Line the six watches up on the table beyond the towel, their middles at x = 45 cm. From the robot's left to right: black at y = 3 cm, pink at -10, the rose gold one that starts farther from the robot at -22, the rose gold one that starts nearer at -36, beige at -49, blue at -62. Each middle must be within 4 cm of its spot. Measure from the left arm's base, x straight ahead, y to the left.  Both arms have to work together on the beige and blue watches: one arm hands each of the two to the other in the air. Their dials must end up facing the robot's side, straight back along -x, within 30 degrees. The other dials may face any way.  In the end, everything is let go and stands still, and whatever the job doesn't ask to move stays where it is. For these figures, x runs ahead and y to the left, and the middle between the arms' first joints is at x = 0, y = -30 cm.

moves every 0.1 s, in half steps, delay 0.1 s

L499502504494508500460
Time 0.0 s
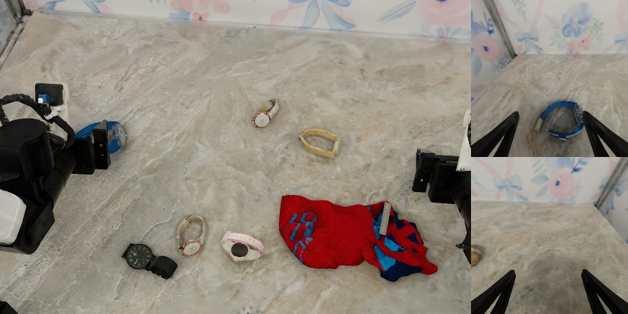C554 R590656368511542590599497489092 L436652385503532595600503496092

L498502506487516501460
L499500512481528503460
L505492520476538504475
L511498522470552504485
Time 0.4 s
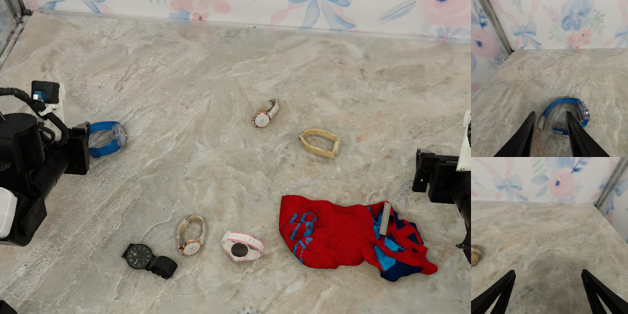C554 R590656368511542590599497489092 L434653386507538592600502491037

L517510515459560506500
L519520507453566504500
L523526500449570503500
L525536492446570502500
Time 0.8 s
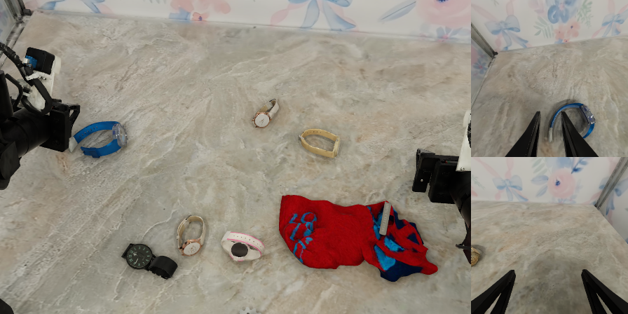C554 R590656368511542590599497489092 L432650393526551582595503469028

L523542483444570502500
L523536475446566500500
L520530472451562499500
L519524468457552499500
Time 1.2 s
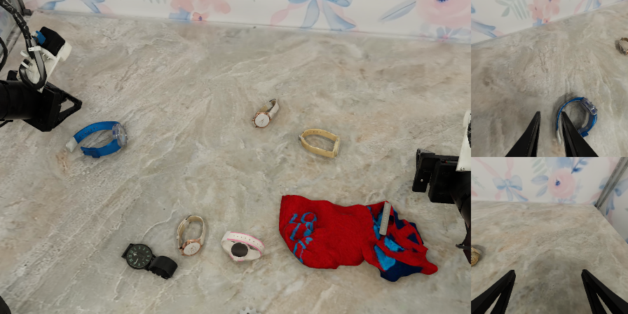C554 R590656368511542590599497489092 L433653397544569558582496443028

L518518465462544496500
L517512461472530495500
L514508464481520493500
L510504470488512493500
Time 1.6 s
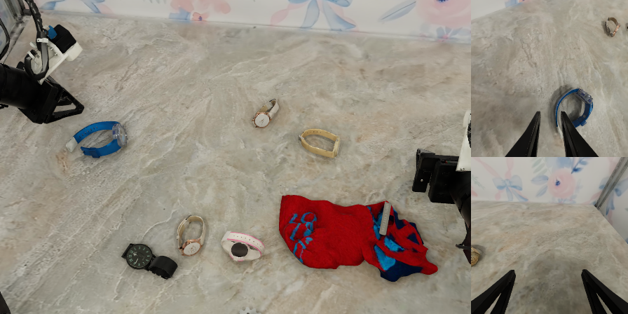C554 R590656368511542590599497489092 L434656396551577538570489430028

L509498482492508492500
L507496489494506492500
L505494495496504493500
L505496497498502493500
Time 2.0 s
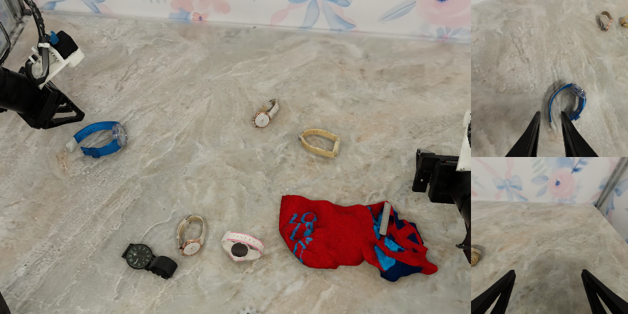C554 R590656368511542590599497489092 L434657394553578534568485428028

L503498497
hold
hold
hold
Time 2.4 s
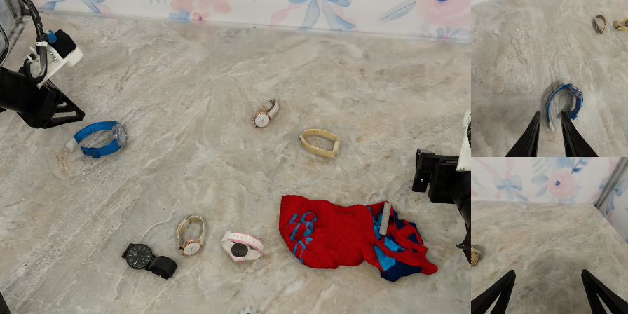C554 R590656368511542590599497489092 L435656393555577533567483428028

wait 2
L498514501500502500500
L497528503
L498542501
L500542500
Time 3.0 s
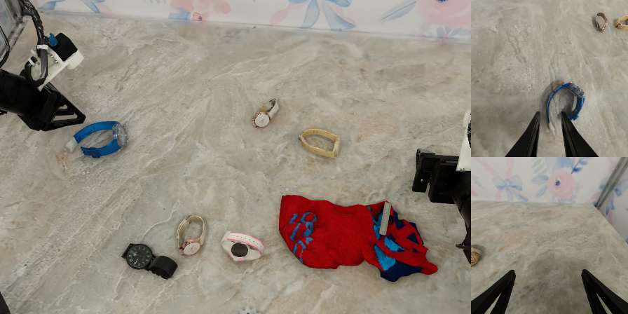C554 R590656368511542590599497489092 L435658393556577531566482428028

L503540497504502501500
L503530497
L502526499
L502524499
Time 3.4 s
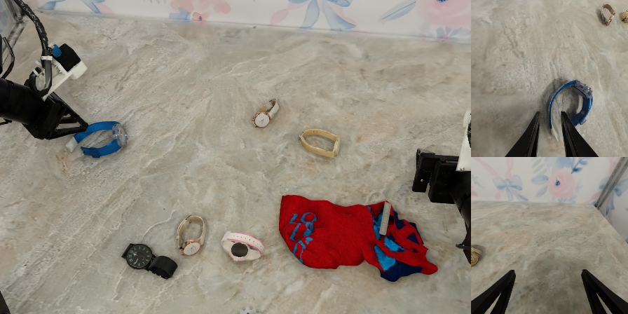C554 R590656368511542590599497489092 L435663393556577531566482427028

L503526497
L503526495
L506526493
L506526493
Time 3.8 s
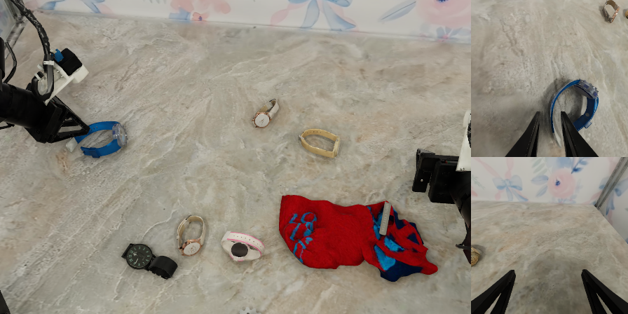C554 R590656368511542590599497489092 L435666393556577532566483427028

L506522493
L505516495
L505510495
L503510495500502500495
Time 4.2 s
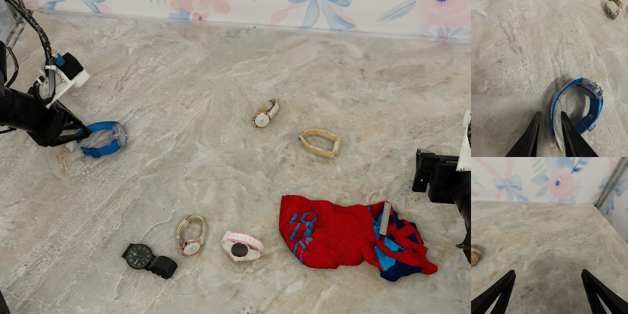C554 R590656368511542590599497489092 L435668393556577532566483427028

L506510493500502500495
L506510493500502500490
L504508493498500499490
L503504497500500500490
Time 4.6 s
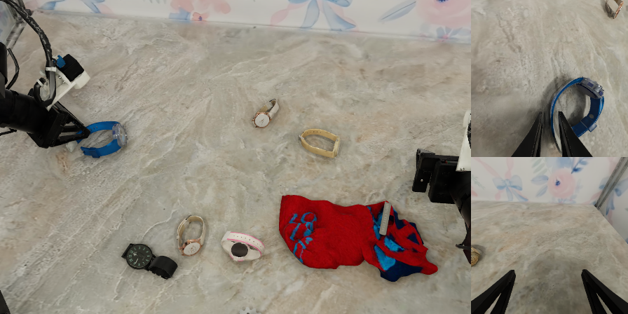C554 R590656368511542590599497489092 L435668392556577532566483427018

L502502501500500500492
L502500501500500500494
L500500500499500502495
L498502499499500502495
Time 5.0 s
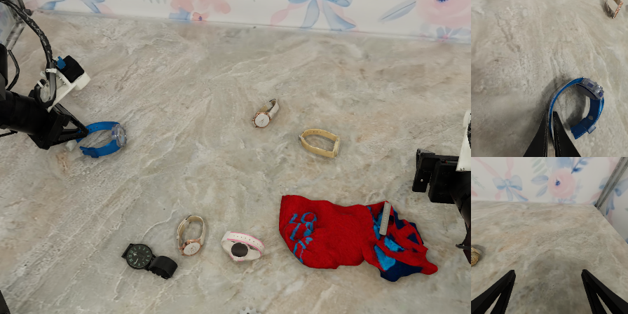C554 R590656368511542590599497489092 L435669392556576532566483427005

hold
hold
hold
L498500499499500502505
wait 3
R486496498500494500500 L500484500
R474492497498488499500 L502468499499502502500
R454486494498480499500 L528454497499510502500
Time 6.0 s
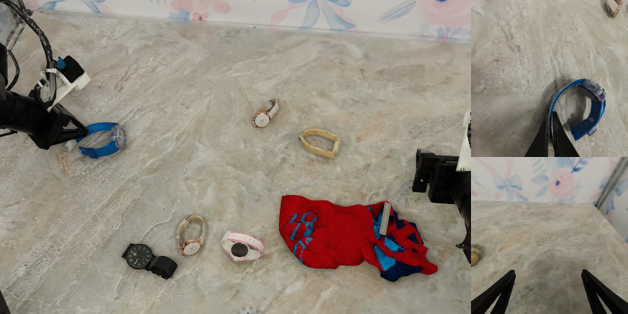C554 R590656368511543590599497490092 L435669392556577532566483427004

R435476495500472500500 L554440498502516501500
R417468494500464500500 L592432498504526499500
R407468492498460499500 L615428496506530500500
R393464490496454499500 L632430494507532498500
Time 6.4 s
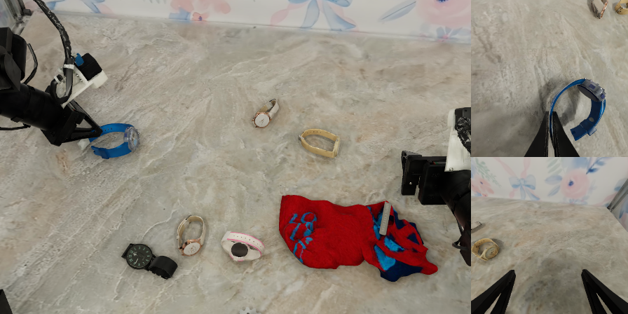C554 R581654367500544590600498502092 L445666390558578524558481421004

R385458490498450499500 L641434492507532498500
R378452492498446501500 L643438491505532497500
R376452492498444501500 L645440493505532497500
R376454490496444501500 L645446493503530497500
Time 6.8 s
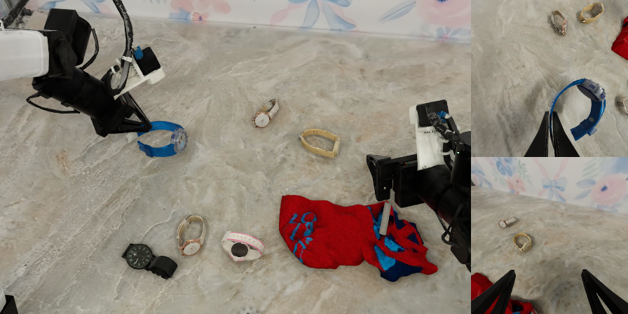C554 R564650365478546586597498526092 L469659388562578512539483409004

R379456486496444501500 L643460491499530498500
R387460488498448501500 L634474486494528500500
R393462490498452501500 L628476485492526500500
R404472495498456499500 L611474486494522500500
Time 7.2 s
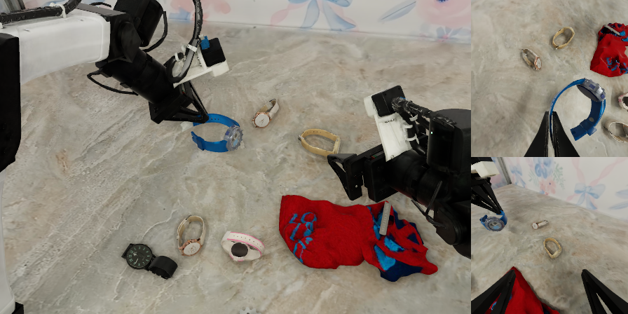C554 R547645364456548576587500550092 L493653387564577501520486403004

R414482498498460499500 L599474487494520500500
R429492502498466499500 L580478488494516500500
R436492506499470502500 L565482488494514500500
R447492511501474502500 L549486488494510500500
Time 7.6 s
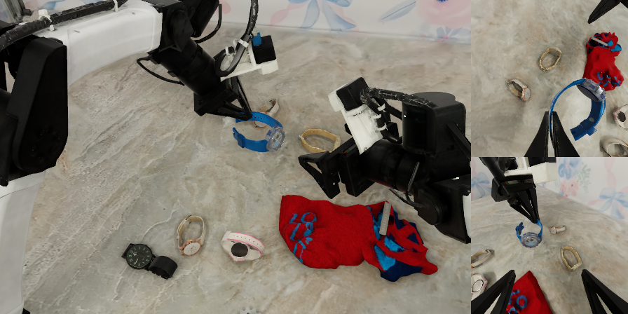C554 R536644364444550566577501564092 L510651385563577493507486401004

R453490512501476502500 L537486491494508500500
R466486510503482503500 L522488494496504499500
R474482505505486503500 L512488495
R481482501505490503500 L505490495
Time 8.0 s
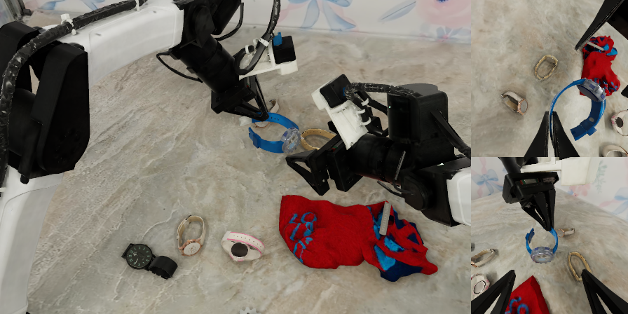C554 R531646366439551561572503570092 L516650385562578489503484401004

R483482502506492502500 L505488497
R485482502506492502500 L504488499
R485482502506494502500 L504488499
R487484503503494503500 L506488500
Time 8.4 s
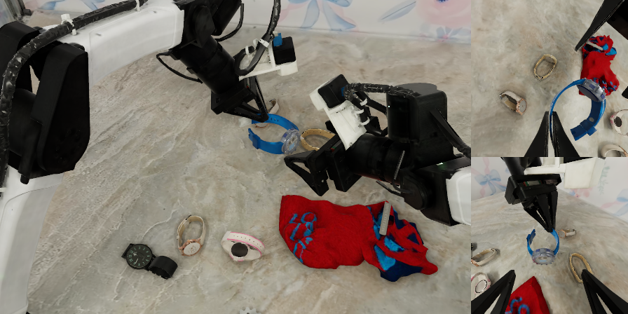C554 R530645366438551560570502571092 L516650384562578489503483401004

R491488502 L506490500
R496494501 L506492500
L504494499
L504494499
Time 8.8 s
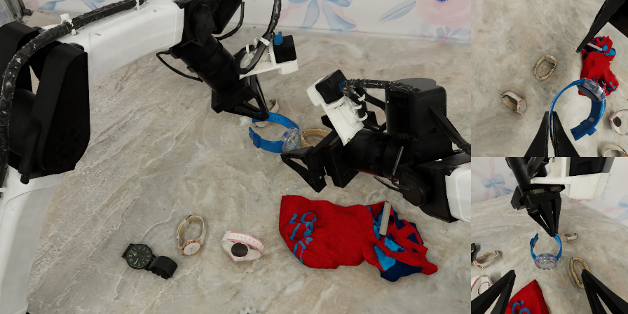C554 R529643366436549559569502573092 L516649384562578489503484401004

L502496499
hold
hold
hold
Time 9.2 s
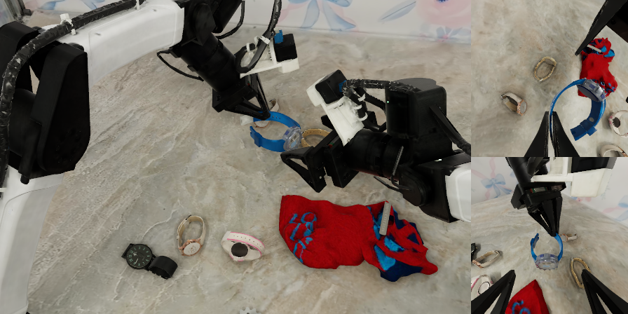C554 R529643366436549559568502573092 L516649384563577489502483401004

hold
R488508505500504500500
R477514510501508502500
R470518521501510502500
R477514531503514505500
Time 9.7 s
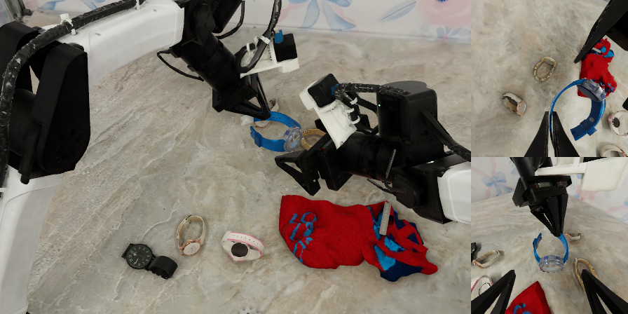C554 R526645366435550558568503574092 L516649384563577489502483401004

R486506536505516505500
R493492533509514506500
R492484531509510505500
R492484529509508505500
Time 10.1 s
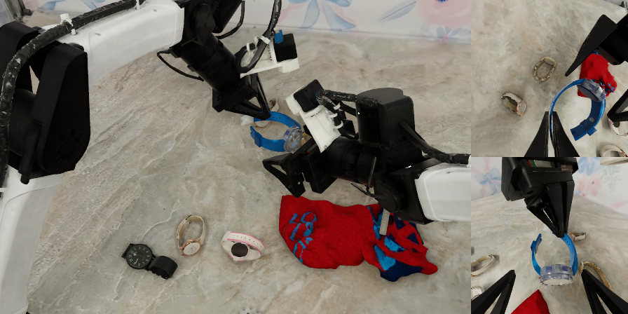C554 R522650368437550559570504571092 L516649384563577489502483401004

R490488528507508504500
R494494523505508503500
R494496521503508503500
R494494523504506501500
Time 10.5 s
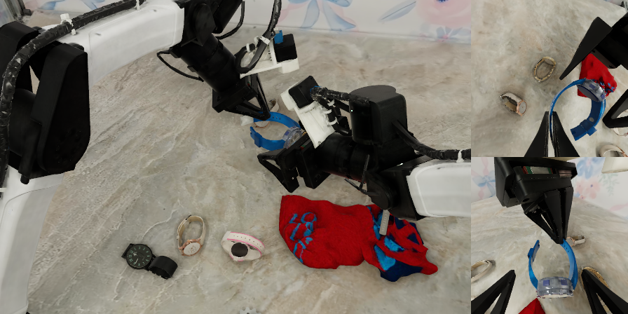C554 R521650371437549560570503571092 L516649384563577488502483401004

R494492521506506502500
R500492516506506502495
R503492511503506503495
R503492511503506503490
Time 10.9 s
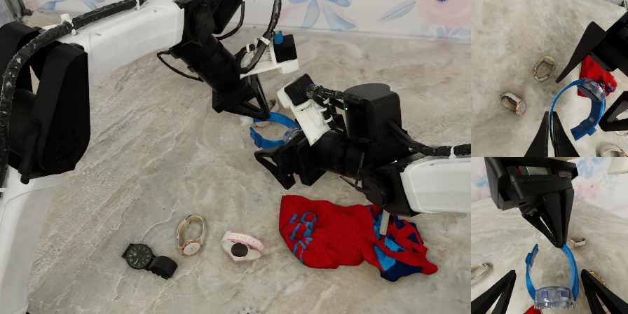C554 R520650372437549561570503571089 L516649384563577488502483401004

R504492509503506503490
R504492509504506501490
R504494507502506501490
R503496505502504501490
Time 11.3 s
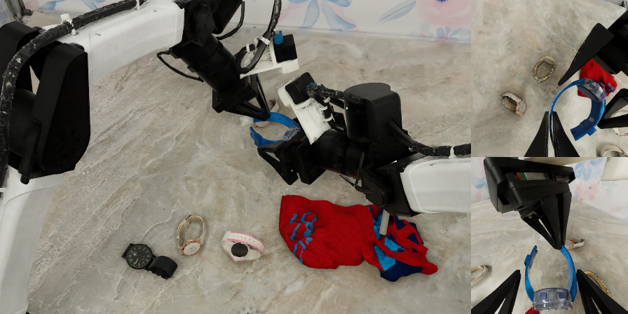C554 R520650373438548562571503570075 L516649384563577488502483401004

R501496502502502501490
R499498502500500500490
R500498500500500500490
R502498501500500500490
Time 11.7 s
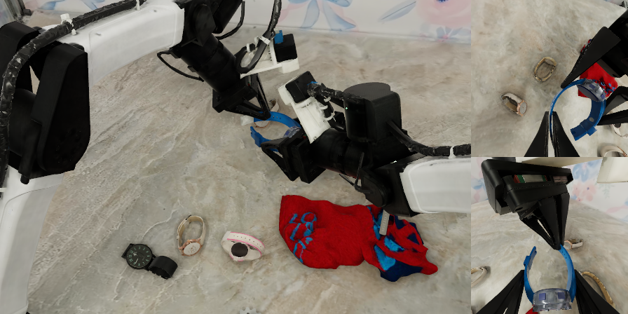C554 R520649373438548563572502569063 L516649384563577489502484401004

R502498501500500500495
R500498500500500500495
R500498500500500500495
R500500500500500500505
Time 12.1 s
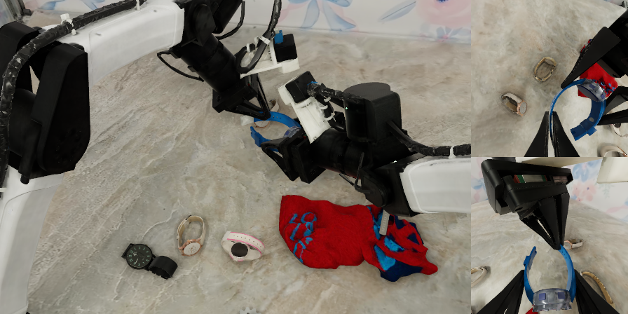C554 R520649373438548563572502569063 L516649384563577489502484401004

R502500501
R500498500
L498498499498500501520
L498500499498500501520
L500498500500500500513
L503498503
L503496505
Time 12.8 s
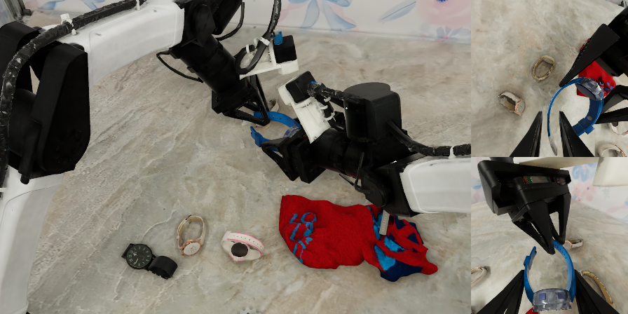C554 R520649373438548563572502569063 L516649384562577488503482402023

L503496505
R518502503500506500500 L504478507
R534504503500512500500 L504460509
R563510504500522500500 L505454514501492502500
R588514503500528500500 L501464513496486507500
R619514505502538501500 L498500516492470514537
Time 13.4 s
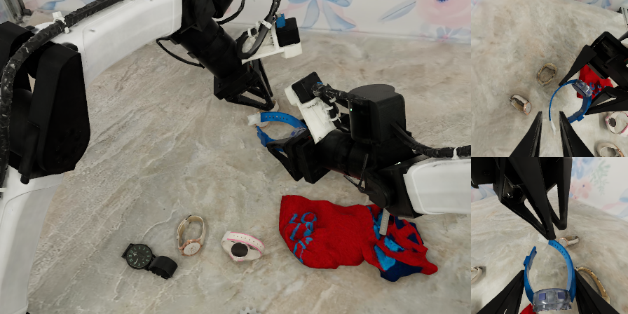C554 R524651374442549565576503565063 L517642386564576491503486401023

R634510509504544501500 L497524526492458521537
R648510511506550500500 L498548537493444525520
R655512510504554499500 L500556548497434526500
R657512509504554499500 L500560556500428529500
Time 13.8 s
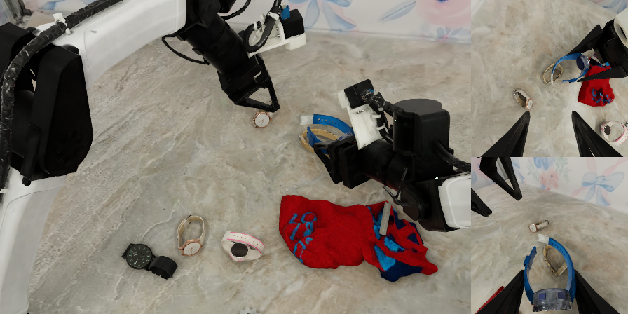C554 R546655375460551576589503545063 L518643388559580498522482404060

R659512509506554500500 L498556562505424528500
R655512508506554500500 L497558565507420529500
R651514507506552500500 L495570567504418530500
R633524505502546499500 L491576564502422530500
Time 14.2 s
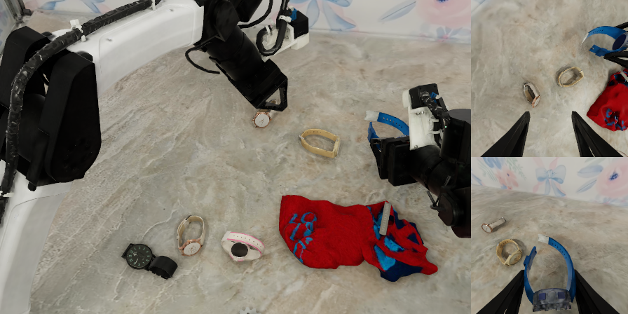C554 R571657377484550585598502518063 L519648394547587516553487416060

R620538501501542498500 L490570561503426528500
R592548496499536498500 L484556552504436524500
R573546497501530498500 L480544542504444522500
R545542495502522499500 L480534528504460518500
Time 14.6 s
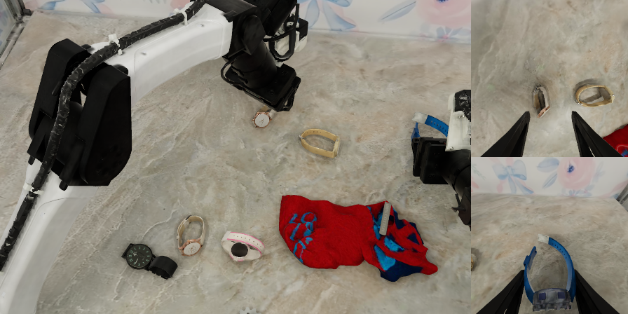C554 R589662379503551586600501496063 L521656401531591528577493437060

R528540495504514499500 L481528518502474515500
R514530493504508499500 L481526509501484513500
R510524492504506499500 L485524508501490511500
R508514492 L488524507501492511500
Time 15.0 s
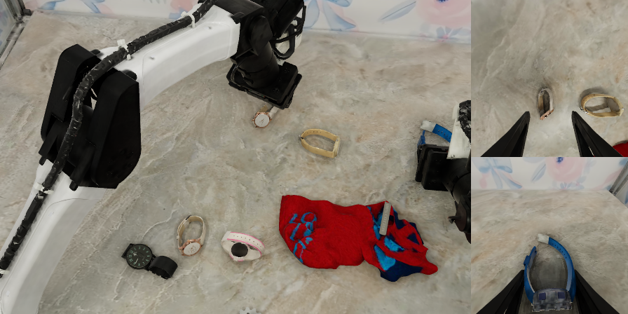C554 R593668379508551586599501490063 L520657403525592531584495446060

R506510491 L488524507503494511500
R505510489 L490522506502494509500
R506512487 L495514505500496506500
R504514486498502499527 L498508501
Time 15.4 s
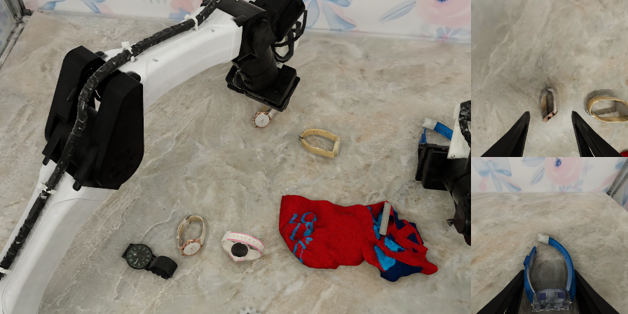C554 R593667380509548587599501489063 L519660404521592532586499448060

R504516486498502499527
R503514488496502501517
R505512491 L500496500
R503506495 L500496500
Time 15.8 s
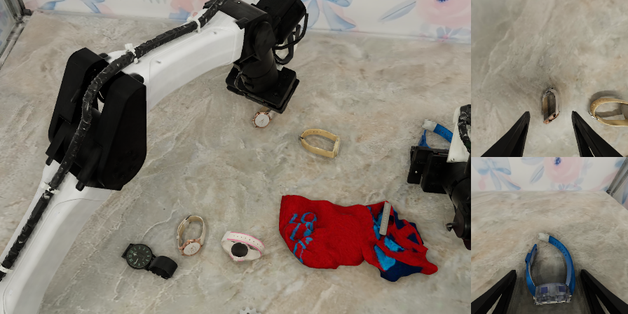C554 R593669379510549587599501488089 L518661404519593532586500449060

R502506494 L500496500
R499504496 L500496500
R499504498 L500496500
L502496501
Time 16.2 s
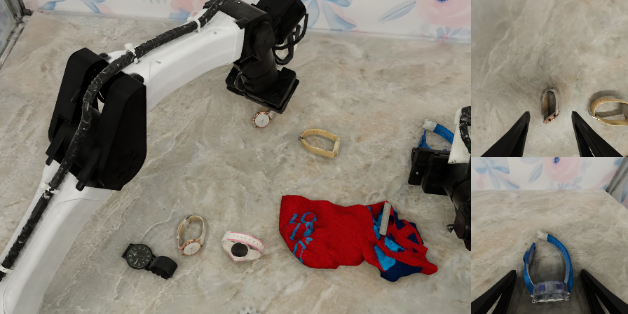C554 R594669378510549587599501488089 L518661404519593532586500449060

L502496501
L502496501
L502496501
L502496501
L502496501
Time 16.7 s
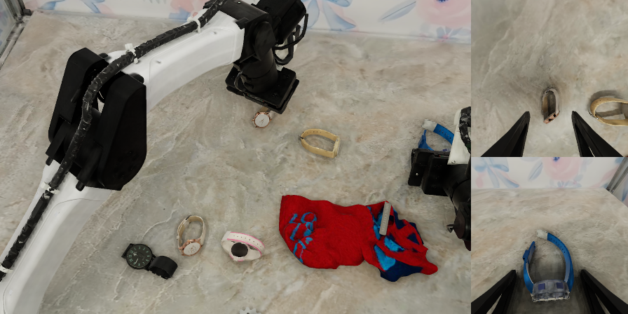C554 R594670378510550586599501488089 L518661404519593532586500449060

L500496500
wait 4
R499480502 L502514501
R499462502 L502530501502502499500
R499438502 L502544501
R500420506 L502542501
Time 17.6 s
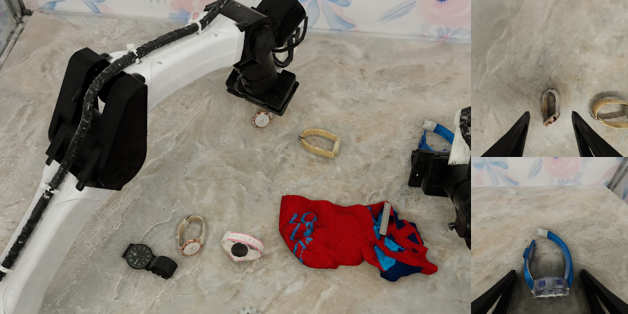C554 R594668377510551585599501488089 L518664404518593531586500449060

R502432509 L508516508505502495500
R501448504 L511502511508502494500
R500466500 L508504508505502495500
R501468498 L503508503
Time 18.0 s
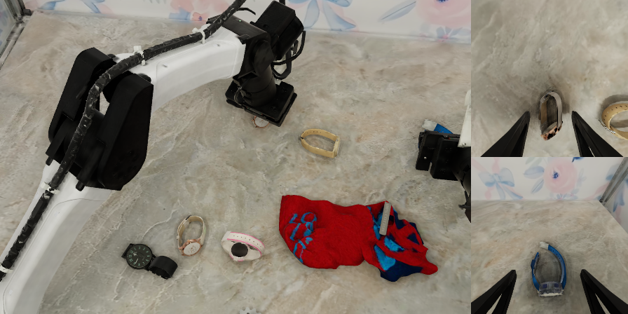C554 R594658378510549586599501488089 L518669404519593531586500449060

R501462504 L503506503
R502466507 L503504503
R502470507
R502470507
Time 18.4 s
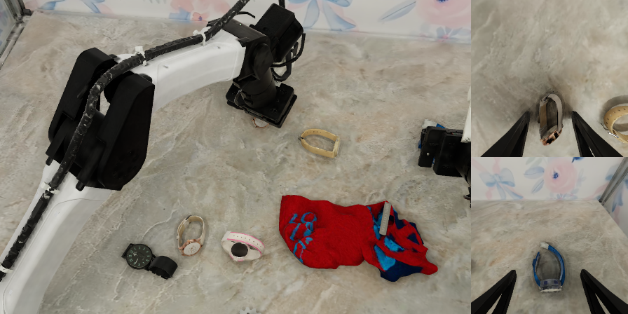C554 R593656378510551585599501488089 L518670404519593532586500449060

R502464507
R502456509507500498500
R502456509507500498500
R502466509506500500500 L501502498500502500495
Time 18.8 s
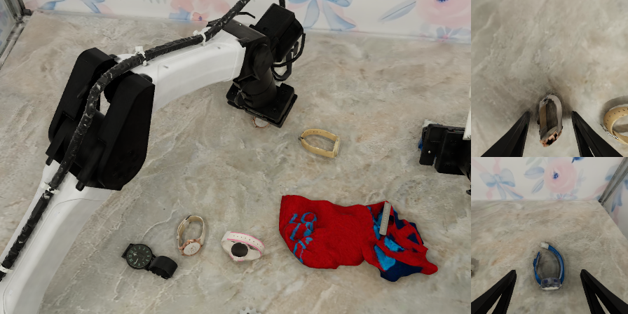C554 R593654377510552585599501488089 L519670404520593532586500449060

R502474509 L501498498500500500495
R502478509 L500496500500500500490
R502476509 L500496500500500500490
R502476509 L500496500500500500490
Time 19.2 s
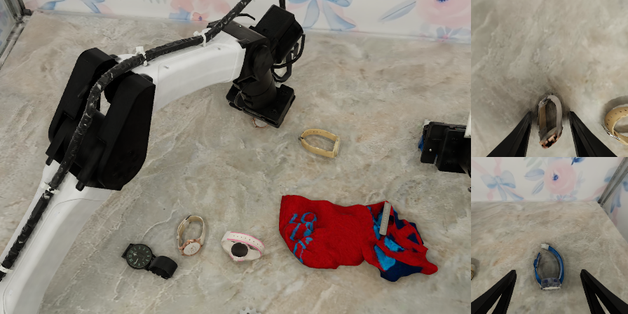C554 R593653377510552585599501488089 L519671404520593532586500448050

R502478509507500498500 L500496500500500500490
R502482507 L500496500500500500490
R501492502 L500496500500500500490
R501494502 L500496500500500500490
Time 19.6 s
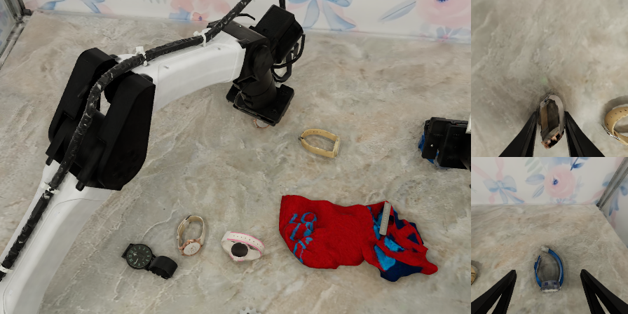C554 R593651378510550586599501488089 L519671404520593532586500448036

R501494502 L500496500500500500490
R501496502 L500498500500500500495
R501496502 L500496500500500500495
R501496502 L500496500500500500495
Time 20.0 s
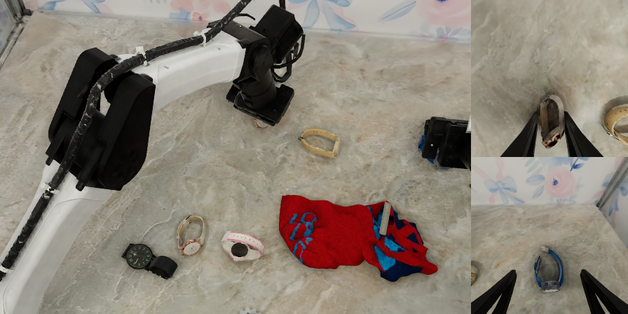C554 R593650378510550586599501488089 L519671404520593532586500448034

L500496500500500500505
hold
hold
hold
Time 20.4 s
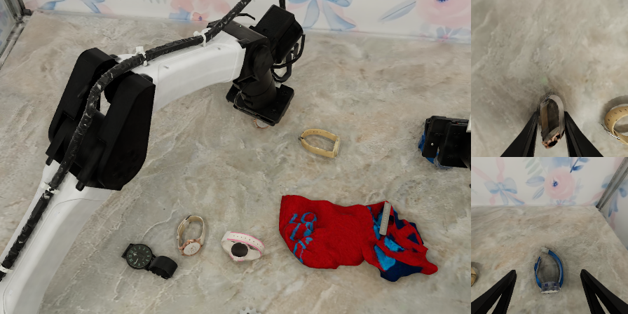C554 R594650378510549586599501488089 L518671404519593532586500448034

hold
hold
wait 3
L499484502
L499470502
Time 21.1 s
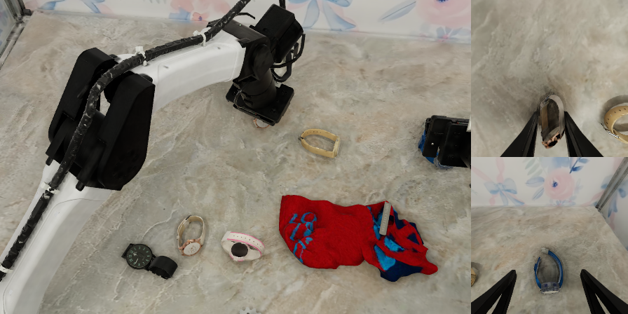C554 R594650379510549587599501488089 L518670404519593532586500448034

L479458492
L458456480
L425466463
L406474463
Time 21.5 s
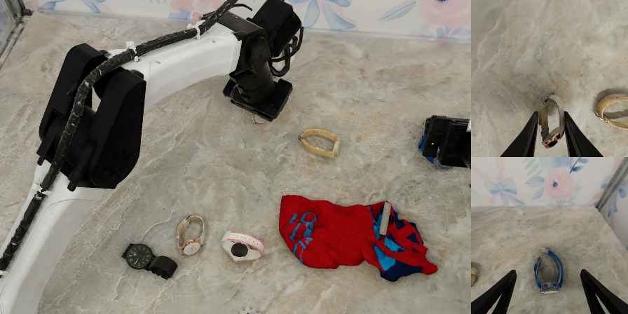C554 R594650379510549587599501488089 L516665401519593531585500447034

L404492472
L414504481505498497500
L442524486507500496500
L461538490505502495500
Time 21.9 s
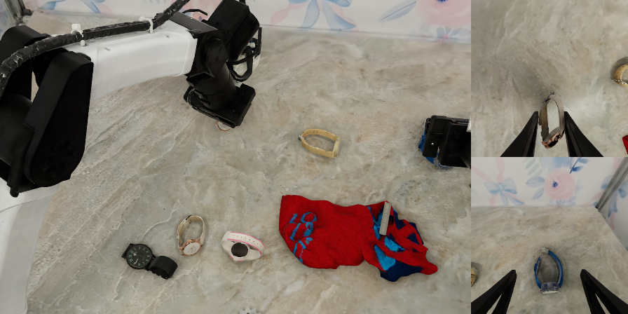C554 R594650379510549587599501488089 L500663395518594530586500449034

L484540498505502495500
L497536505505502495500
L502524509505500495500
L500524506
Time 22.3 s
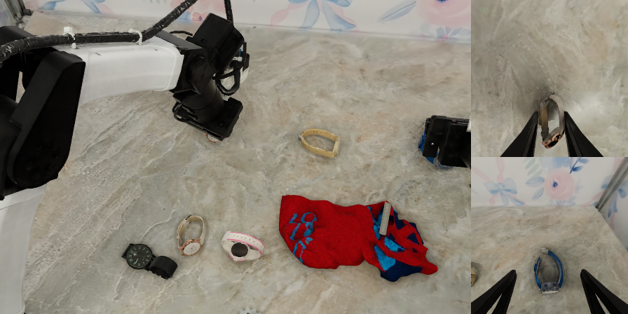C554 R594650379510549587599501488089 L497667393519593531586500448034

L497524503
L494524498
L492524498
L491524495
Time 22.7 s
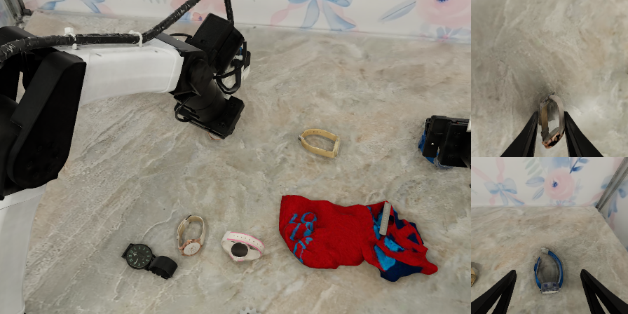C554 R594650379510549587599501488089 L497667394521592534585500448034

L491526495498500501527
L491526494498500501527
L491522495498500501517
L494514498
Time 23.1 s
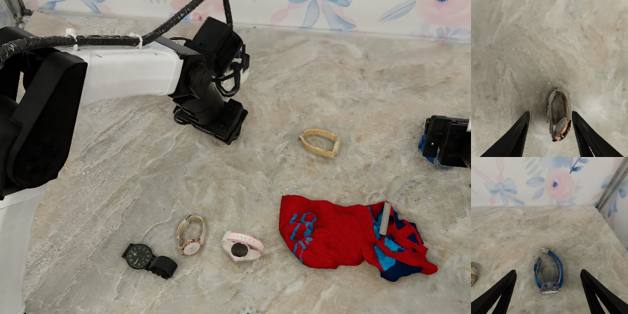C554 R594650379510549587599501488089 L497669394520592533585500448061

L498508501
L500508500
L499508496
L499508496
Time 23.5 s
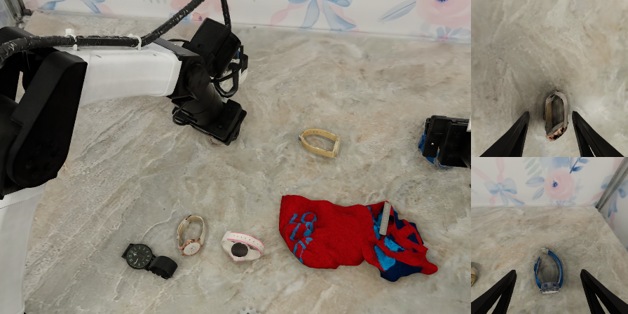C554 R594650379510549587599501488089 L496669394521592534585500448061

L499510496
L501506498
L501506498
L501506498
L501506498
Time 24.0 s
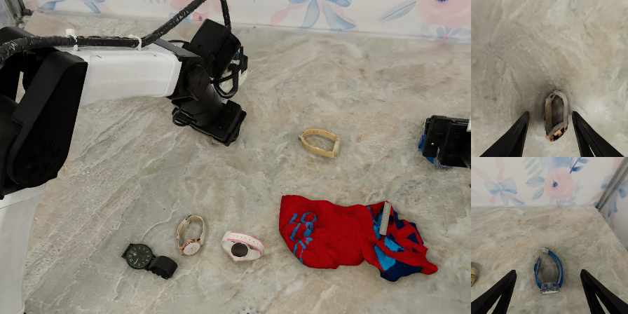C554 R594650379510549587599501488089 L496670394521592533585500448061

hold
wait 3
L500482500
L501464498
L504436499
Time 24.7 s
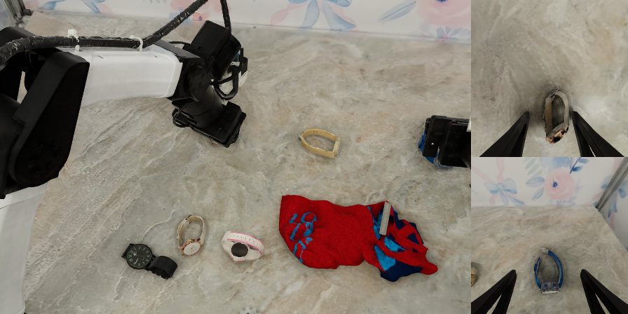C554 R594650379510549587599501488089 L496670394520593532585500448061

L512408503501504498500
L553408504502512494495
L590422497499520489495
L619456488497528489490
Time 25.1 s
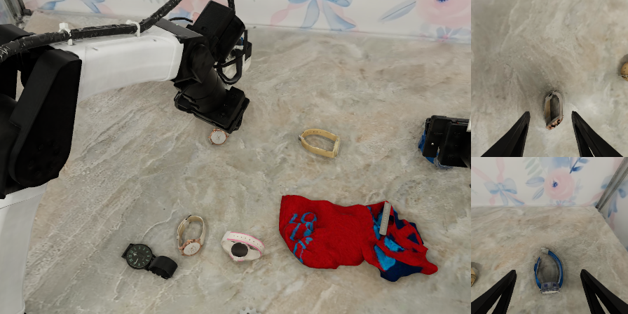C554 R594650379510549587599501488089 L500661396522592532584499446058

L632496477490532491490
L615522473486530496490
L601520477488528497490
L581504484491522495490
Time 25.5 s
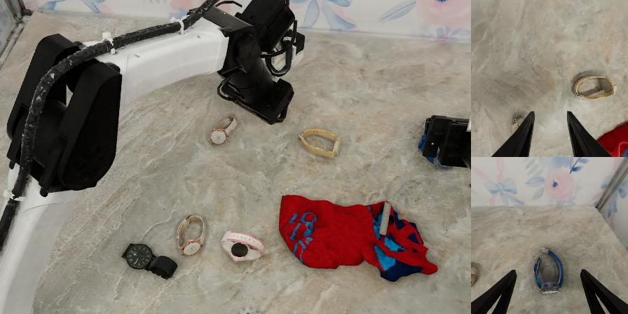C554 R594650379510549587599501488089 L521659395532591527575493434044

L572494488495520495490
L555492490495516495490
L545496487495514497493
L526498486494508498500
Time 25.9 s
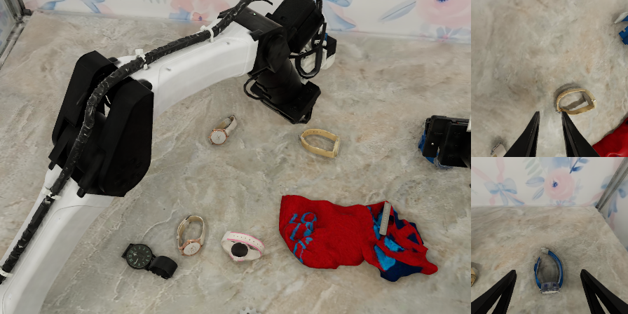C554 R594650379510549587599501488089 L533660395537590522568490427029

L511498489496506501500
L501496488
L504492493
L505492495
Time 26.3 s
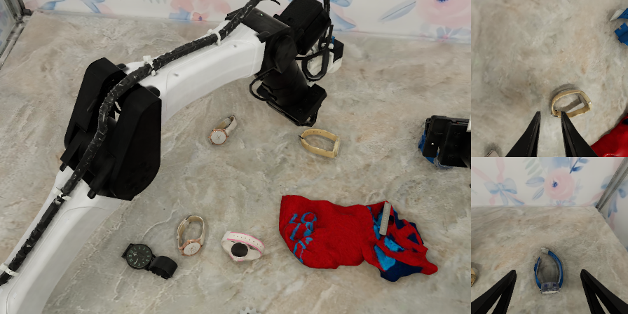C554 R594650379510549587599501488089 L535661393537591519566489426028

L505490497
L505492497
L503496497
hold
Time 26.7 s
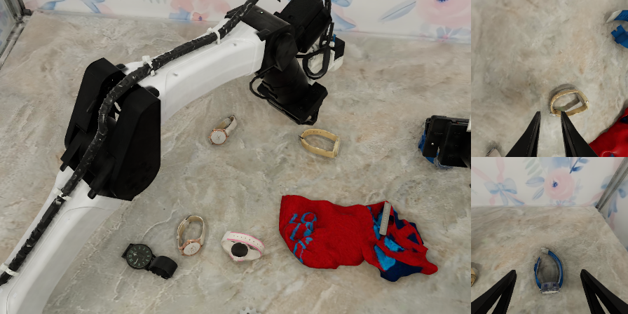C554 R594650379510549587599501488089 L535660393538591519566488425028

hold
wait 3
L500516500500498500500
L502528499
L503534497
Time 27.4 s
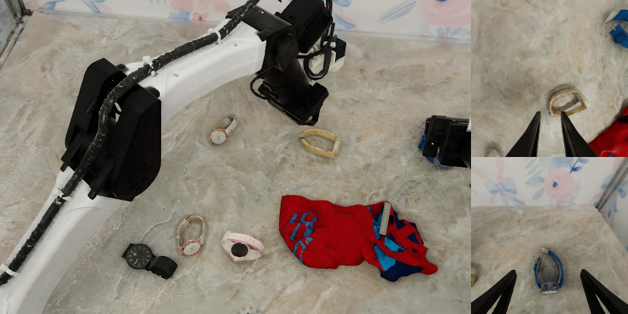C554 R594650379510549587599501488089 L535661393538591518565488425028

L504530499
L507520504503496497500
L507516506505496495500
L507512506505496495500
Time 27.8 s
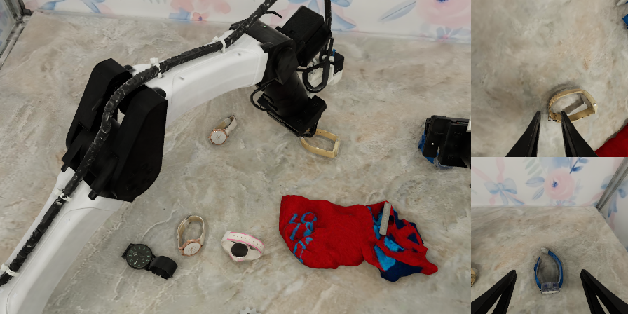C554 R594650379510549587599501488089 L535666391536592517565488425028

L505506505503496497500
L508496508505496495500
L508498510505494495500
L506500508505494495500
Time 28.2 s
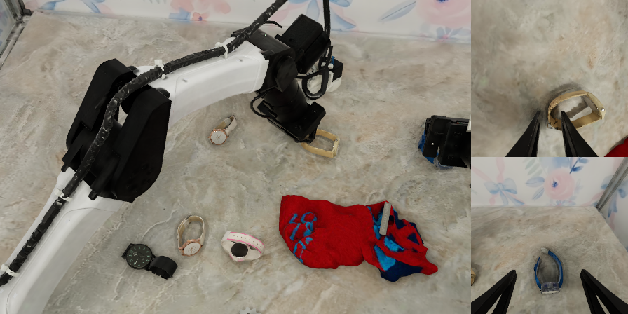C554 R594650379510549587599501488089 L535669391537592517565488425028

L503502505503494497500
L501498504503496497500
L502492507505496497495
L500492506502496499495
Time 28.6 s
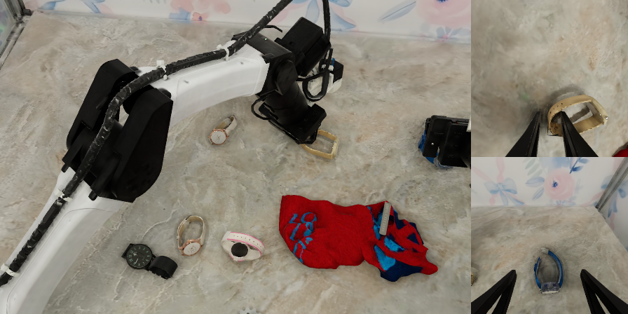C554 R594650379510549587599501488089 L536671391537591517565488425027

L500492506502496499490
L499492504502496499490
L499492504502496499490
L499490504502498499492
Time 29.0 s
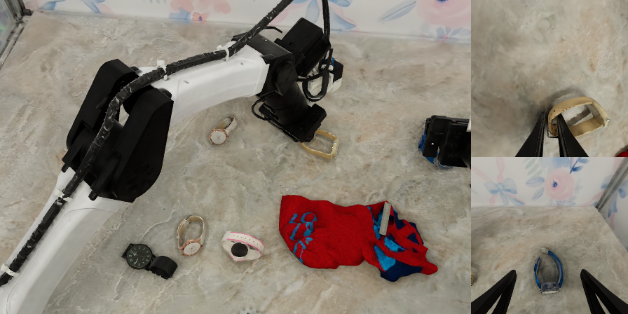C554 R594650379510549587599501488089 L536671392538591518566488426014

L499490502502498501494
L498492499500500500495
L498490499500500500495
L499492498500500500495
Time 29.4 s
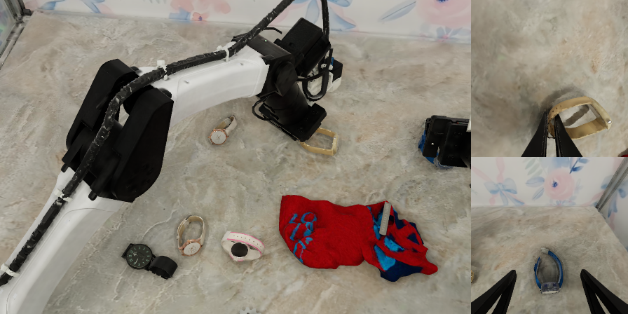C554 R594650379510549587599501488089 L536671392538591519566488426007

L499492498500500500495
L499492498500500500505
L500492500
L500492500
L500492500
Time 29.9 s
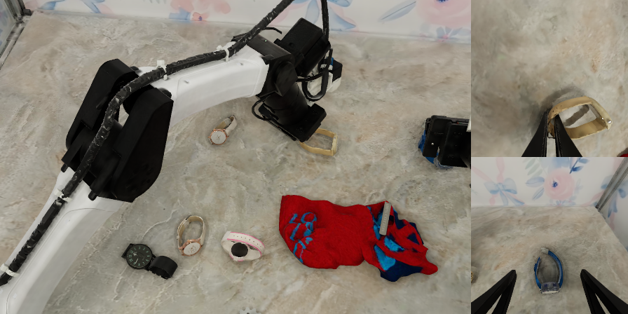C554 R594650379510549587599501488089 L536671392537591519567488426007

L502492501
L503492503
L503492503
L503494503
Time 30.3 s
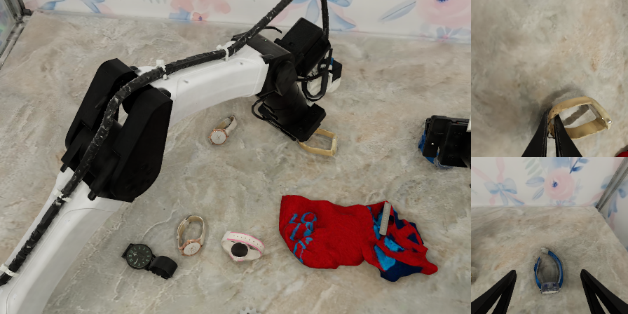C554 R594650379510549587599501488089 L535671392537591519567488426007

L503494503
L503494503
L503494503
L503496503
L503496503
L503498503
L503498503
L503498503
L503496503
L501498502
hold
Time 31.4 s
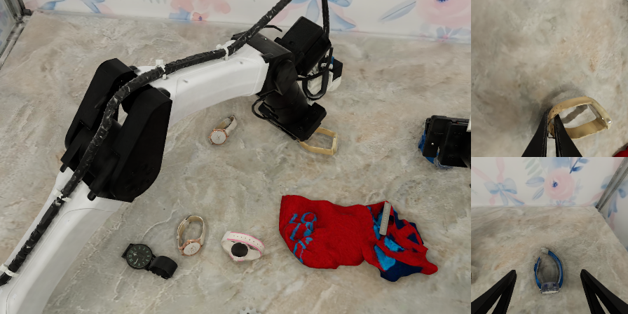C554 R594650379510549587599501488089 L536670392537591519566488426007

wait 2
R483498487500494500495 L500488500500502500500
R467496477502490501495 L498474499500506500500
R441494457506482502490 L495462488499518502500
R420494441508476502490 L490458475498530506500
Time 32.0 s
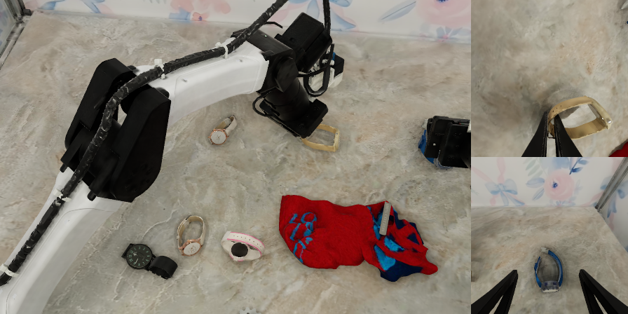C554 R593649377510549587599501488083 L537667393538590520566489426007

R392490430510466503492 L480458449495546511500
R377484426514462504500 L477456432494560513500
R367480417518458503500 L471456414494570515500
R364482414518456503500 L470458403494576515500
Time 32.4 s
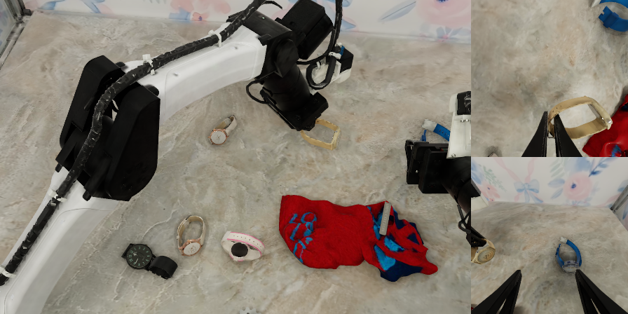C554 R578648366496545589600502504074 L535660388539591514551491415007

R368486413517458505500 L470466403492574514500
R373486416515460504500 L471476405492570514500
R385492426514466504500 L474488420490558514500
R401496436511472505500 L475492431491550512500
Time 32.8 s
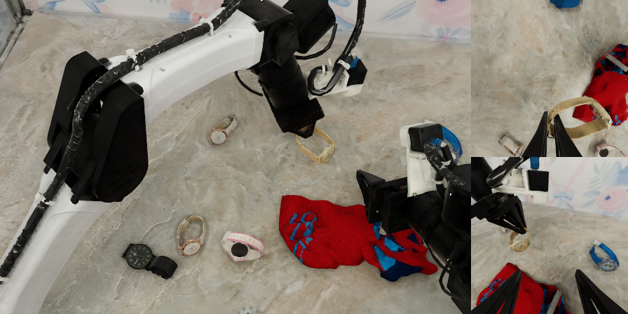C554 R555644352472536589595501530074 L533652377536593503522494403007

R420504458507482504500 L480496451492534508500
R432508476507486504500 L483502464490522506500
R451506499507490504500 L488504474491514504500
R465508513507494504500 L489506478491510502500
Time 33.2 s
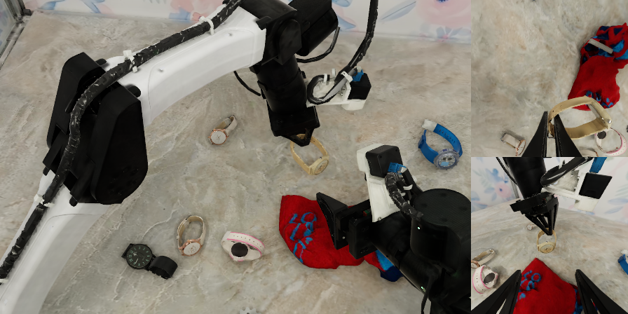C554 R540645345459534585590500544074 L531651372533594497508494400007

R480498513507496506500 L493506481491508502500
R485484508509498506500 L493506481491506502500
R486474505511498507500 L492506483491504502500
R489478501509498506500 L493506488493502502500
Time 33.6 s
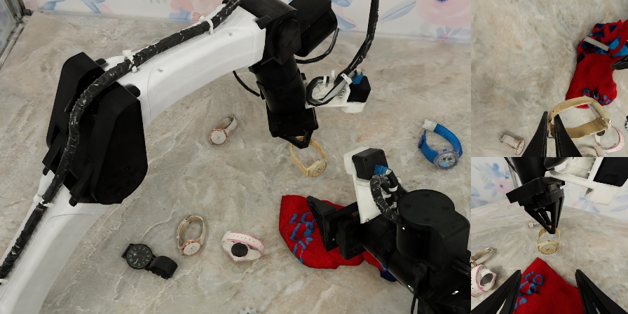C554 R538648347458534584590500544074 L531651370533594495505493400007

R489482501507498506500 L496506493
R492486500505498505500 L497506495
R494488500 L499504498
R496494501 L498504499
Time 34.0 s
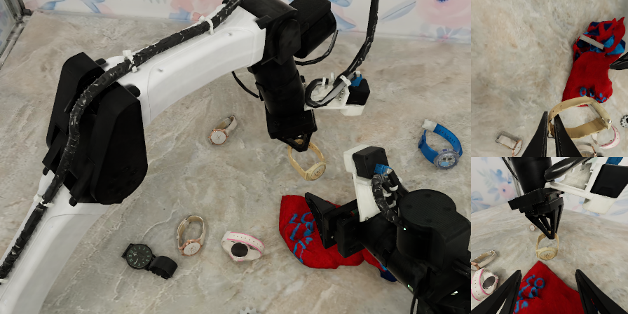C554 R537646347457531585589500545074 L530651369532594492504491401007

R496496499 L499504502
L499504502
L500504500
hold
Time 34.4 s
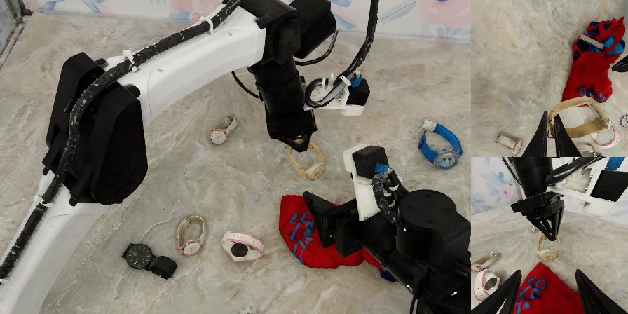C554 R537646347457530585589501545074 L530651369532594492504491401007

L499504502
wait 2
R493504512
R485506525502500501500
R481510534
R481510534504500501500
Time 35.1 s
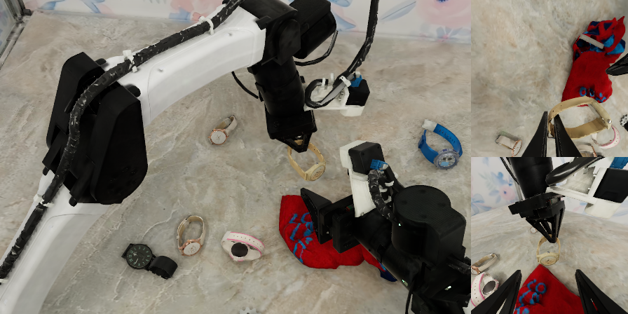C554 R535646349457531585589501545074 L530651369532594492504490401007

R483502531506500502500
R488496522508500502500
R491496518506500502500
R494500515
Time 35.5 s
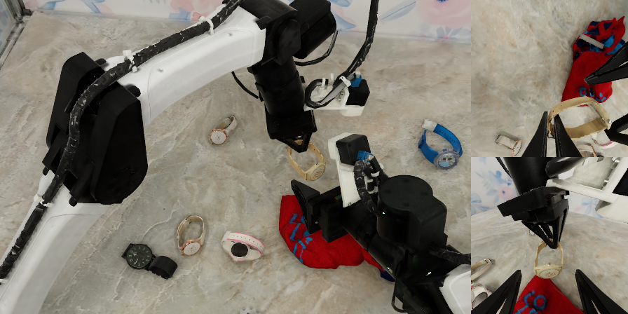C554 R533648354456530585589501545074 L530651369532594492504490401007

R493504517
R494508513
R494510513
R496510514
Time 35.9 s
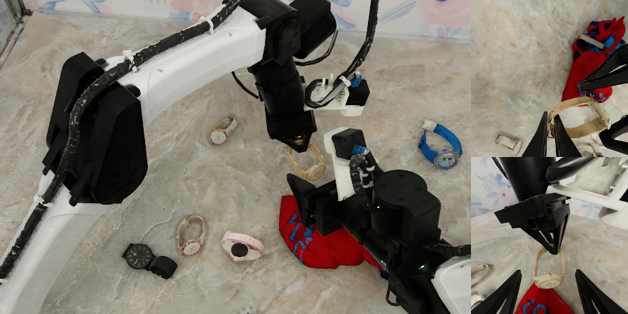C554 R531647356456528585589501545074 L530651369532594492504490401007

R497510510501500498495
R500508506501500498495
R501508502501500498490
R502508501499500498490
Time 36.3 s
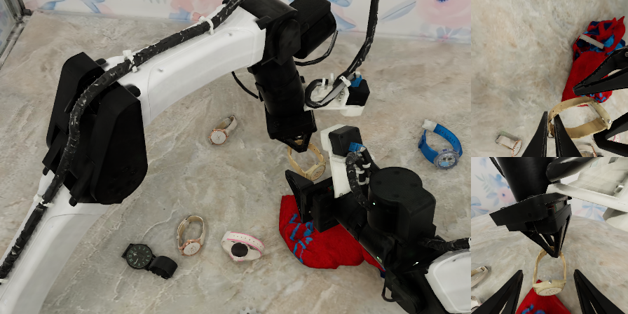C554 R531648357456528585589501545068 L530651369532594492504490401007

R504510501499500498490
R504510501499500498490
R504510501499500498490
R502506499499500498490
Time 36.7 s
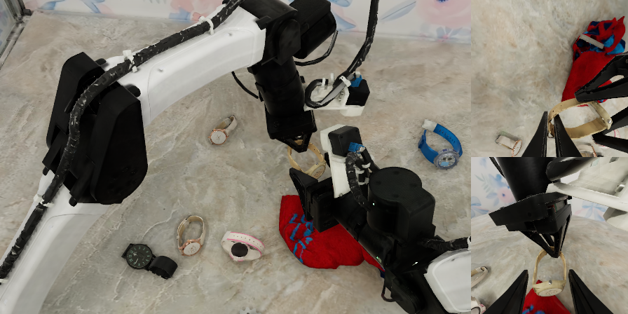C554 R530648358456528585589501545053 L530651369532594492504490401007

R501502498501500498490
R501502498501500498490
R502502499500500500490
R502502499500500500495
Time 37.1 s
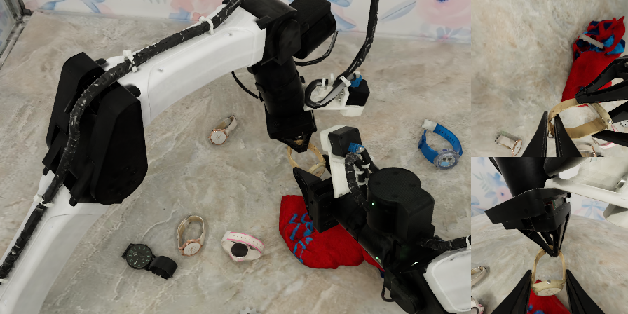C554 R531648358457528586589501545044 L530651369532594492504490401007

R501502498500500500495
R499502498500500500495
R501502498500500500505
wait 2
L502502501500500500520
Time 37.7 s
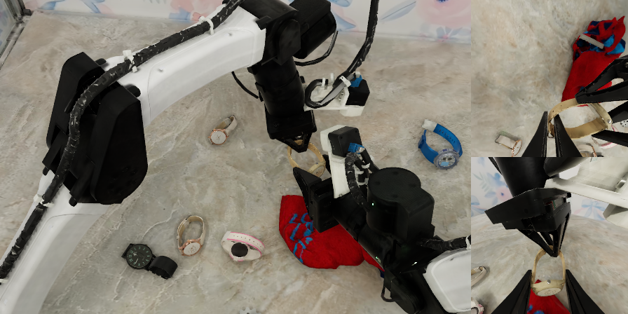C554 R531648358457528586589501545044 L530651369532594492504490401007

L500502500500500500520
L500502500500500500513
hold
L499504498
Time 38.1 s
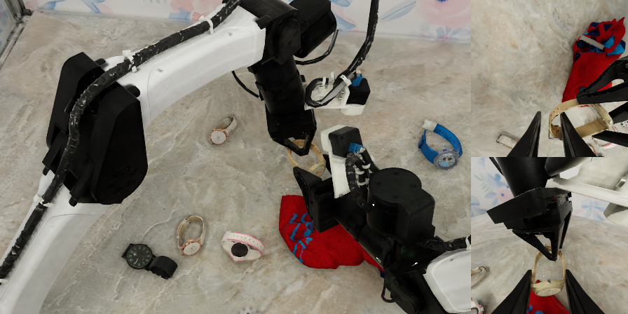C554 R531648358457528586589501545044 L530651369532594493504491400026

L499504498
L494486498
L491466502
R516506510496508499500 L476440506
R529512522494518498500 L462424504
R551520541488532497500 L418448497495502505500
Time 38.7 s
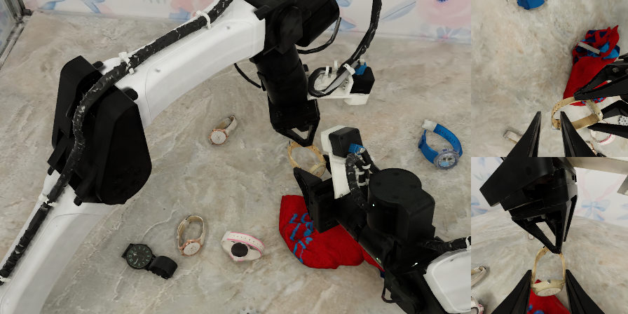C554 R531648358457528586590501544044 L531644371534594495504493400026

R571526558486544498500 L385478488492504506500
R593526577484560500500 L388508447495518505500
R607528587481568501500 L425492424507530489500
R610536583481572501500 L469484399517542476514
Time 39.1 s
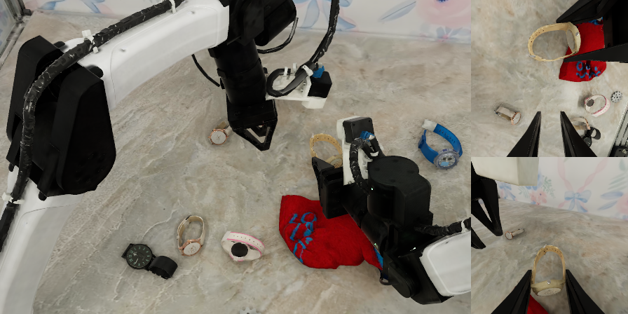C554 R541653366476535591597501525044 L512647367525596487505485401026

R610542577482572499500 L497490381518550470514
R592550558482562499500 L508498384518550472507
R579552546484556500500 L510504393515546473500
R555546525487542501500 L510500416513538476500
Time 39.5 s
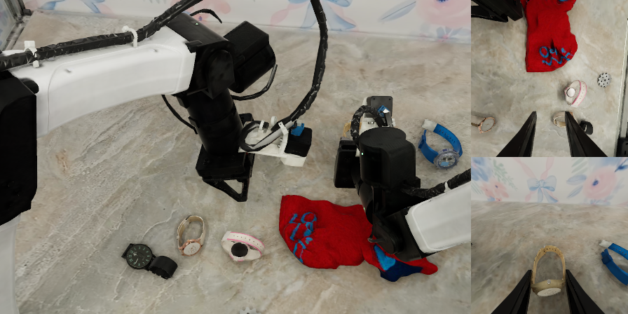C554 R555660378506543590600500493044 L507650347528595485482490402040

R536542514494530500500 L507496427510532478500
R522530504496520501500 L509490444510526480500
R513518506500514500500 L505490450507522481500
R509504506502510501500 L507484467506516485500
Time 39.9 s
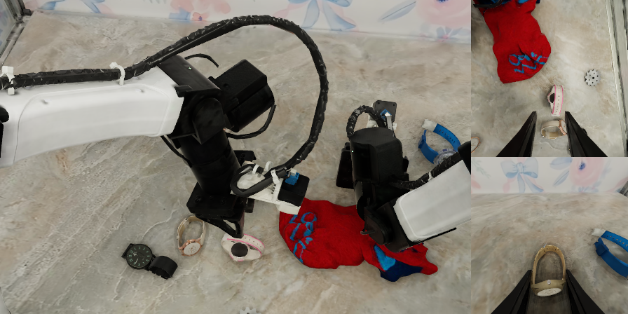C554 R560667380517547587598499481044 L506654335530594484467494406040

R507504506502508501500 L508480479504510486500
R507504504500506500500 L507478489503506488500
R507504504 L503480488501506490500
R505504503498506499527 L501480488500506492500
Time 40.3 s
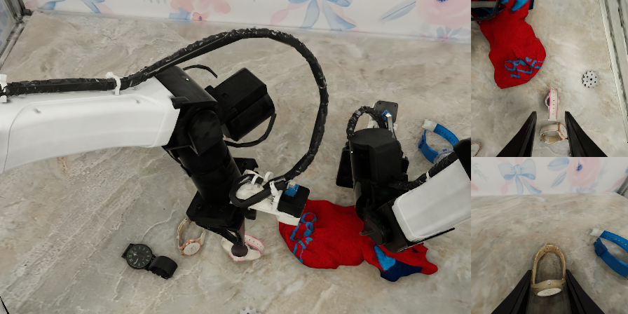C554 R561667380519546587598499479044 L507654333532593485464497407040

R505504503498504499527 L499480487500506494500
R503502503500504500517 L501482490500504494500
R503498503 L499490489
L498498491
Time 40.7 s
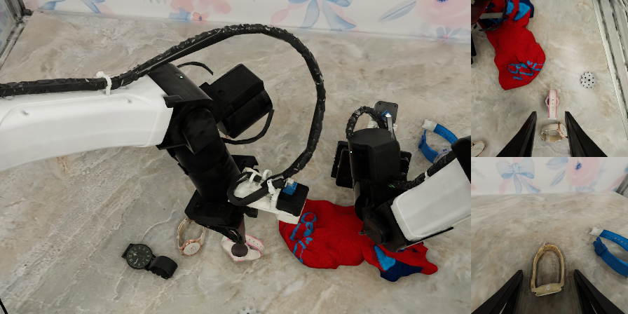C554 R561667380520546587598499478070 L507652333536592485462500407040

L497502495
hold
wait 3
R500480500 L498520501
R500460500 L496540501
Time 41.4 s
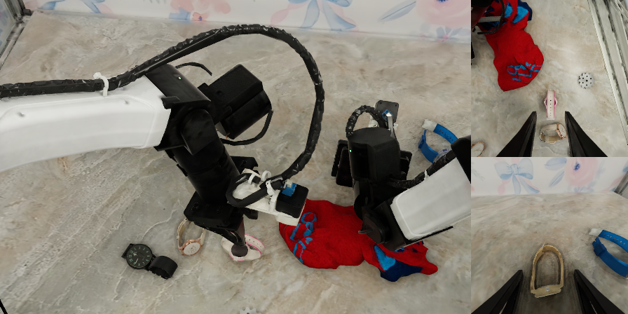C554 R561667380521546586597499477070 L507652332536592484461499408040

R499444502 L498548501
R497430503 L505542505
R497436503 L511532511
R498454499 L510532511
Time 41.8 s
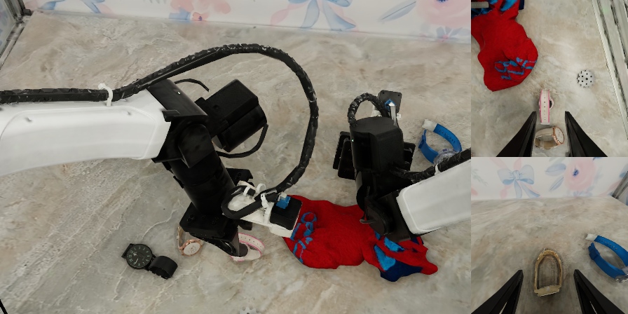C554 R561661381521546586597499477070 L505656330535592483461498408040

R501472496 L508528510
R501474496 L506526508
R501470498 L506524508
R499462502 L504526507
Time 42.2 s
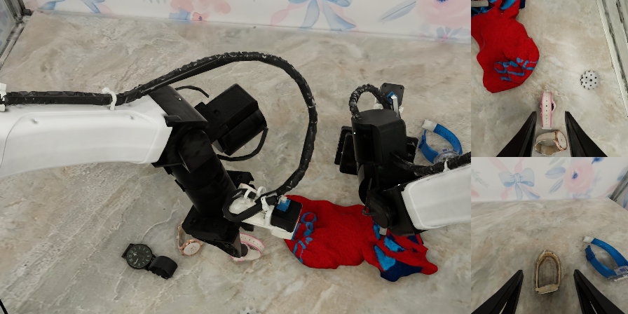C554 R561659380521547585597498477070 L506658331536592484461499408040

R497458503 L502526507
R497458503 L502526507
R498464501 L503524505
R499470502 L503522505
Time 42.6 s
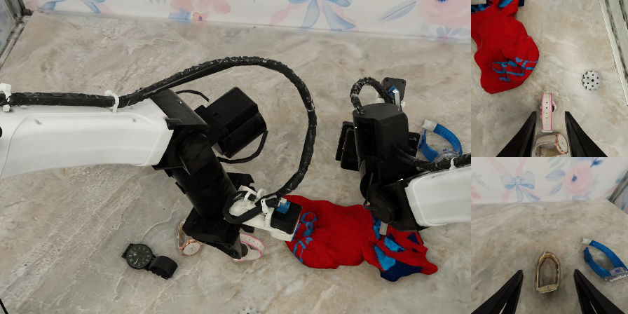C554 R561656380521547585597498477070 L506660331536592484461499408040

R499474502 L503520505
R499476502 L503518505499498502495
R498474501 L503518505499498502495
R497474503505500503500 L501516504499498502490
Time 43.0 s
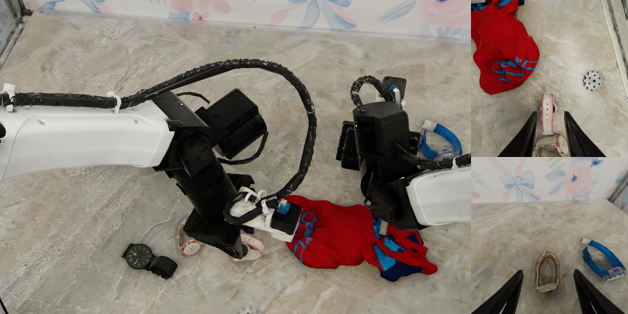C554 R561656380521548585597497477070 L506661331536592484461499408037

R497476503 L501508504499498502490
R499486504 L501502502500498500490
L501500502500498500490
L501498502500500500490
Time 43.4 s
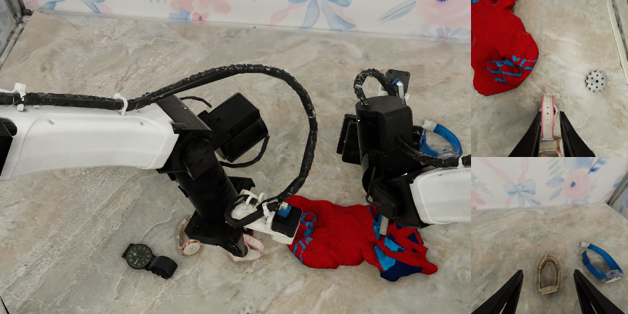C554 R561652381521546586597499477070 L506662331536592484461499408022

L499498502500500500490
L500498500500500500492
L500498500500500500493
L500498500500500500495
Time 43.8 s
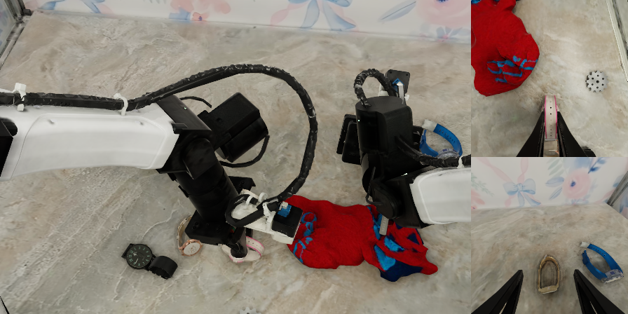C554 R561652381521546586597499477070 L507662331536592484461499408014

L500498500500500500495
L500498500500500500505
hold
hold
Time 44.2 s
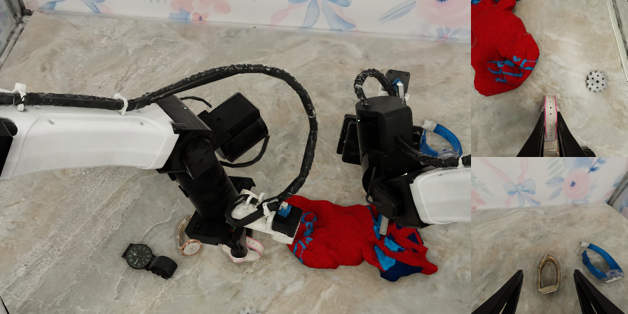C554 R561652381521546586597499477070 L507662331536592484461499408014

hold
L499482502
L499466502
L491444518500496500500
L482428535502492499500
L459430568502490499500
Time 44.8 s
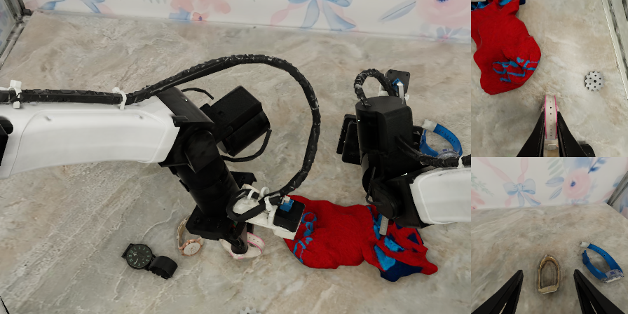C554 R561652381521546586597499477070 L507659332535592484462498407014

L441440590502490499500
L425458608501490498500
L420478613499492498500
L419498611496496501500
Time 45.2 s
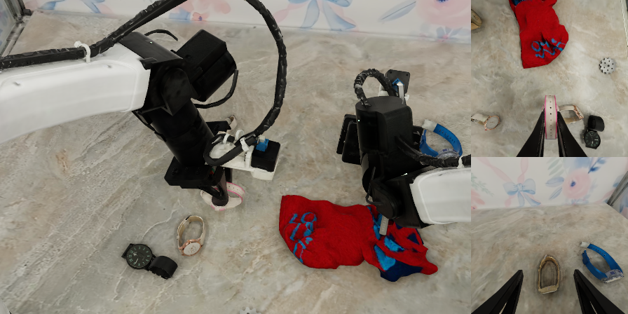C554 R561652381521546586597499477070 L498650350538592490473501404014

L421508609496498501500
L423504610496498499500
L425500610497498497500
L427500609497498497500
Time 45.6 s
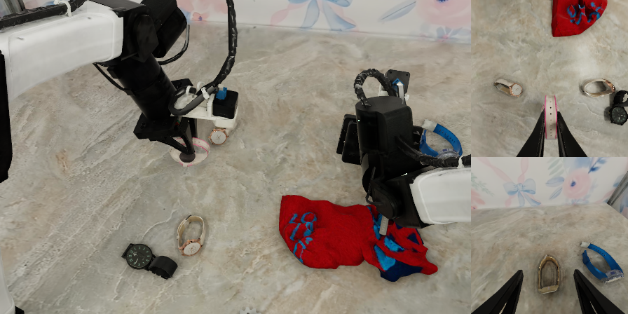C554 R561652381521546586597500477070 L484652372537593493480500402014

L429502601497498497500
L438510583494498498500
L444514570494498498500
L461528544492500498500
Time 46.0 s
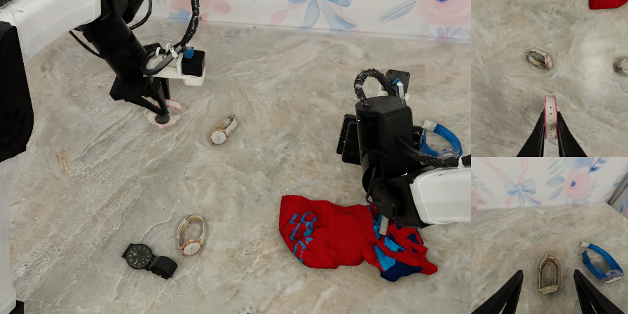C554 R561652381520546586597500477070 L473653392538593496486502401014

L474538526492500498500
L488540505493502496500
L499538498495504497500
L501528498
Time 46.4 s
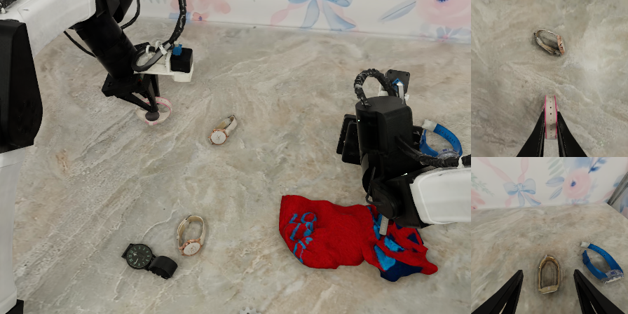C554 R561652381520546586597500477070 L468659397537593495487499401014

L501526496
L501522496
L501518496
L501514496
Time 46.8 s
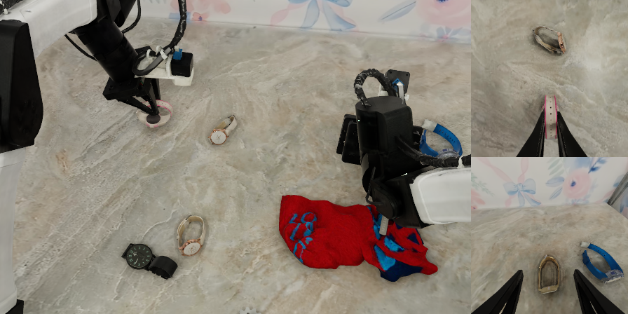C554 R561652381520546586597500477070 L468660397537593495487500401014

L500514494
L500514494497500497533
L500514494497500497533
L499510496497500497519
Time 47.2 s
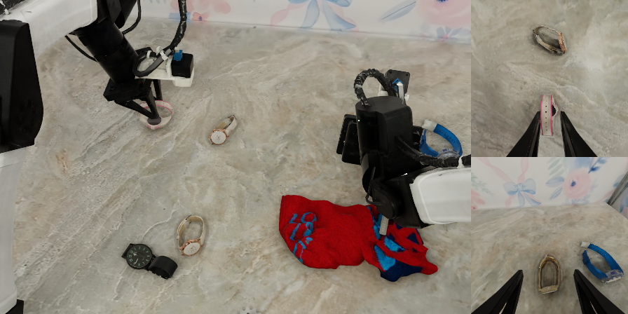C554 R561652381520546586597500477070 L468661397538592495487500401036

L500504500
hold
hold
hold
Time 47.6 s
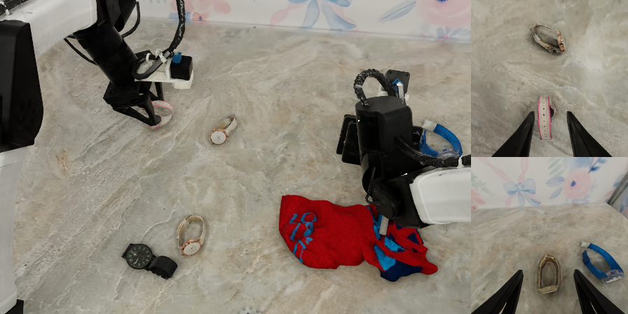C554 R561652381520546586597500477070 L468662397539592493487499401046

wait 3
R480502489496498501500 L500478500
R461504477489498501500 L500458500
R436508462481496501500 L500434500
R413502452479498503500 L499420498
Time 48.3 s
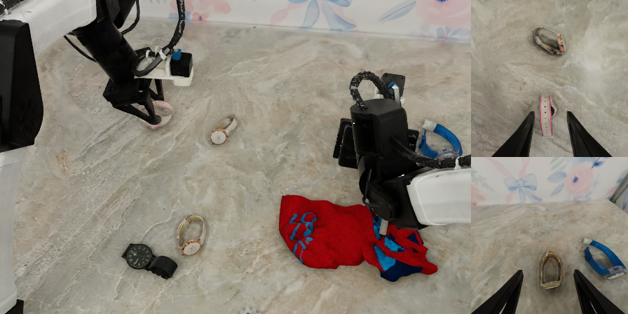C554 R558654379519550585598499479070 L468660398539592494487499401046

R396496441474500505500 L498446491
R390496431470502504500 L498478485494500500500
R387502420464502503500 L497500481491500502500
R389514412458504501500 L496502484493500502500
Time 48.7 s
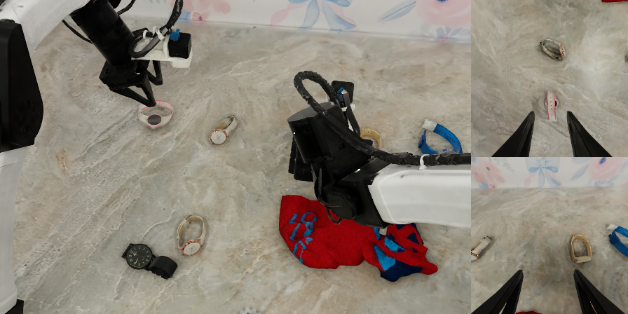C554 R537654371511561579599501486070 L469652399540592496487501401046

R392528407455506498500 L497502487
R398538402452506495500 L497502489
R402536401452504495500 L497502489
R402530401453502496500 L497502489
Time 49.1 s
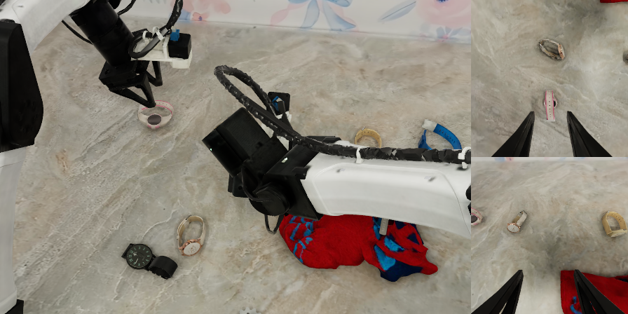C554 R513656360506574567599502489070 L469652398539592495487500401046

R413526408455502496500 L498502491
R421524415460502495500 L498500493
R441520426464502495500 L499500496
R451516435469502494500
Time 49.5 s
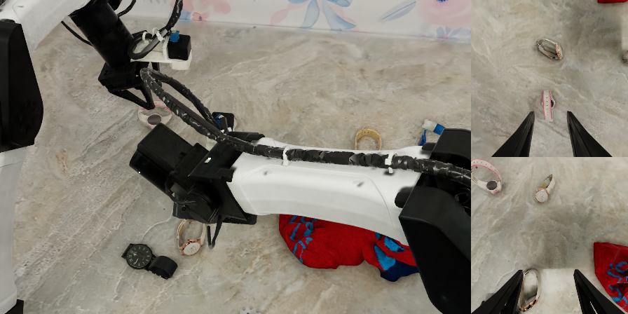C554 R494659349502585552600503491070 L468652397539592493487499401046

R467512446473502493500
R476510452477500492500
R493508463484500491500
R505506474490500491500
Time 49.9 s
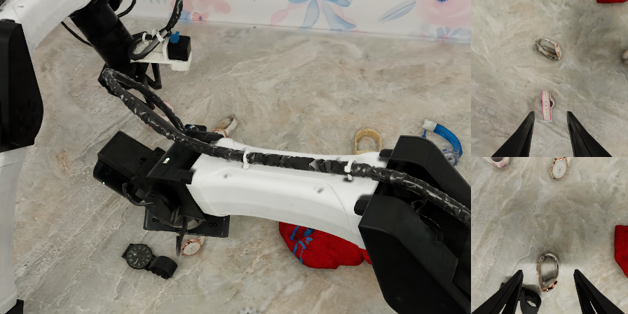C554 R486660343501591542600503491070 L468653397539592493487498401046

R513502483494502492500
R511500489496500493500
R509500490496500493500
R509498490498500493500
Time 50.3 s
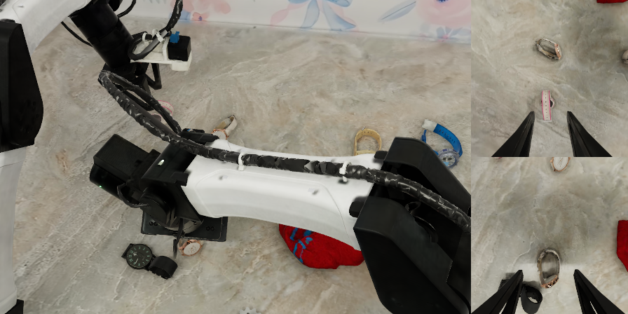C554 R486661341502592540600502490070 L468653397539592493487498401046

R506500491498500493500
R506500493
R503500497
hold
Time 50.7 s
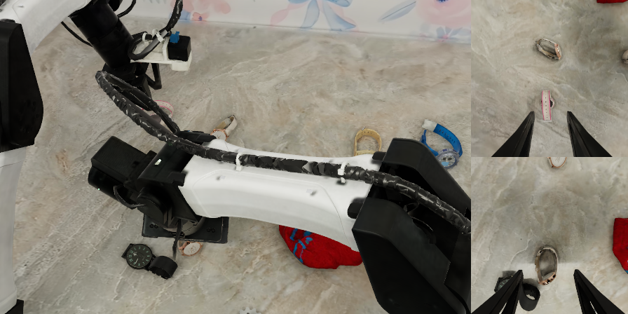C554 R486661340504592539600499490070 L468653397539592493487498401046

hold
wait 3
R496516501
R492528500502502501500
R492534498
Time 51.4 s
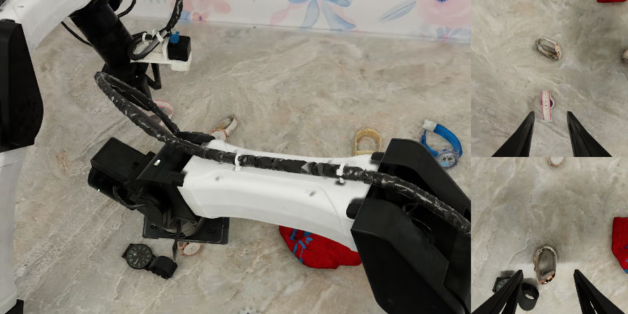C554 R486661340505592538600498490070 L468653397539592493487498401046

R494534498
R500532500
R504530501
R508530502
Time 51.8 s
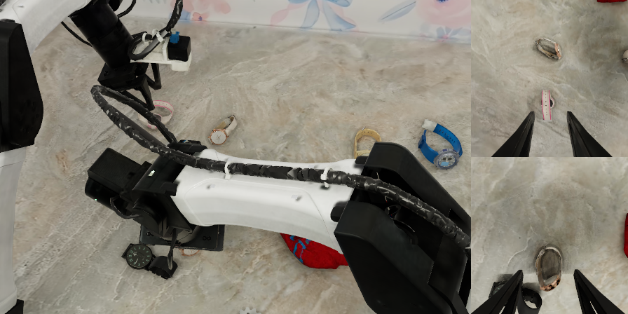C554 R485665339505592538599499490070 L468653397539592493487498401046

R508526502
R508526502
R508528502
R508528500
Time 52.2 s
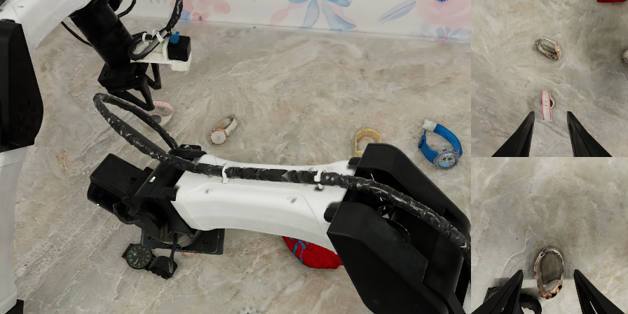C554 R485668339504592538599499490070 L468653397539592493487498401046

R508522500
R508516500
R508512500501502498495
R508510500501502498495
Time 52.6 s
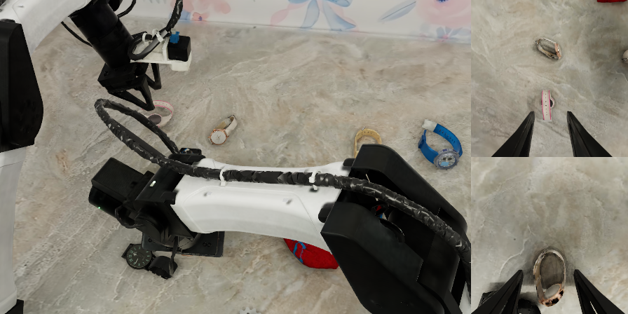C554 R485670340504592538599499490069 L468653397539592493487498401046

R510510501501502498490
R510510501501502498490
R508510500501502498490
R506506502501502498490
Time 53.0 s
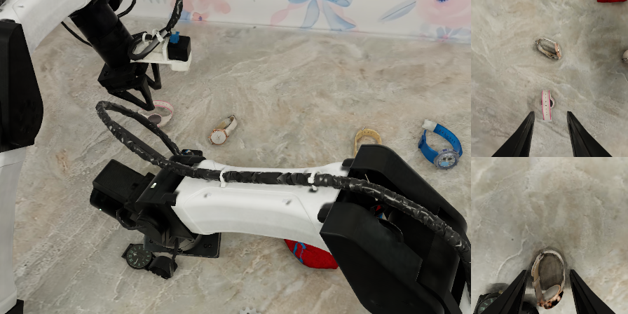C554 R485671339505592538599499489056 L468653397539592493487498401046

R501502502501500498490
R502502501500500500490
R502500501500500500490
R502500501500500500490
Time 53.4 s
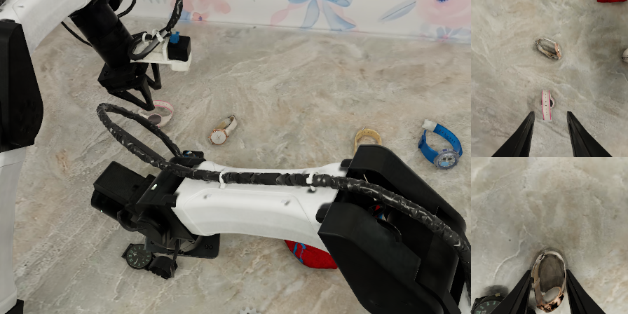C554 R486671339506592539599499489045 L468653397539592493487498401046

R502500501500500500495
R502500501500500500495
R502500501500500500495
R502500501500500500505
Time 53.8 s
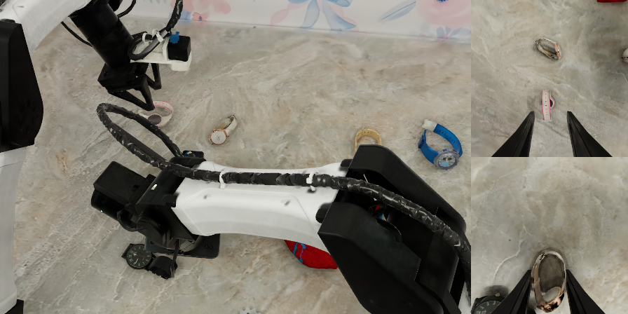C554 R486671339506592539599498489044 L468653397539592493487498401046

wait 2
R504484501
R503468503
R521458522
R536446543
R563444573
R580442594
R586448604500494506500
R583456607500490506500
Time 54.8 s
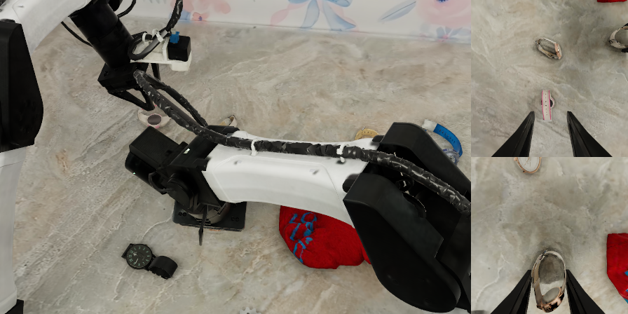C554 R498668351510592538599495485044 L468653397539592493487498401046

R579464608502486509500
R576464609502484509500
R571464608504484509500
R564462608504484509500
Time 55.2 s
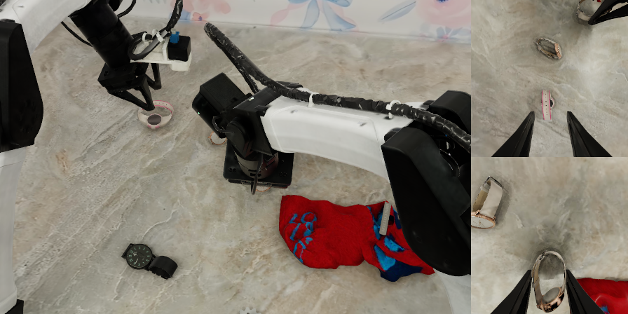C554 R516668368512593536598494484044 L468653397539592493487498401046

R549464602505484512500
R538474597505484512500
R527502576504484509500
R517518559500484506500
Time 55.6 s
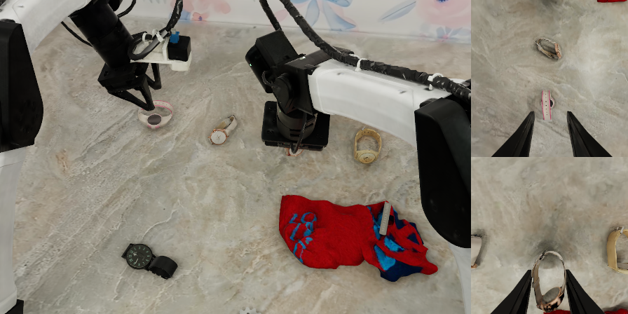C554 R529665383509592537599496485044 L468653397539592493487498401046

R500524539502486507500
R486520529504488507500
R477508523506490510500
R479506517504492509500
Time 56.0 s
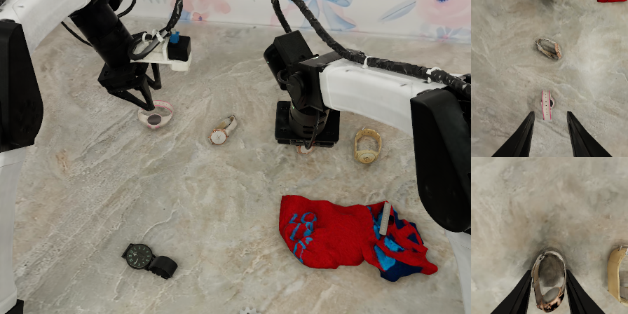C554 R534670388509593536599496487044 L468653397539592493487498401046

R480506511502494507500
R481504507502494507500
R484502506500494506500
R486500507500496506500
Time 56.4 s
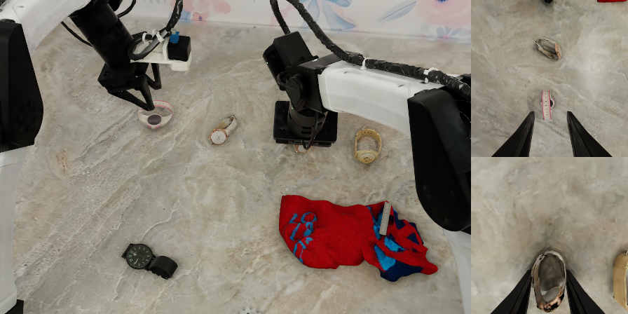C554 R533671389507592538599497488044 L468653397539592493487498401046

R486500507500496506527
R486500507500494506527
R488500505500496506517
R491498504
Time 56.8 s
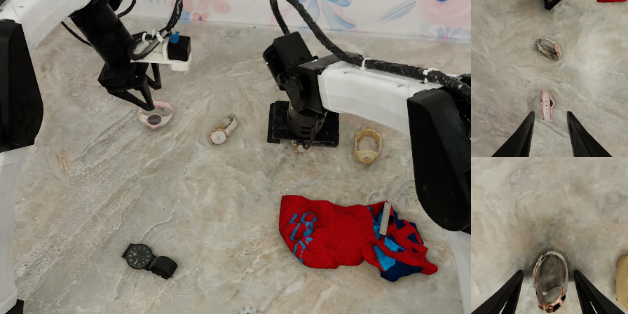C554 R532671389506592538599498489070 L468653397539592493487498401046

R493498502
R495498503
R499498504
R499496504
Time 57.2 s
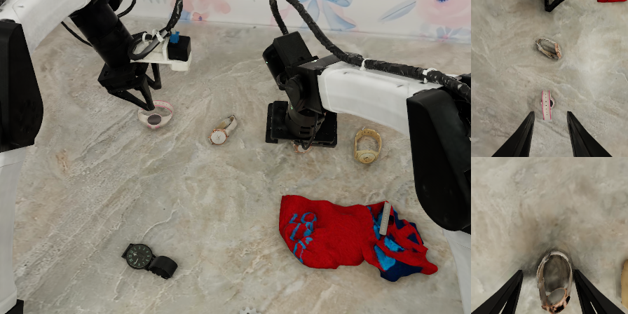C554 R531671389504593538600500490070 L468653397539592493487498401046

R499496502
R499496502
R499496502
R499496502
R499496502
R499496502
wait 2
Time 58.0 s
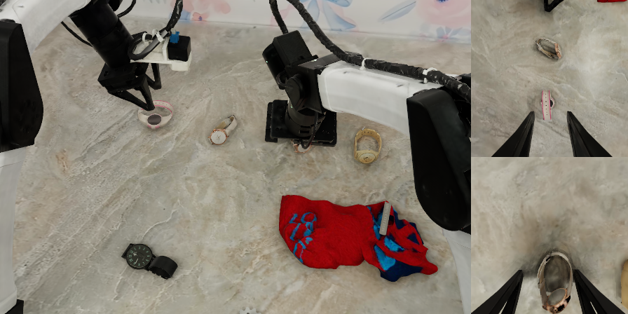C554 R531671390504592538600500490070 L468653397539592493487498401046

hold
hold
R502486499 L500488484501504502520
R502472499 L498478468502506507520
R502452501 L499480435505510512511
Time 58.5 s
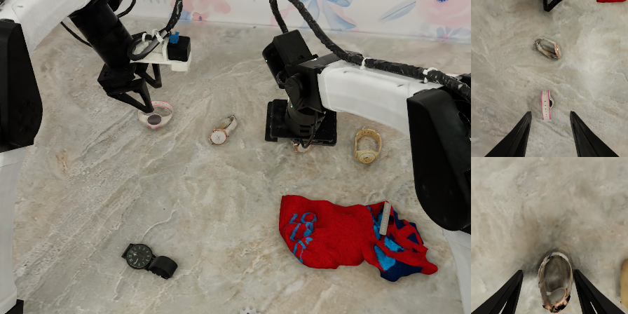C554 R531671390504592538600500490070 L468652396538592493487498401060

R501436498 L499488413508514517500
R501428496 L499506386509518521500
R504428493 L500520382512520524500
R506432491 L497530379514522526500
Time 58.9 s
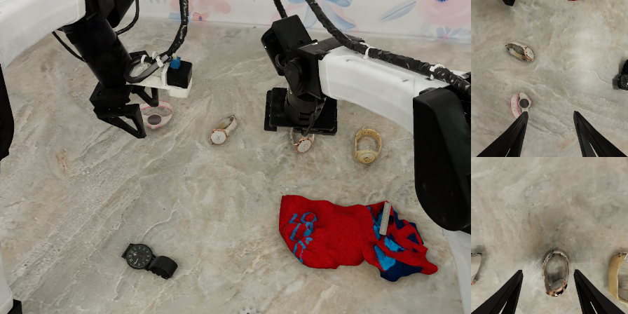C554 R530665391504593537600500490070 L468650378530595491480497402065

R506432491 L497534381515522529500
R505442491 L494534383515520529500
R502450492 L494534384515516529500
R502458492 L492532398514512526500
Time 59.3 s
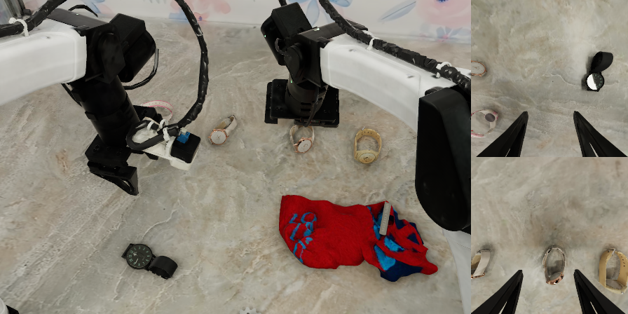C554 R530661390505593536600499490070 L468654354516598493465499406065

R503460497 L493530409512510524500
R502460499506500502500 L492526428511506522500
R500458500508500502500 L492524438509504519500
R500462500508500502500 L492518454506500516500
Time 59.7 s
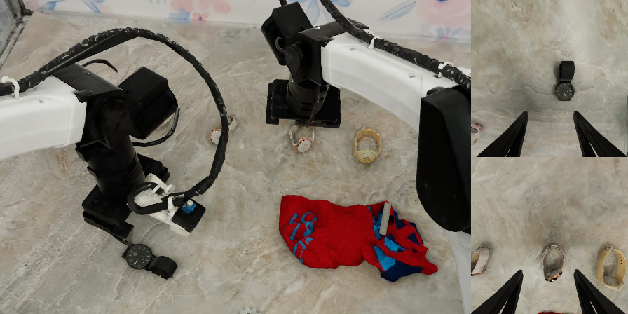C554 R531660389505594535600498490070 L468657336506600497456500410065

R499472502506500502500 L491516463505498514500
R502490501 L493512481503496511500
R502506501 L494512492502496509500
R502512499 L494510500500494506500
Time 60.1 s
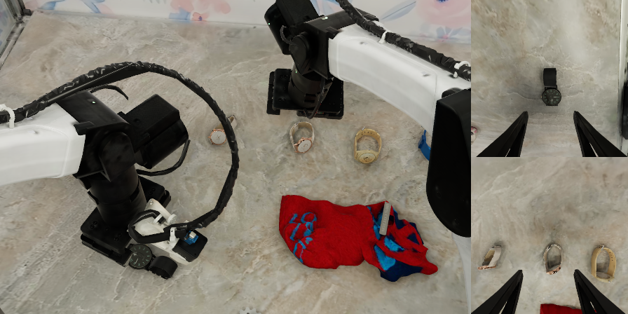C554 R531654390503592539600500490070 L468658330501600500454500411065

R502510501 L494510500500496506500
R502510501 L496508501
R502510501 L496508501
R500510500 L496508499
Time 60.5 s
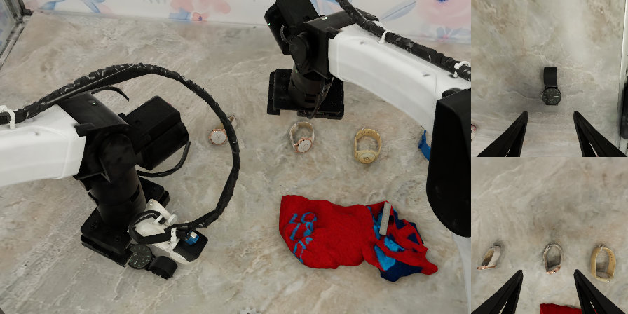C554 R531654390504592538600500490070 L467658330500600501456501410065

R500510500 L498508499
R500510500 L498508499
R500510500 L498506499
R500510500
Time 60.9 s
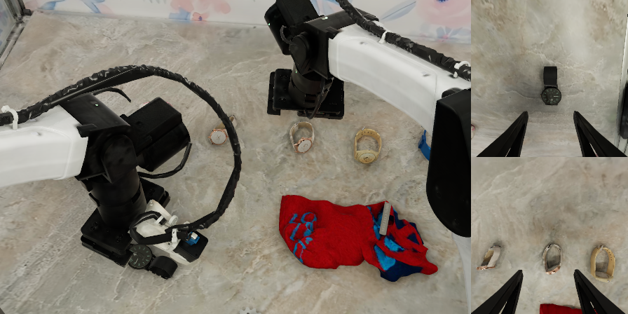C554 R531654390504592539600500490070 L467659330499600501456500410065

R500510500
R500508500
R500506500
hold
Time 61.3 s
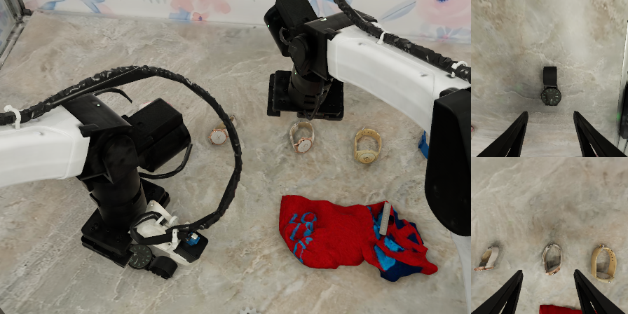C554 R531655390504592538600500490070 L467659330498600501456500410065

hold
hold
L498514499
L498528499498498499500
L498538499
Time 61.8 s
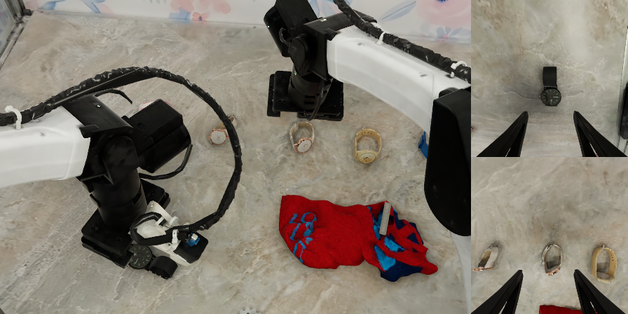C554 R531655390504593538600499490070 L467660330498600500456499410065

L501538502
L506530508
L508520510503500495500
L508516510503500495500
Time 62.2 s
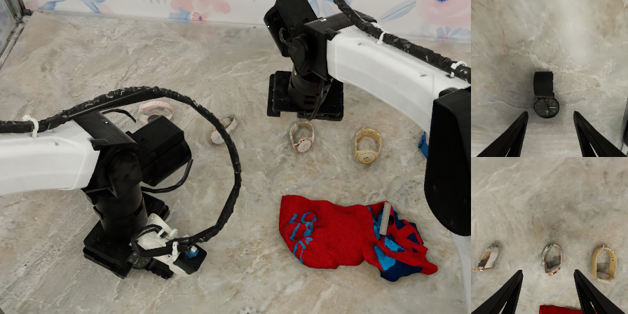C554 R531655390504593538600499490070 L466666329497600499456497410065

L506514508
L505516505
L503514505
L503514505
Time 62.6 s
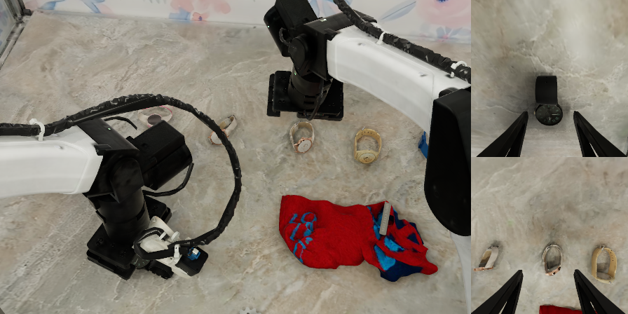C554 R531655390504592538600500490070 L466669329498600500456499410065

L503514505
L503510505
L501506504
L501502504501500498495
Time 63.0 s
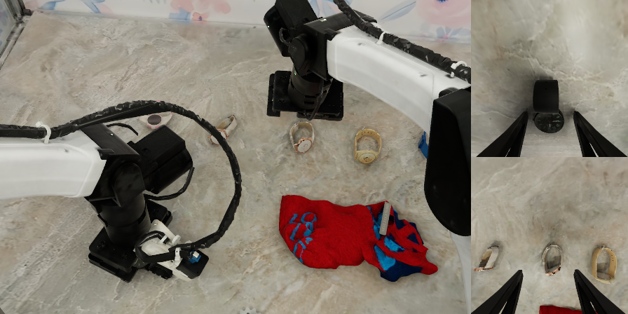C554 R531655390504592538600500490070 L466671329498600500456499410065

L501500502501500498495
L501500502501500498490
L499500502501500498490
L499500502501500498490
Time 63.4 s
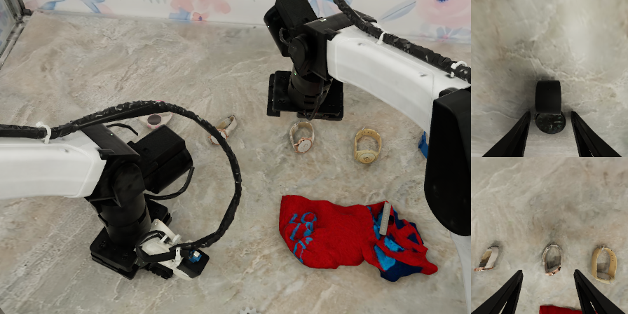C554 R531655390504592538600500490070 L467671330498600500456499410055

L500500500500500500490
L502498501501500498490
L502498501501500498490
L502498501500500500490
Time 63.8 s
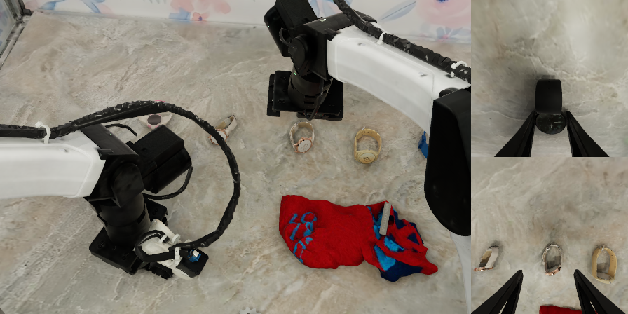C554 R531655390504592538600500490070 L466671330498600500457499410041

L502498501500500500490
L502498501500500500495
L502498501500500500495
L502498501500500500495
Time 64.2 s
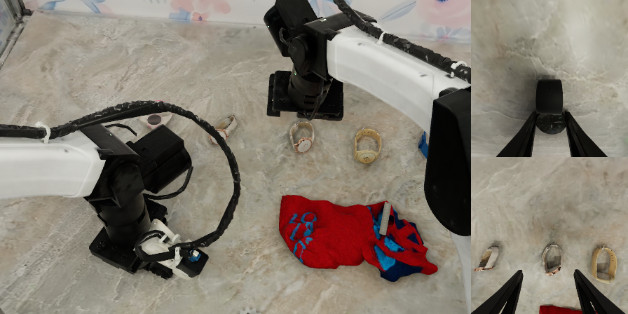C554 R531655390504592538600500490070 L466671330498600500457499410040

L502498501500500500505
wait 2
L499482502
L499466504
L486456529501496498500
L473452553501494498500
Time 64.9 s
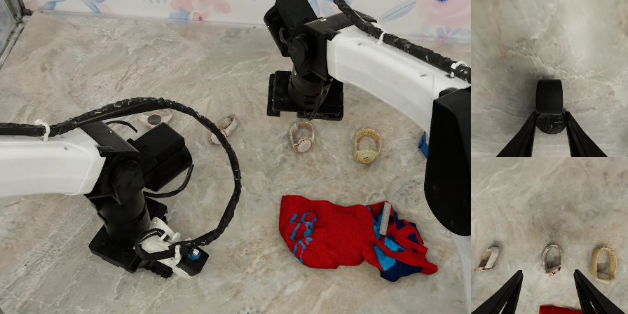C554 R531655390504592538600500490070 L466670330498600500457499410040

L455460583501492498500
L445470597500494500500
L435488611495496503500
L431496618495496503500
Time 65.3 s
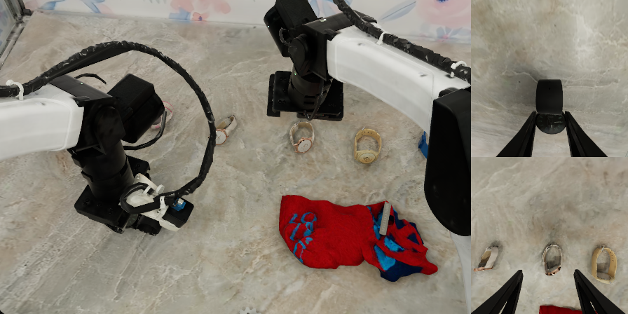C554 R531655390504592538600500490070 L460663346500600502466502406040

L432498623496498501500
L433496625498498501500
L434496623496498501500
L432496623496498501500
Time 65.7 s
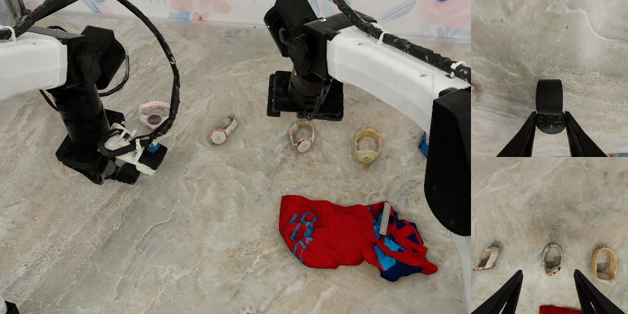C554 R531655390504592538600499490070 L448663368499600502472501404040

L432498614494496500500
L434500609494496500500
L443506590492496500500
L451512576490496499500
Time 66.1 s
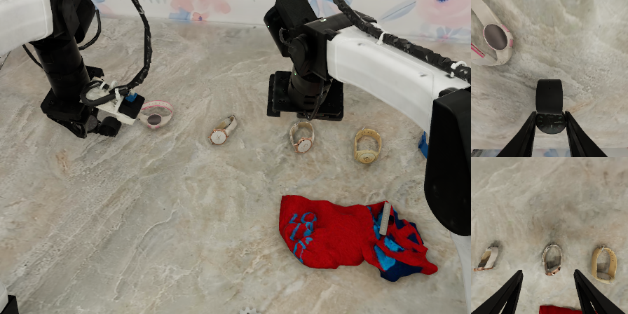C554 R531655390504592538600499490070 L437662391498600504477503403040

L461524552490496499500
L470534535490496499500
L482540512490498499500
L492540500490500497500
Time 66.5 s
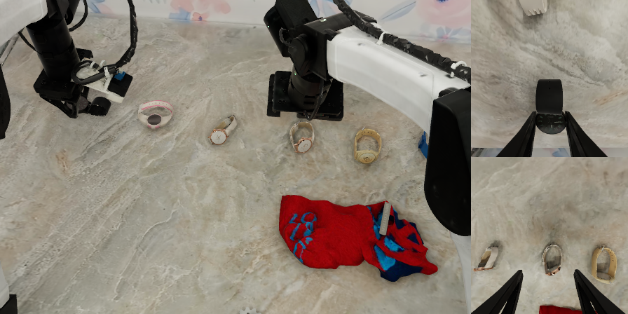C554 R531655390504592538600499490070 L431666403498600503481502402040

L497534495494500498500
L497528495
L497524497
L497522495
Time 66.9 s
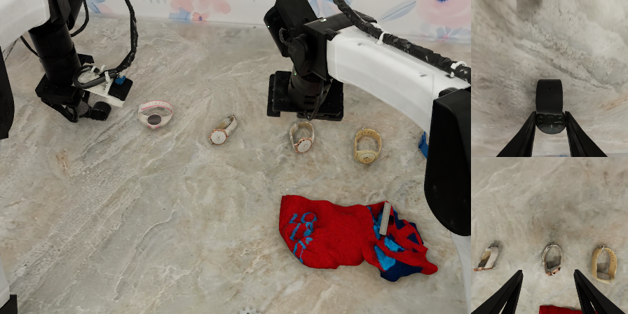C554 R531655390504592538600499490070 L430669403498600501481500402040

L497516497
L497516495
L497516495496500499527
L497516495496500499527
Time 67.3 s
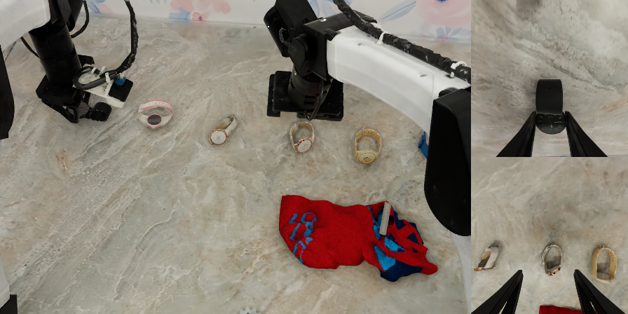C554 R531655390504592538600499490070 L430669403498600501481501402045

L497514495496500499516
L497514495
L499510496
L501504498
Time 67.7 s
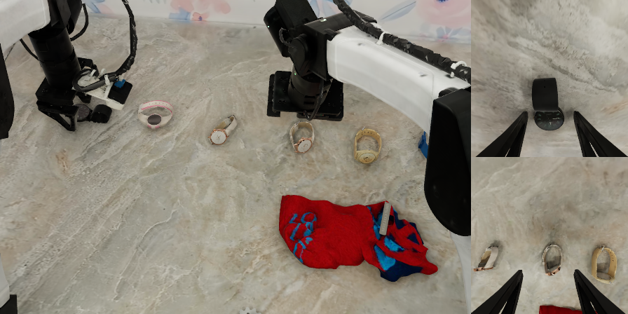C554 R531655390504592538600499490070 L430671403498600500481500402066

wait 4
L500480500
L500460500
L501428496
L500402492
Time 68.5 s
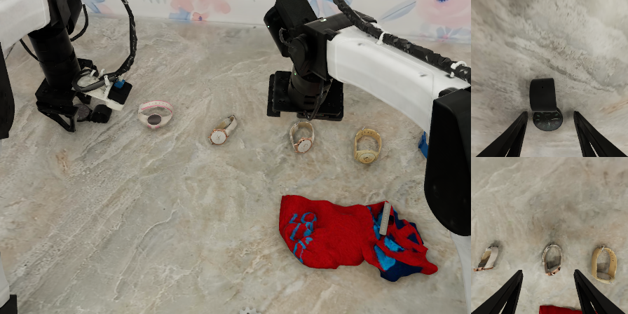C554 R531655390504592538600499490070 L430670402499600499481499402066

L499404467
L499412442
L500422432
L500428440
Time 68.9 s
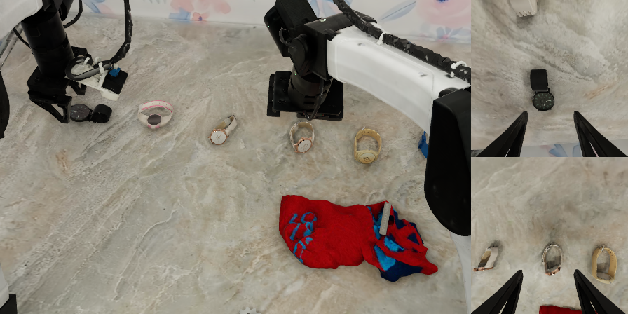C554 R531655390504592538600499490070 L430661399499600498481497402066

L501446465
L501462482
L501472490
L501474490
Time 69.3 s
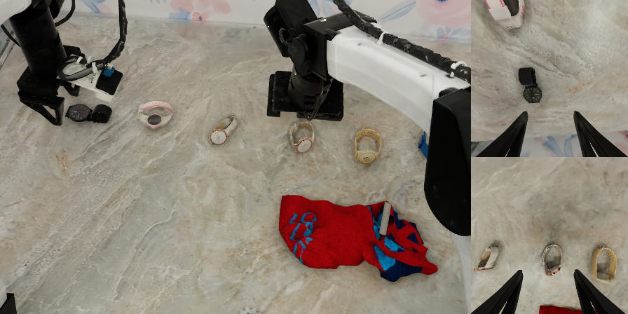C554 R531655390504592538600499490070 L430656394499600498481498402066

L501474490
L502472492
L502474494
L501478496
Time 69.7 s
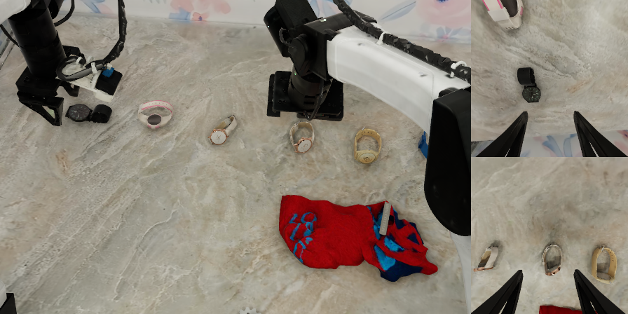C554 R531655390504592538600499490070 L430655393499600499481498402066

L501490496
hold
L502504501
L502504501
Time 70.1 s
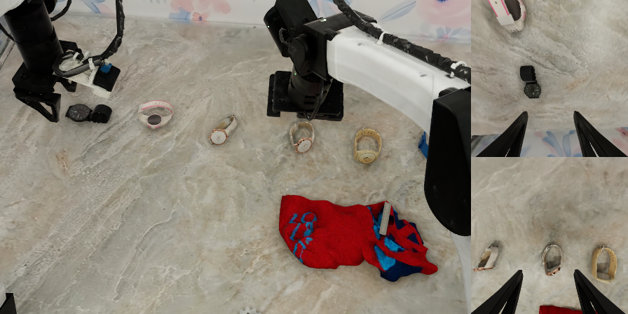C554 R531655390504592538600499490070 L430652393499600500481500402066

hold
hold
hold
hold
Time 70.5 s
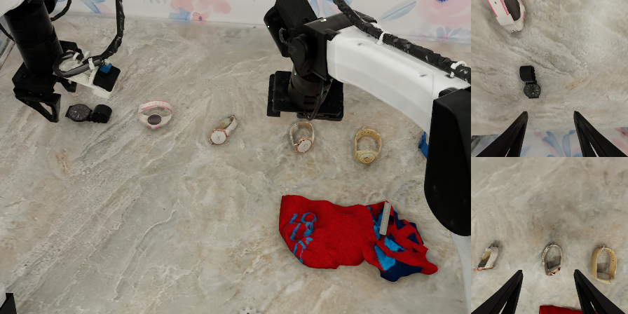C554 R531655390504592538600499490070 L430652392499600500481499402066

hold
hold
hold
hold
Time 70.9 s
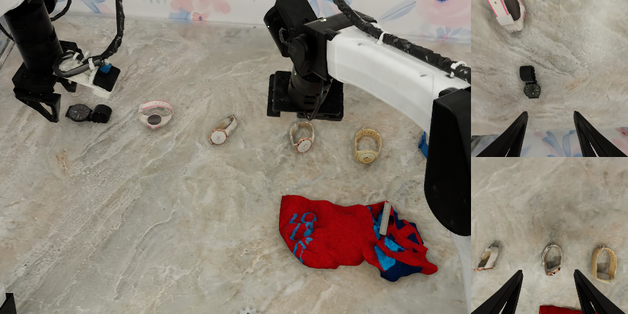C554 R531655390504592538600499490070 L430652392499600500481499402066

hold
hold
hold
hold
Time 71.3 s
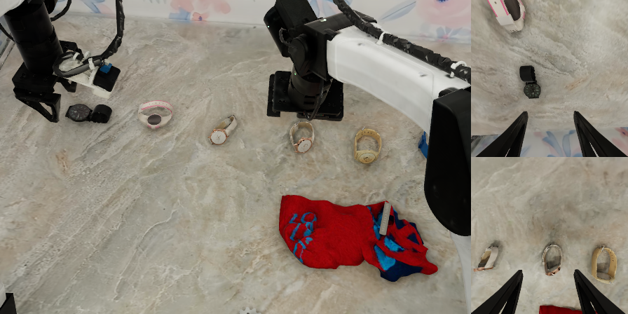C554 R531655390504592538600499490070 L430652392499600500481499402066

done
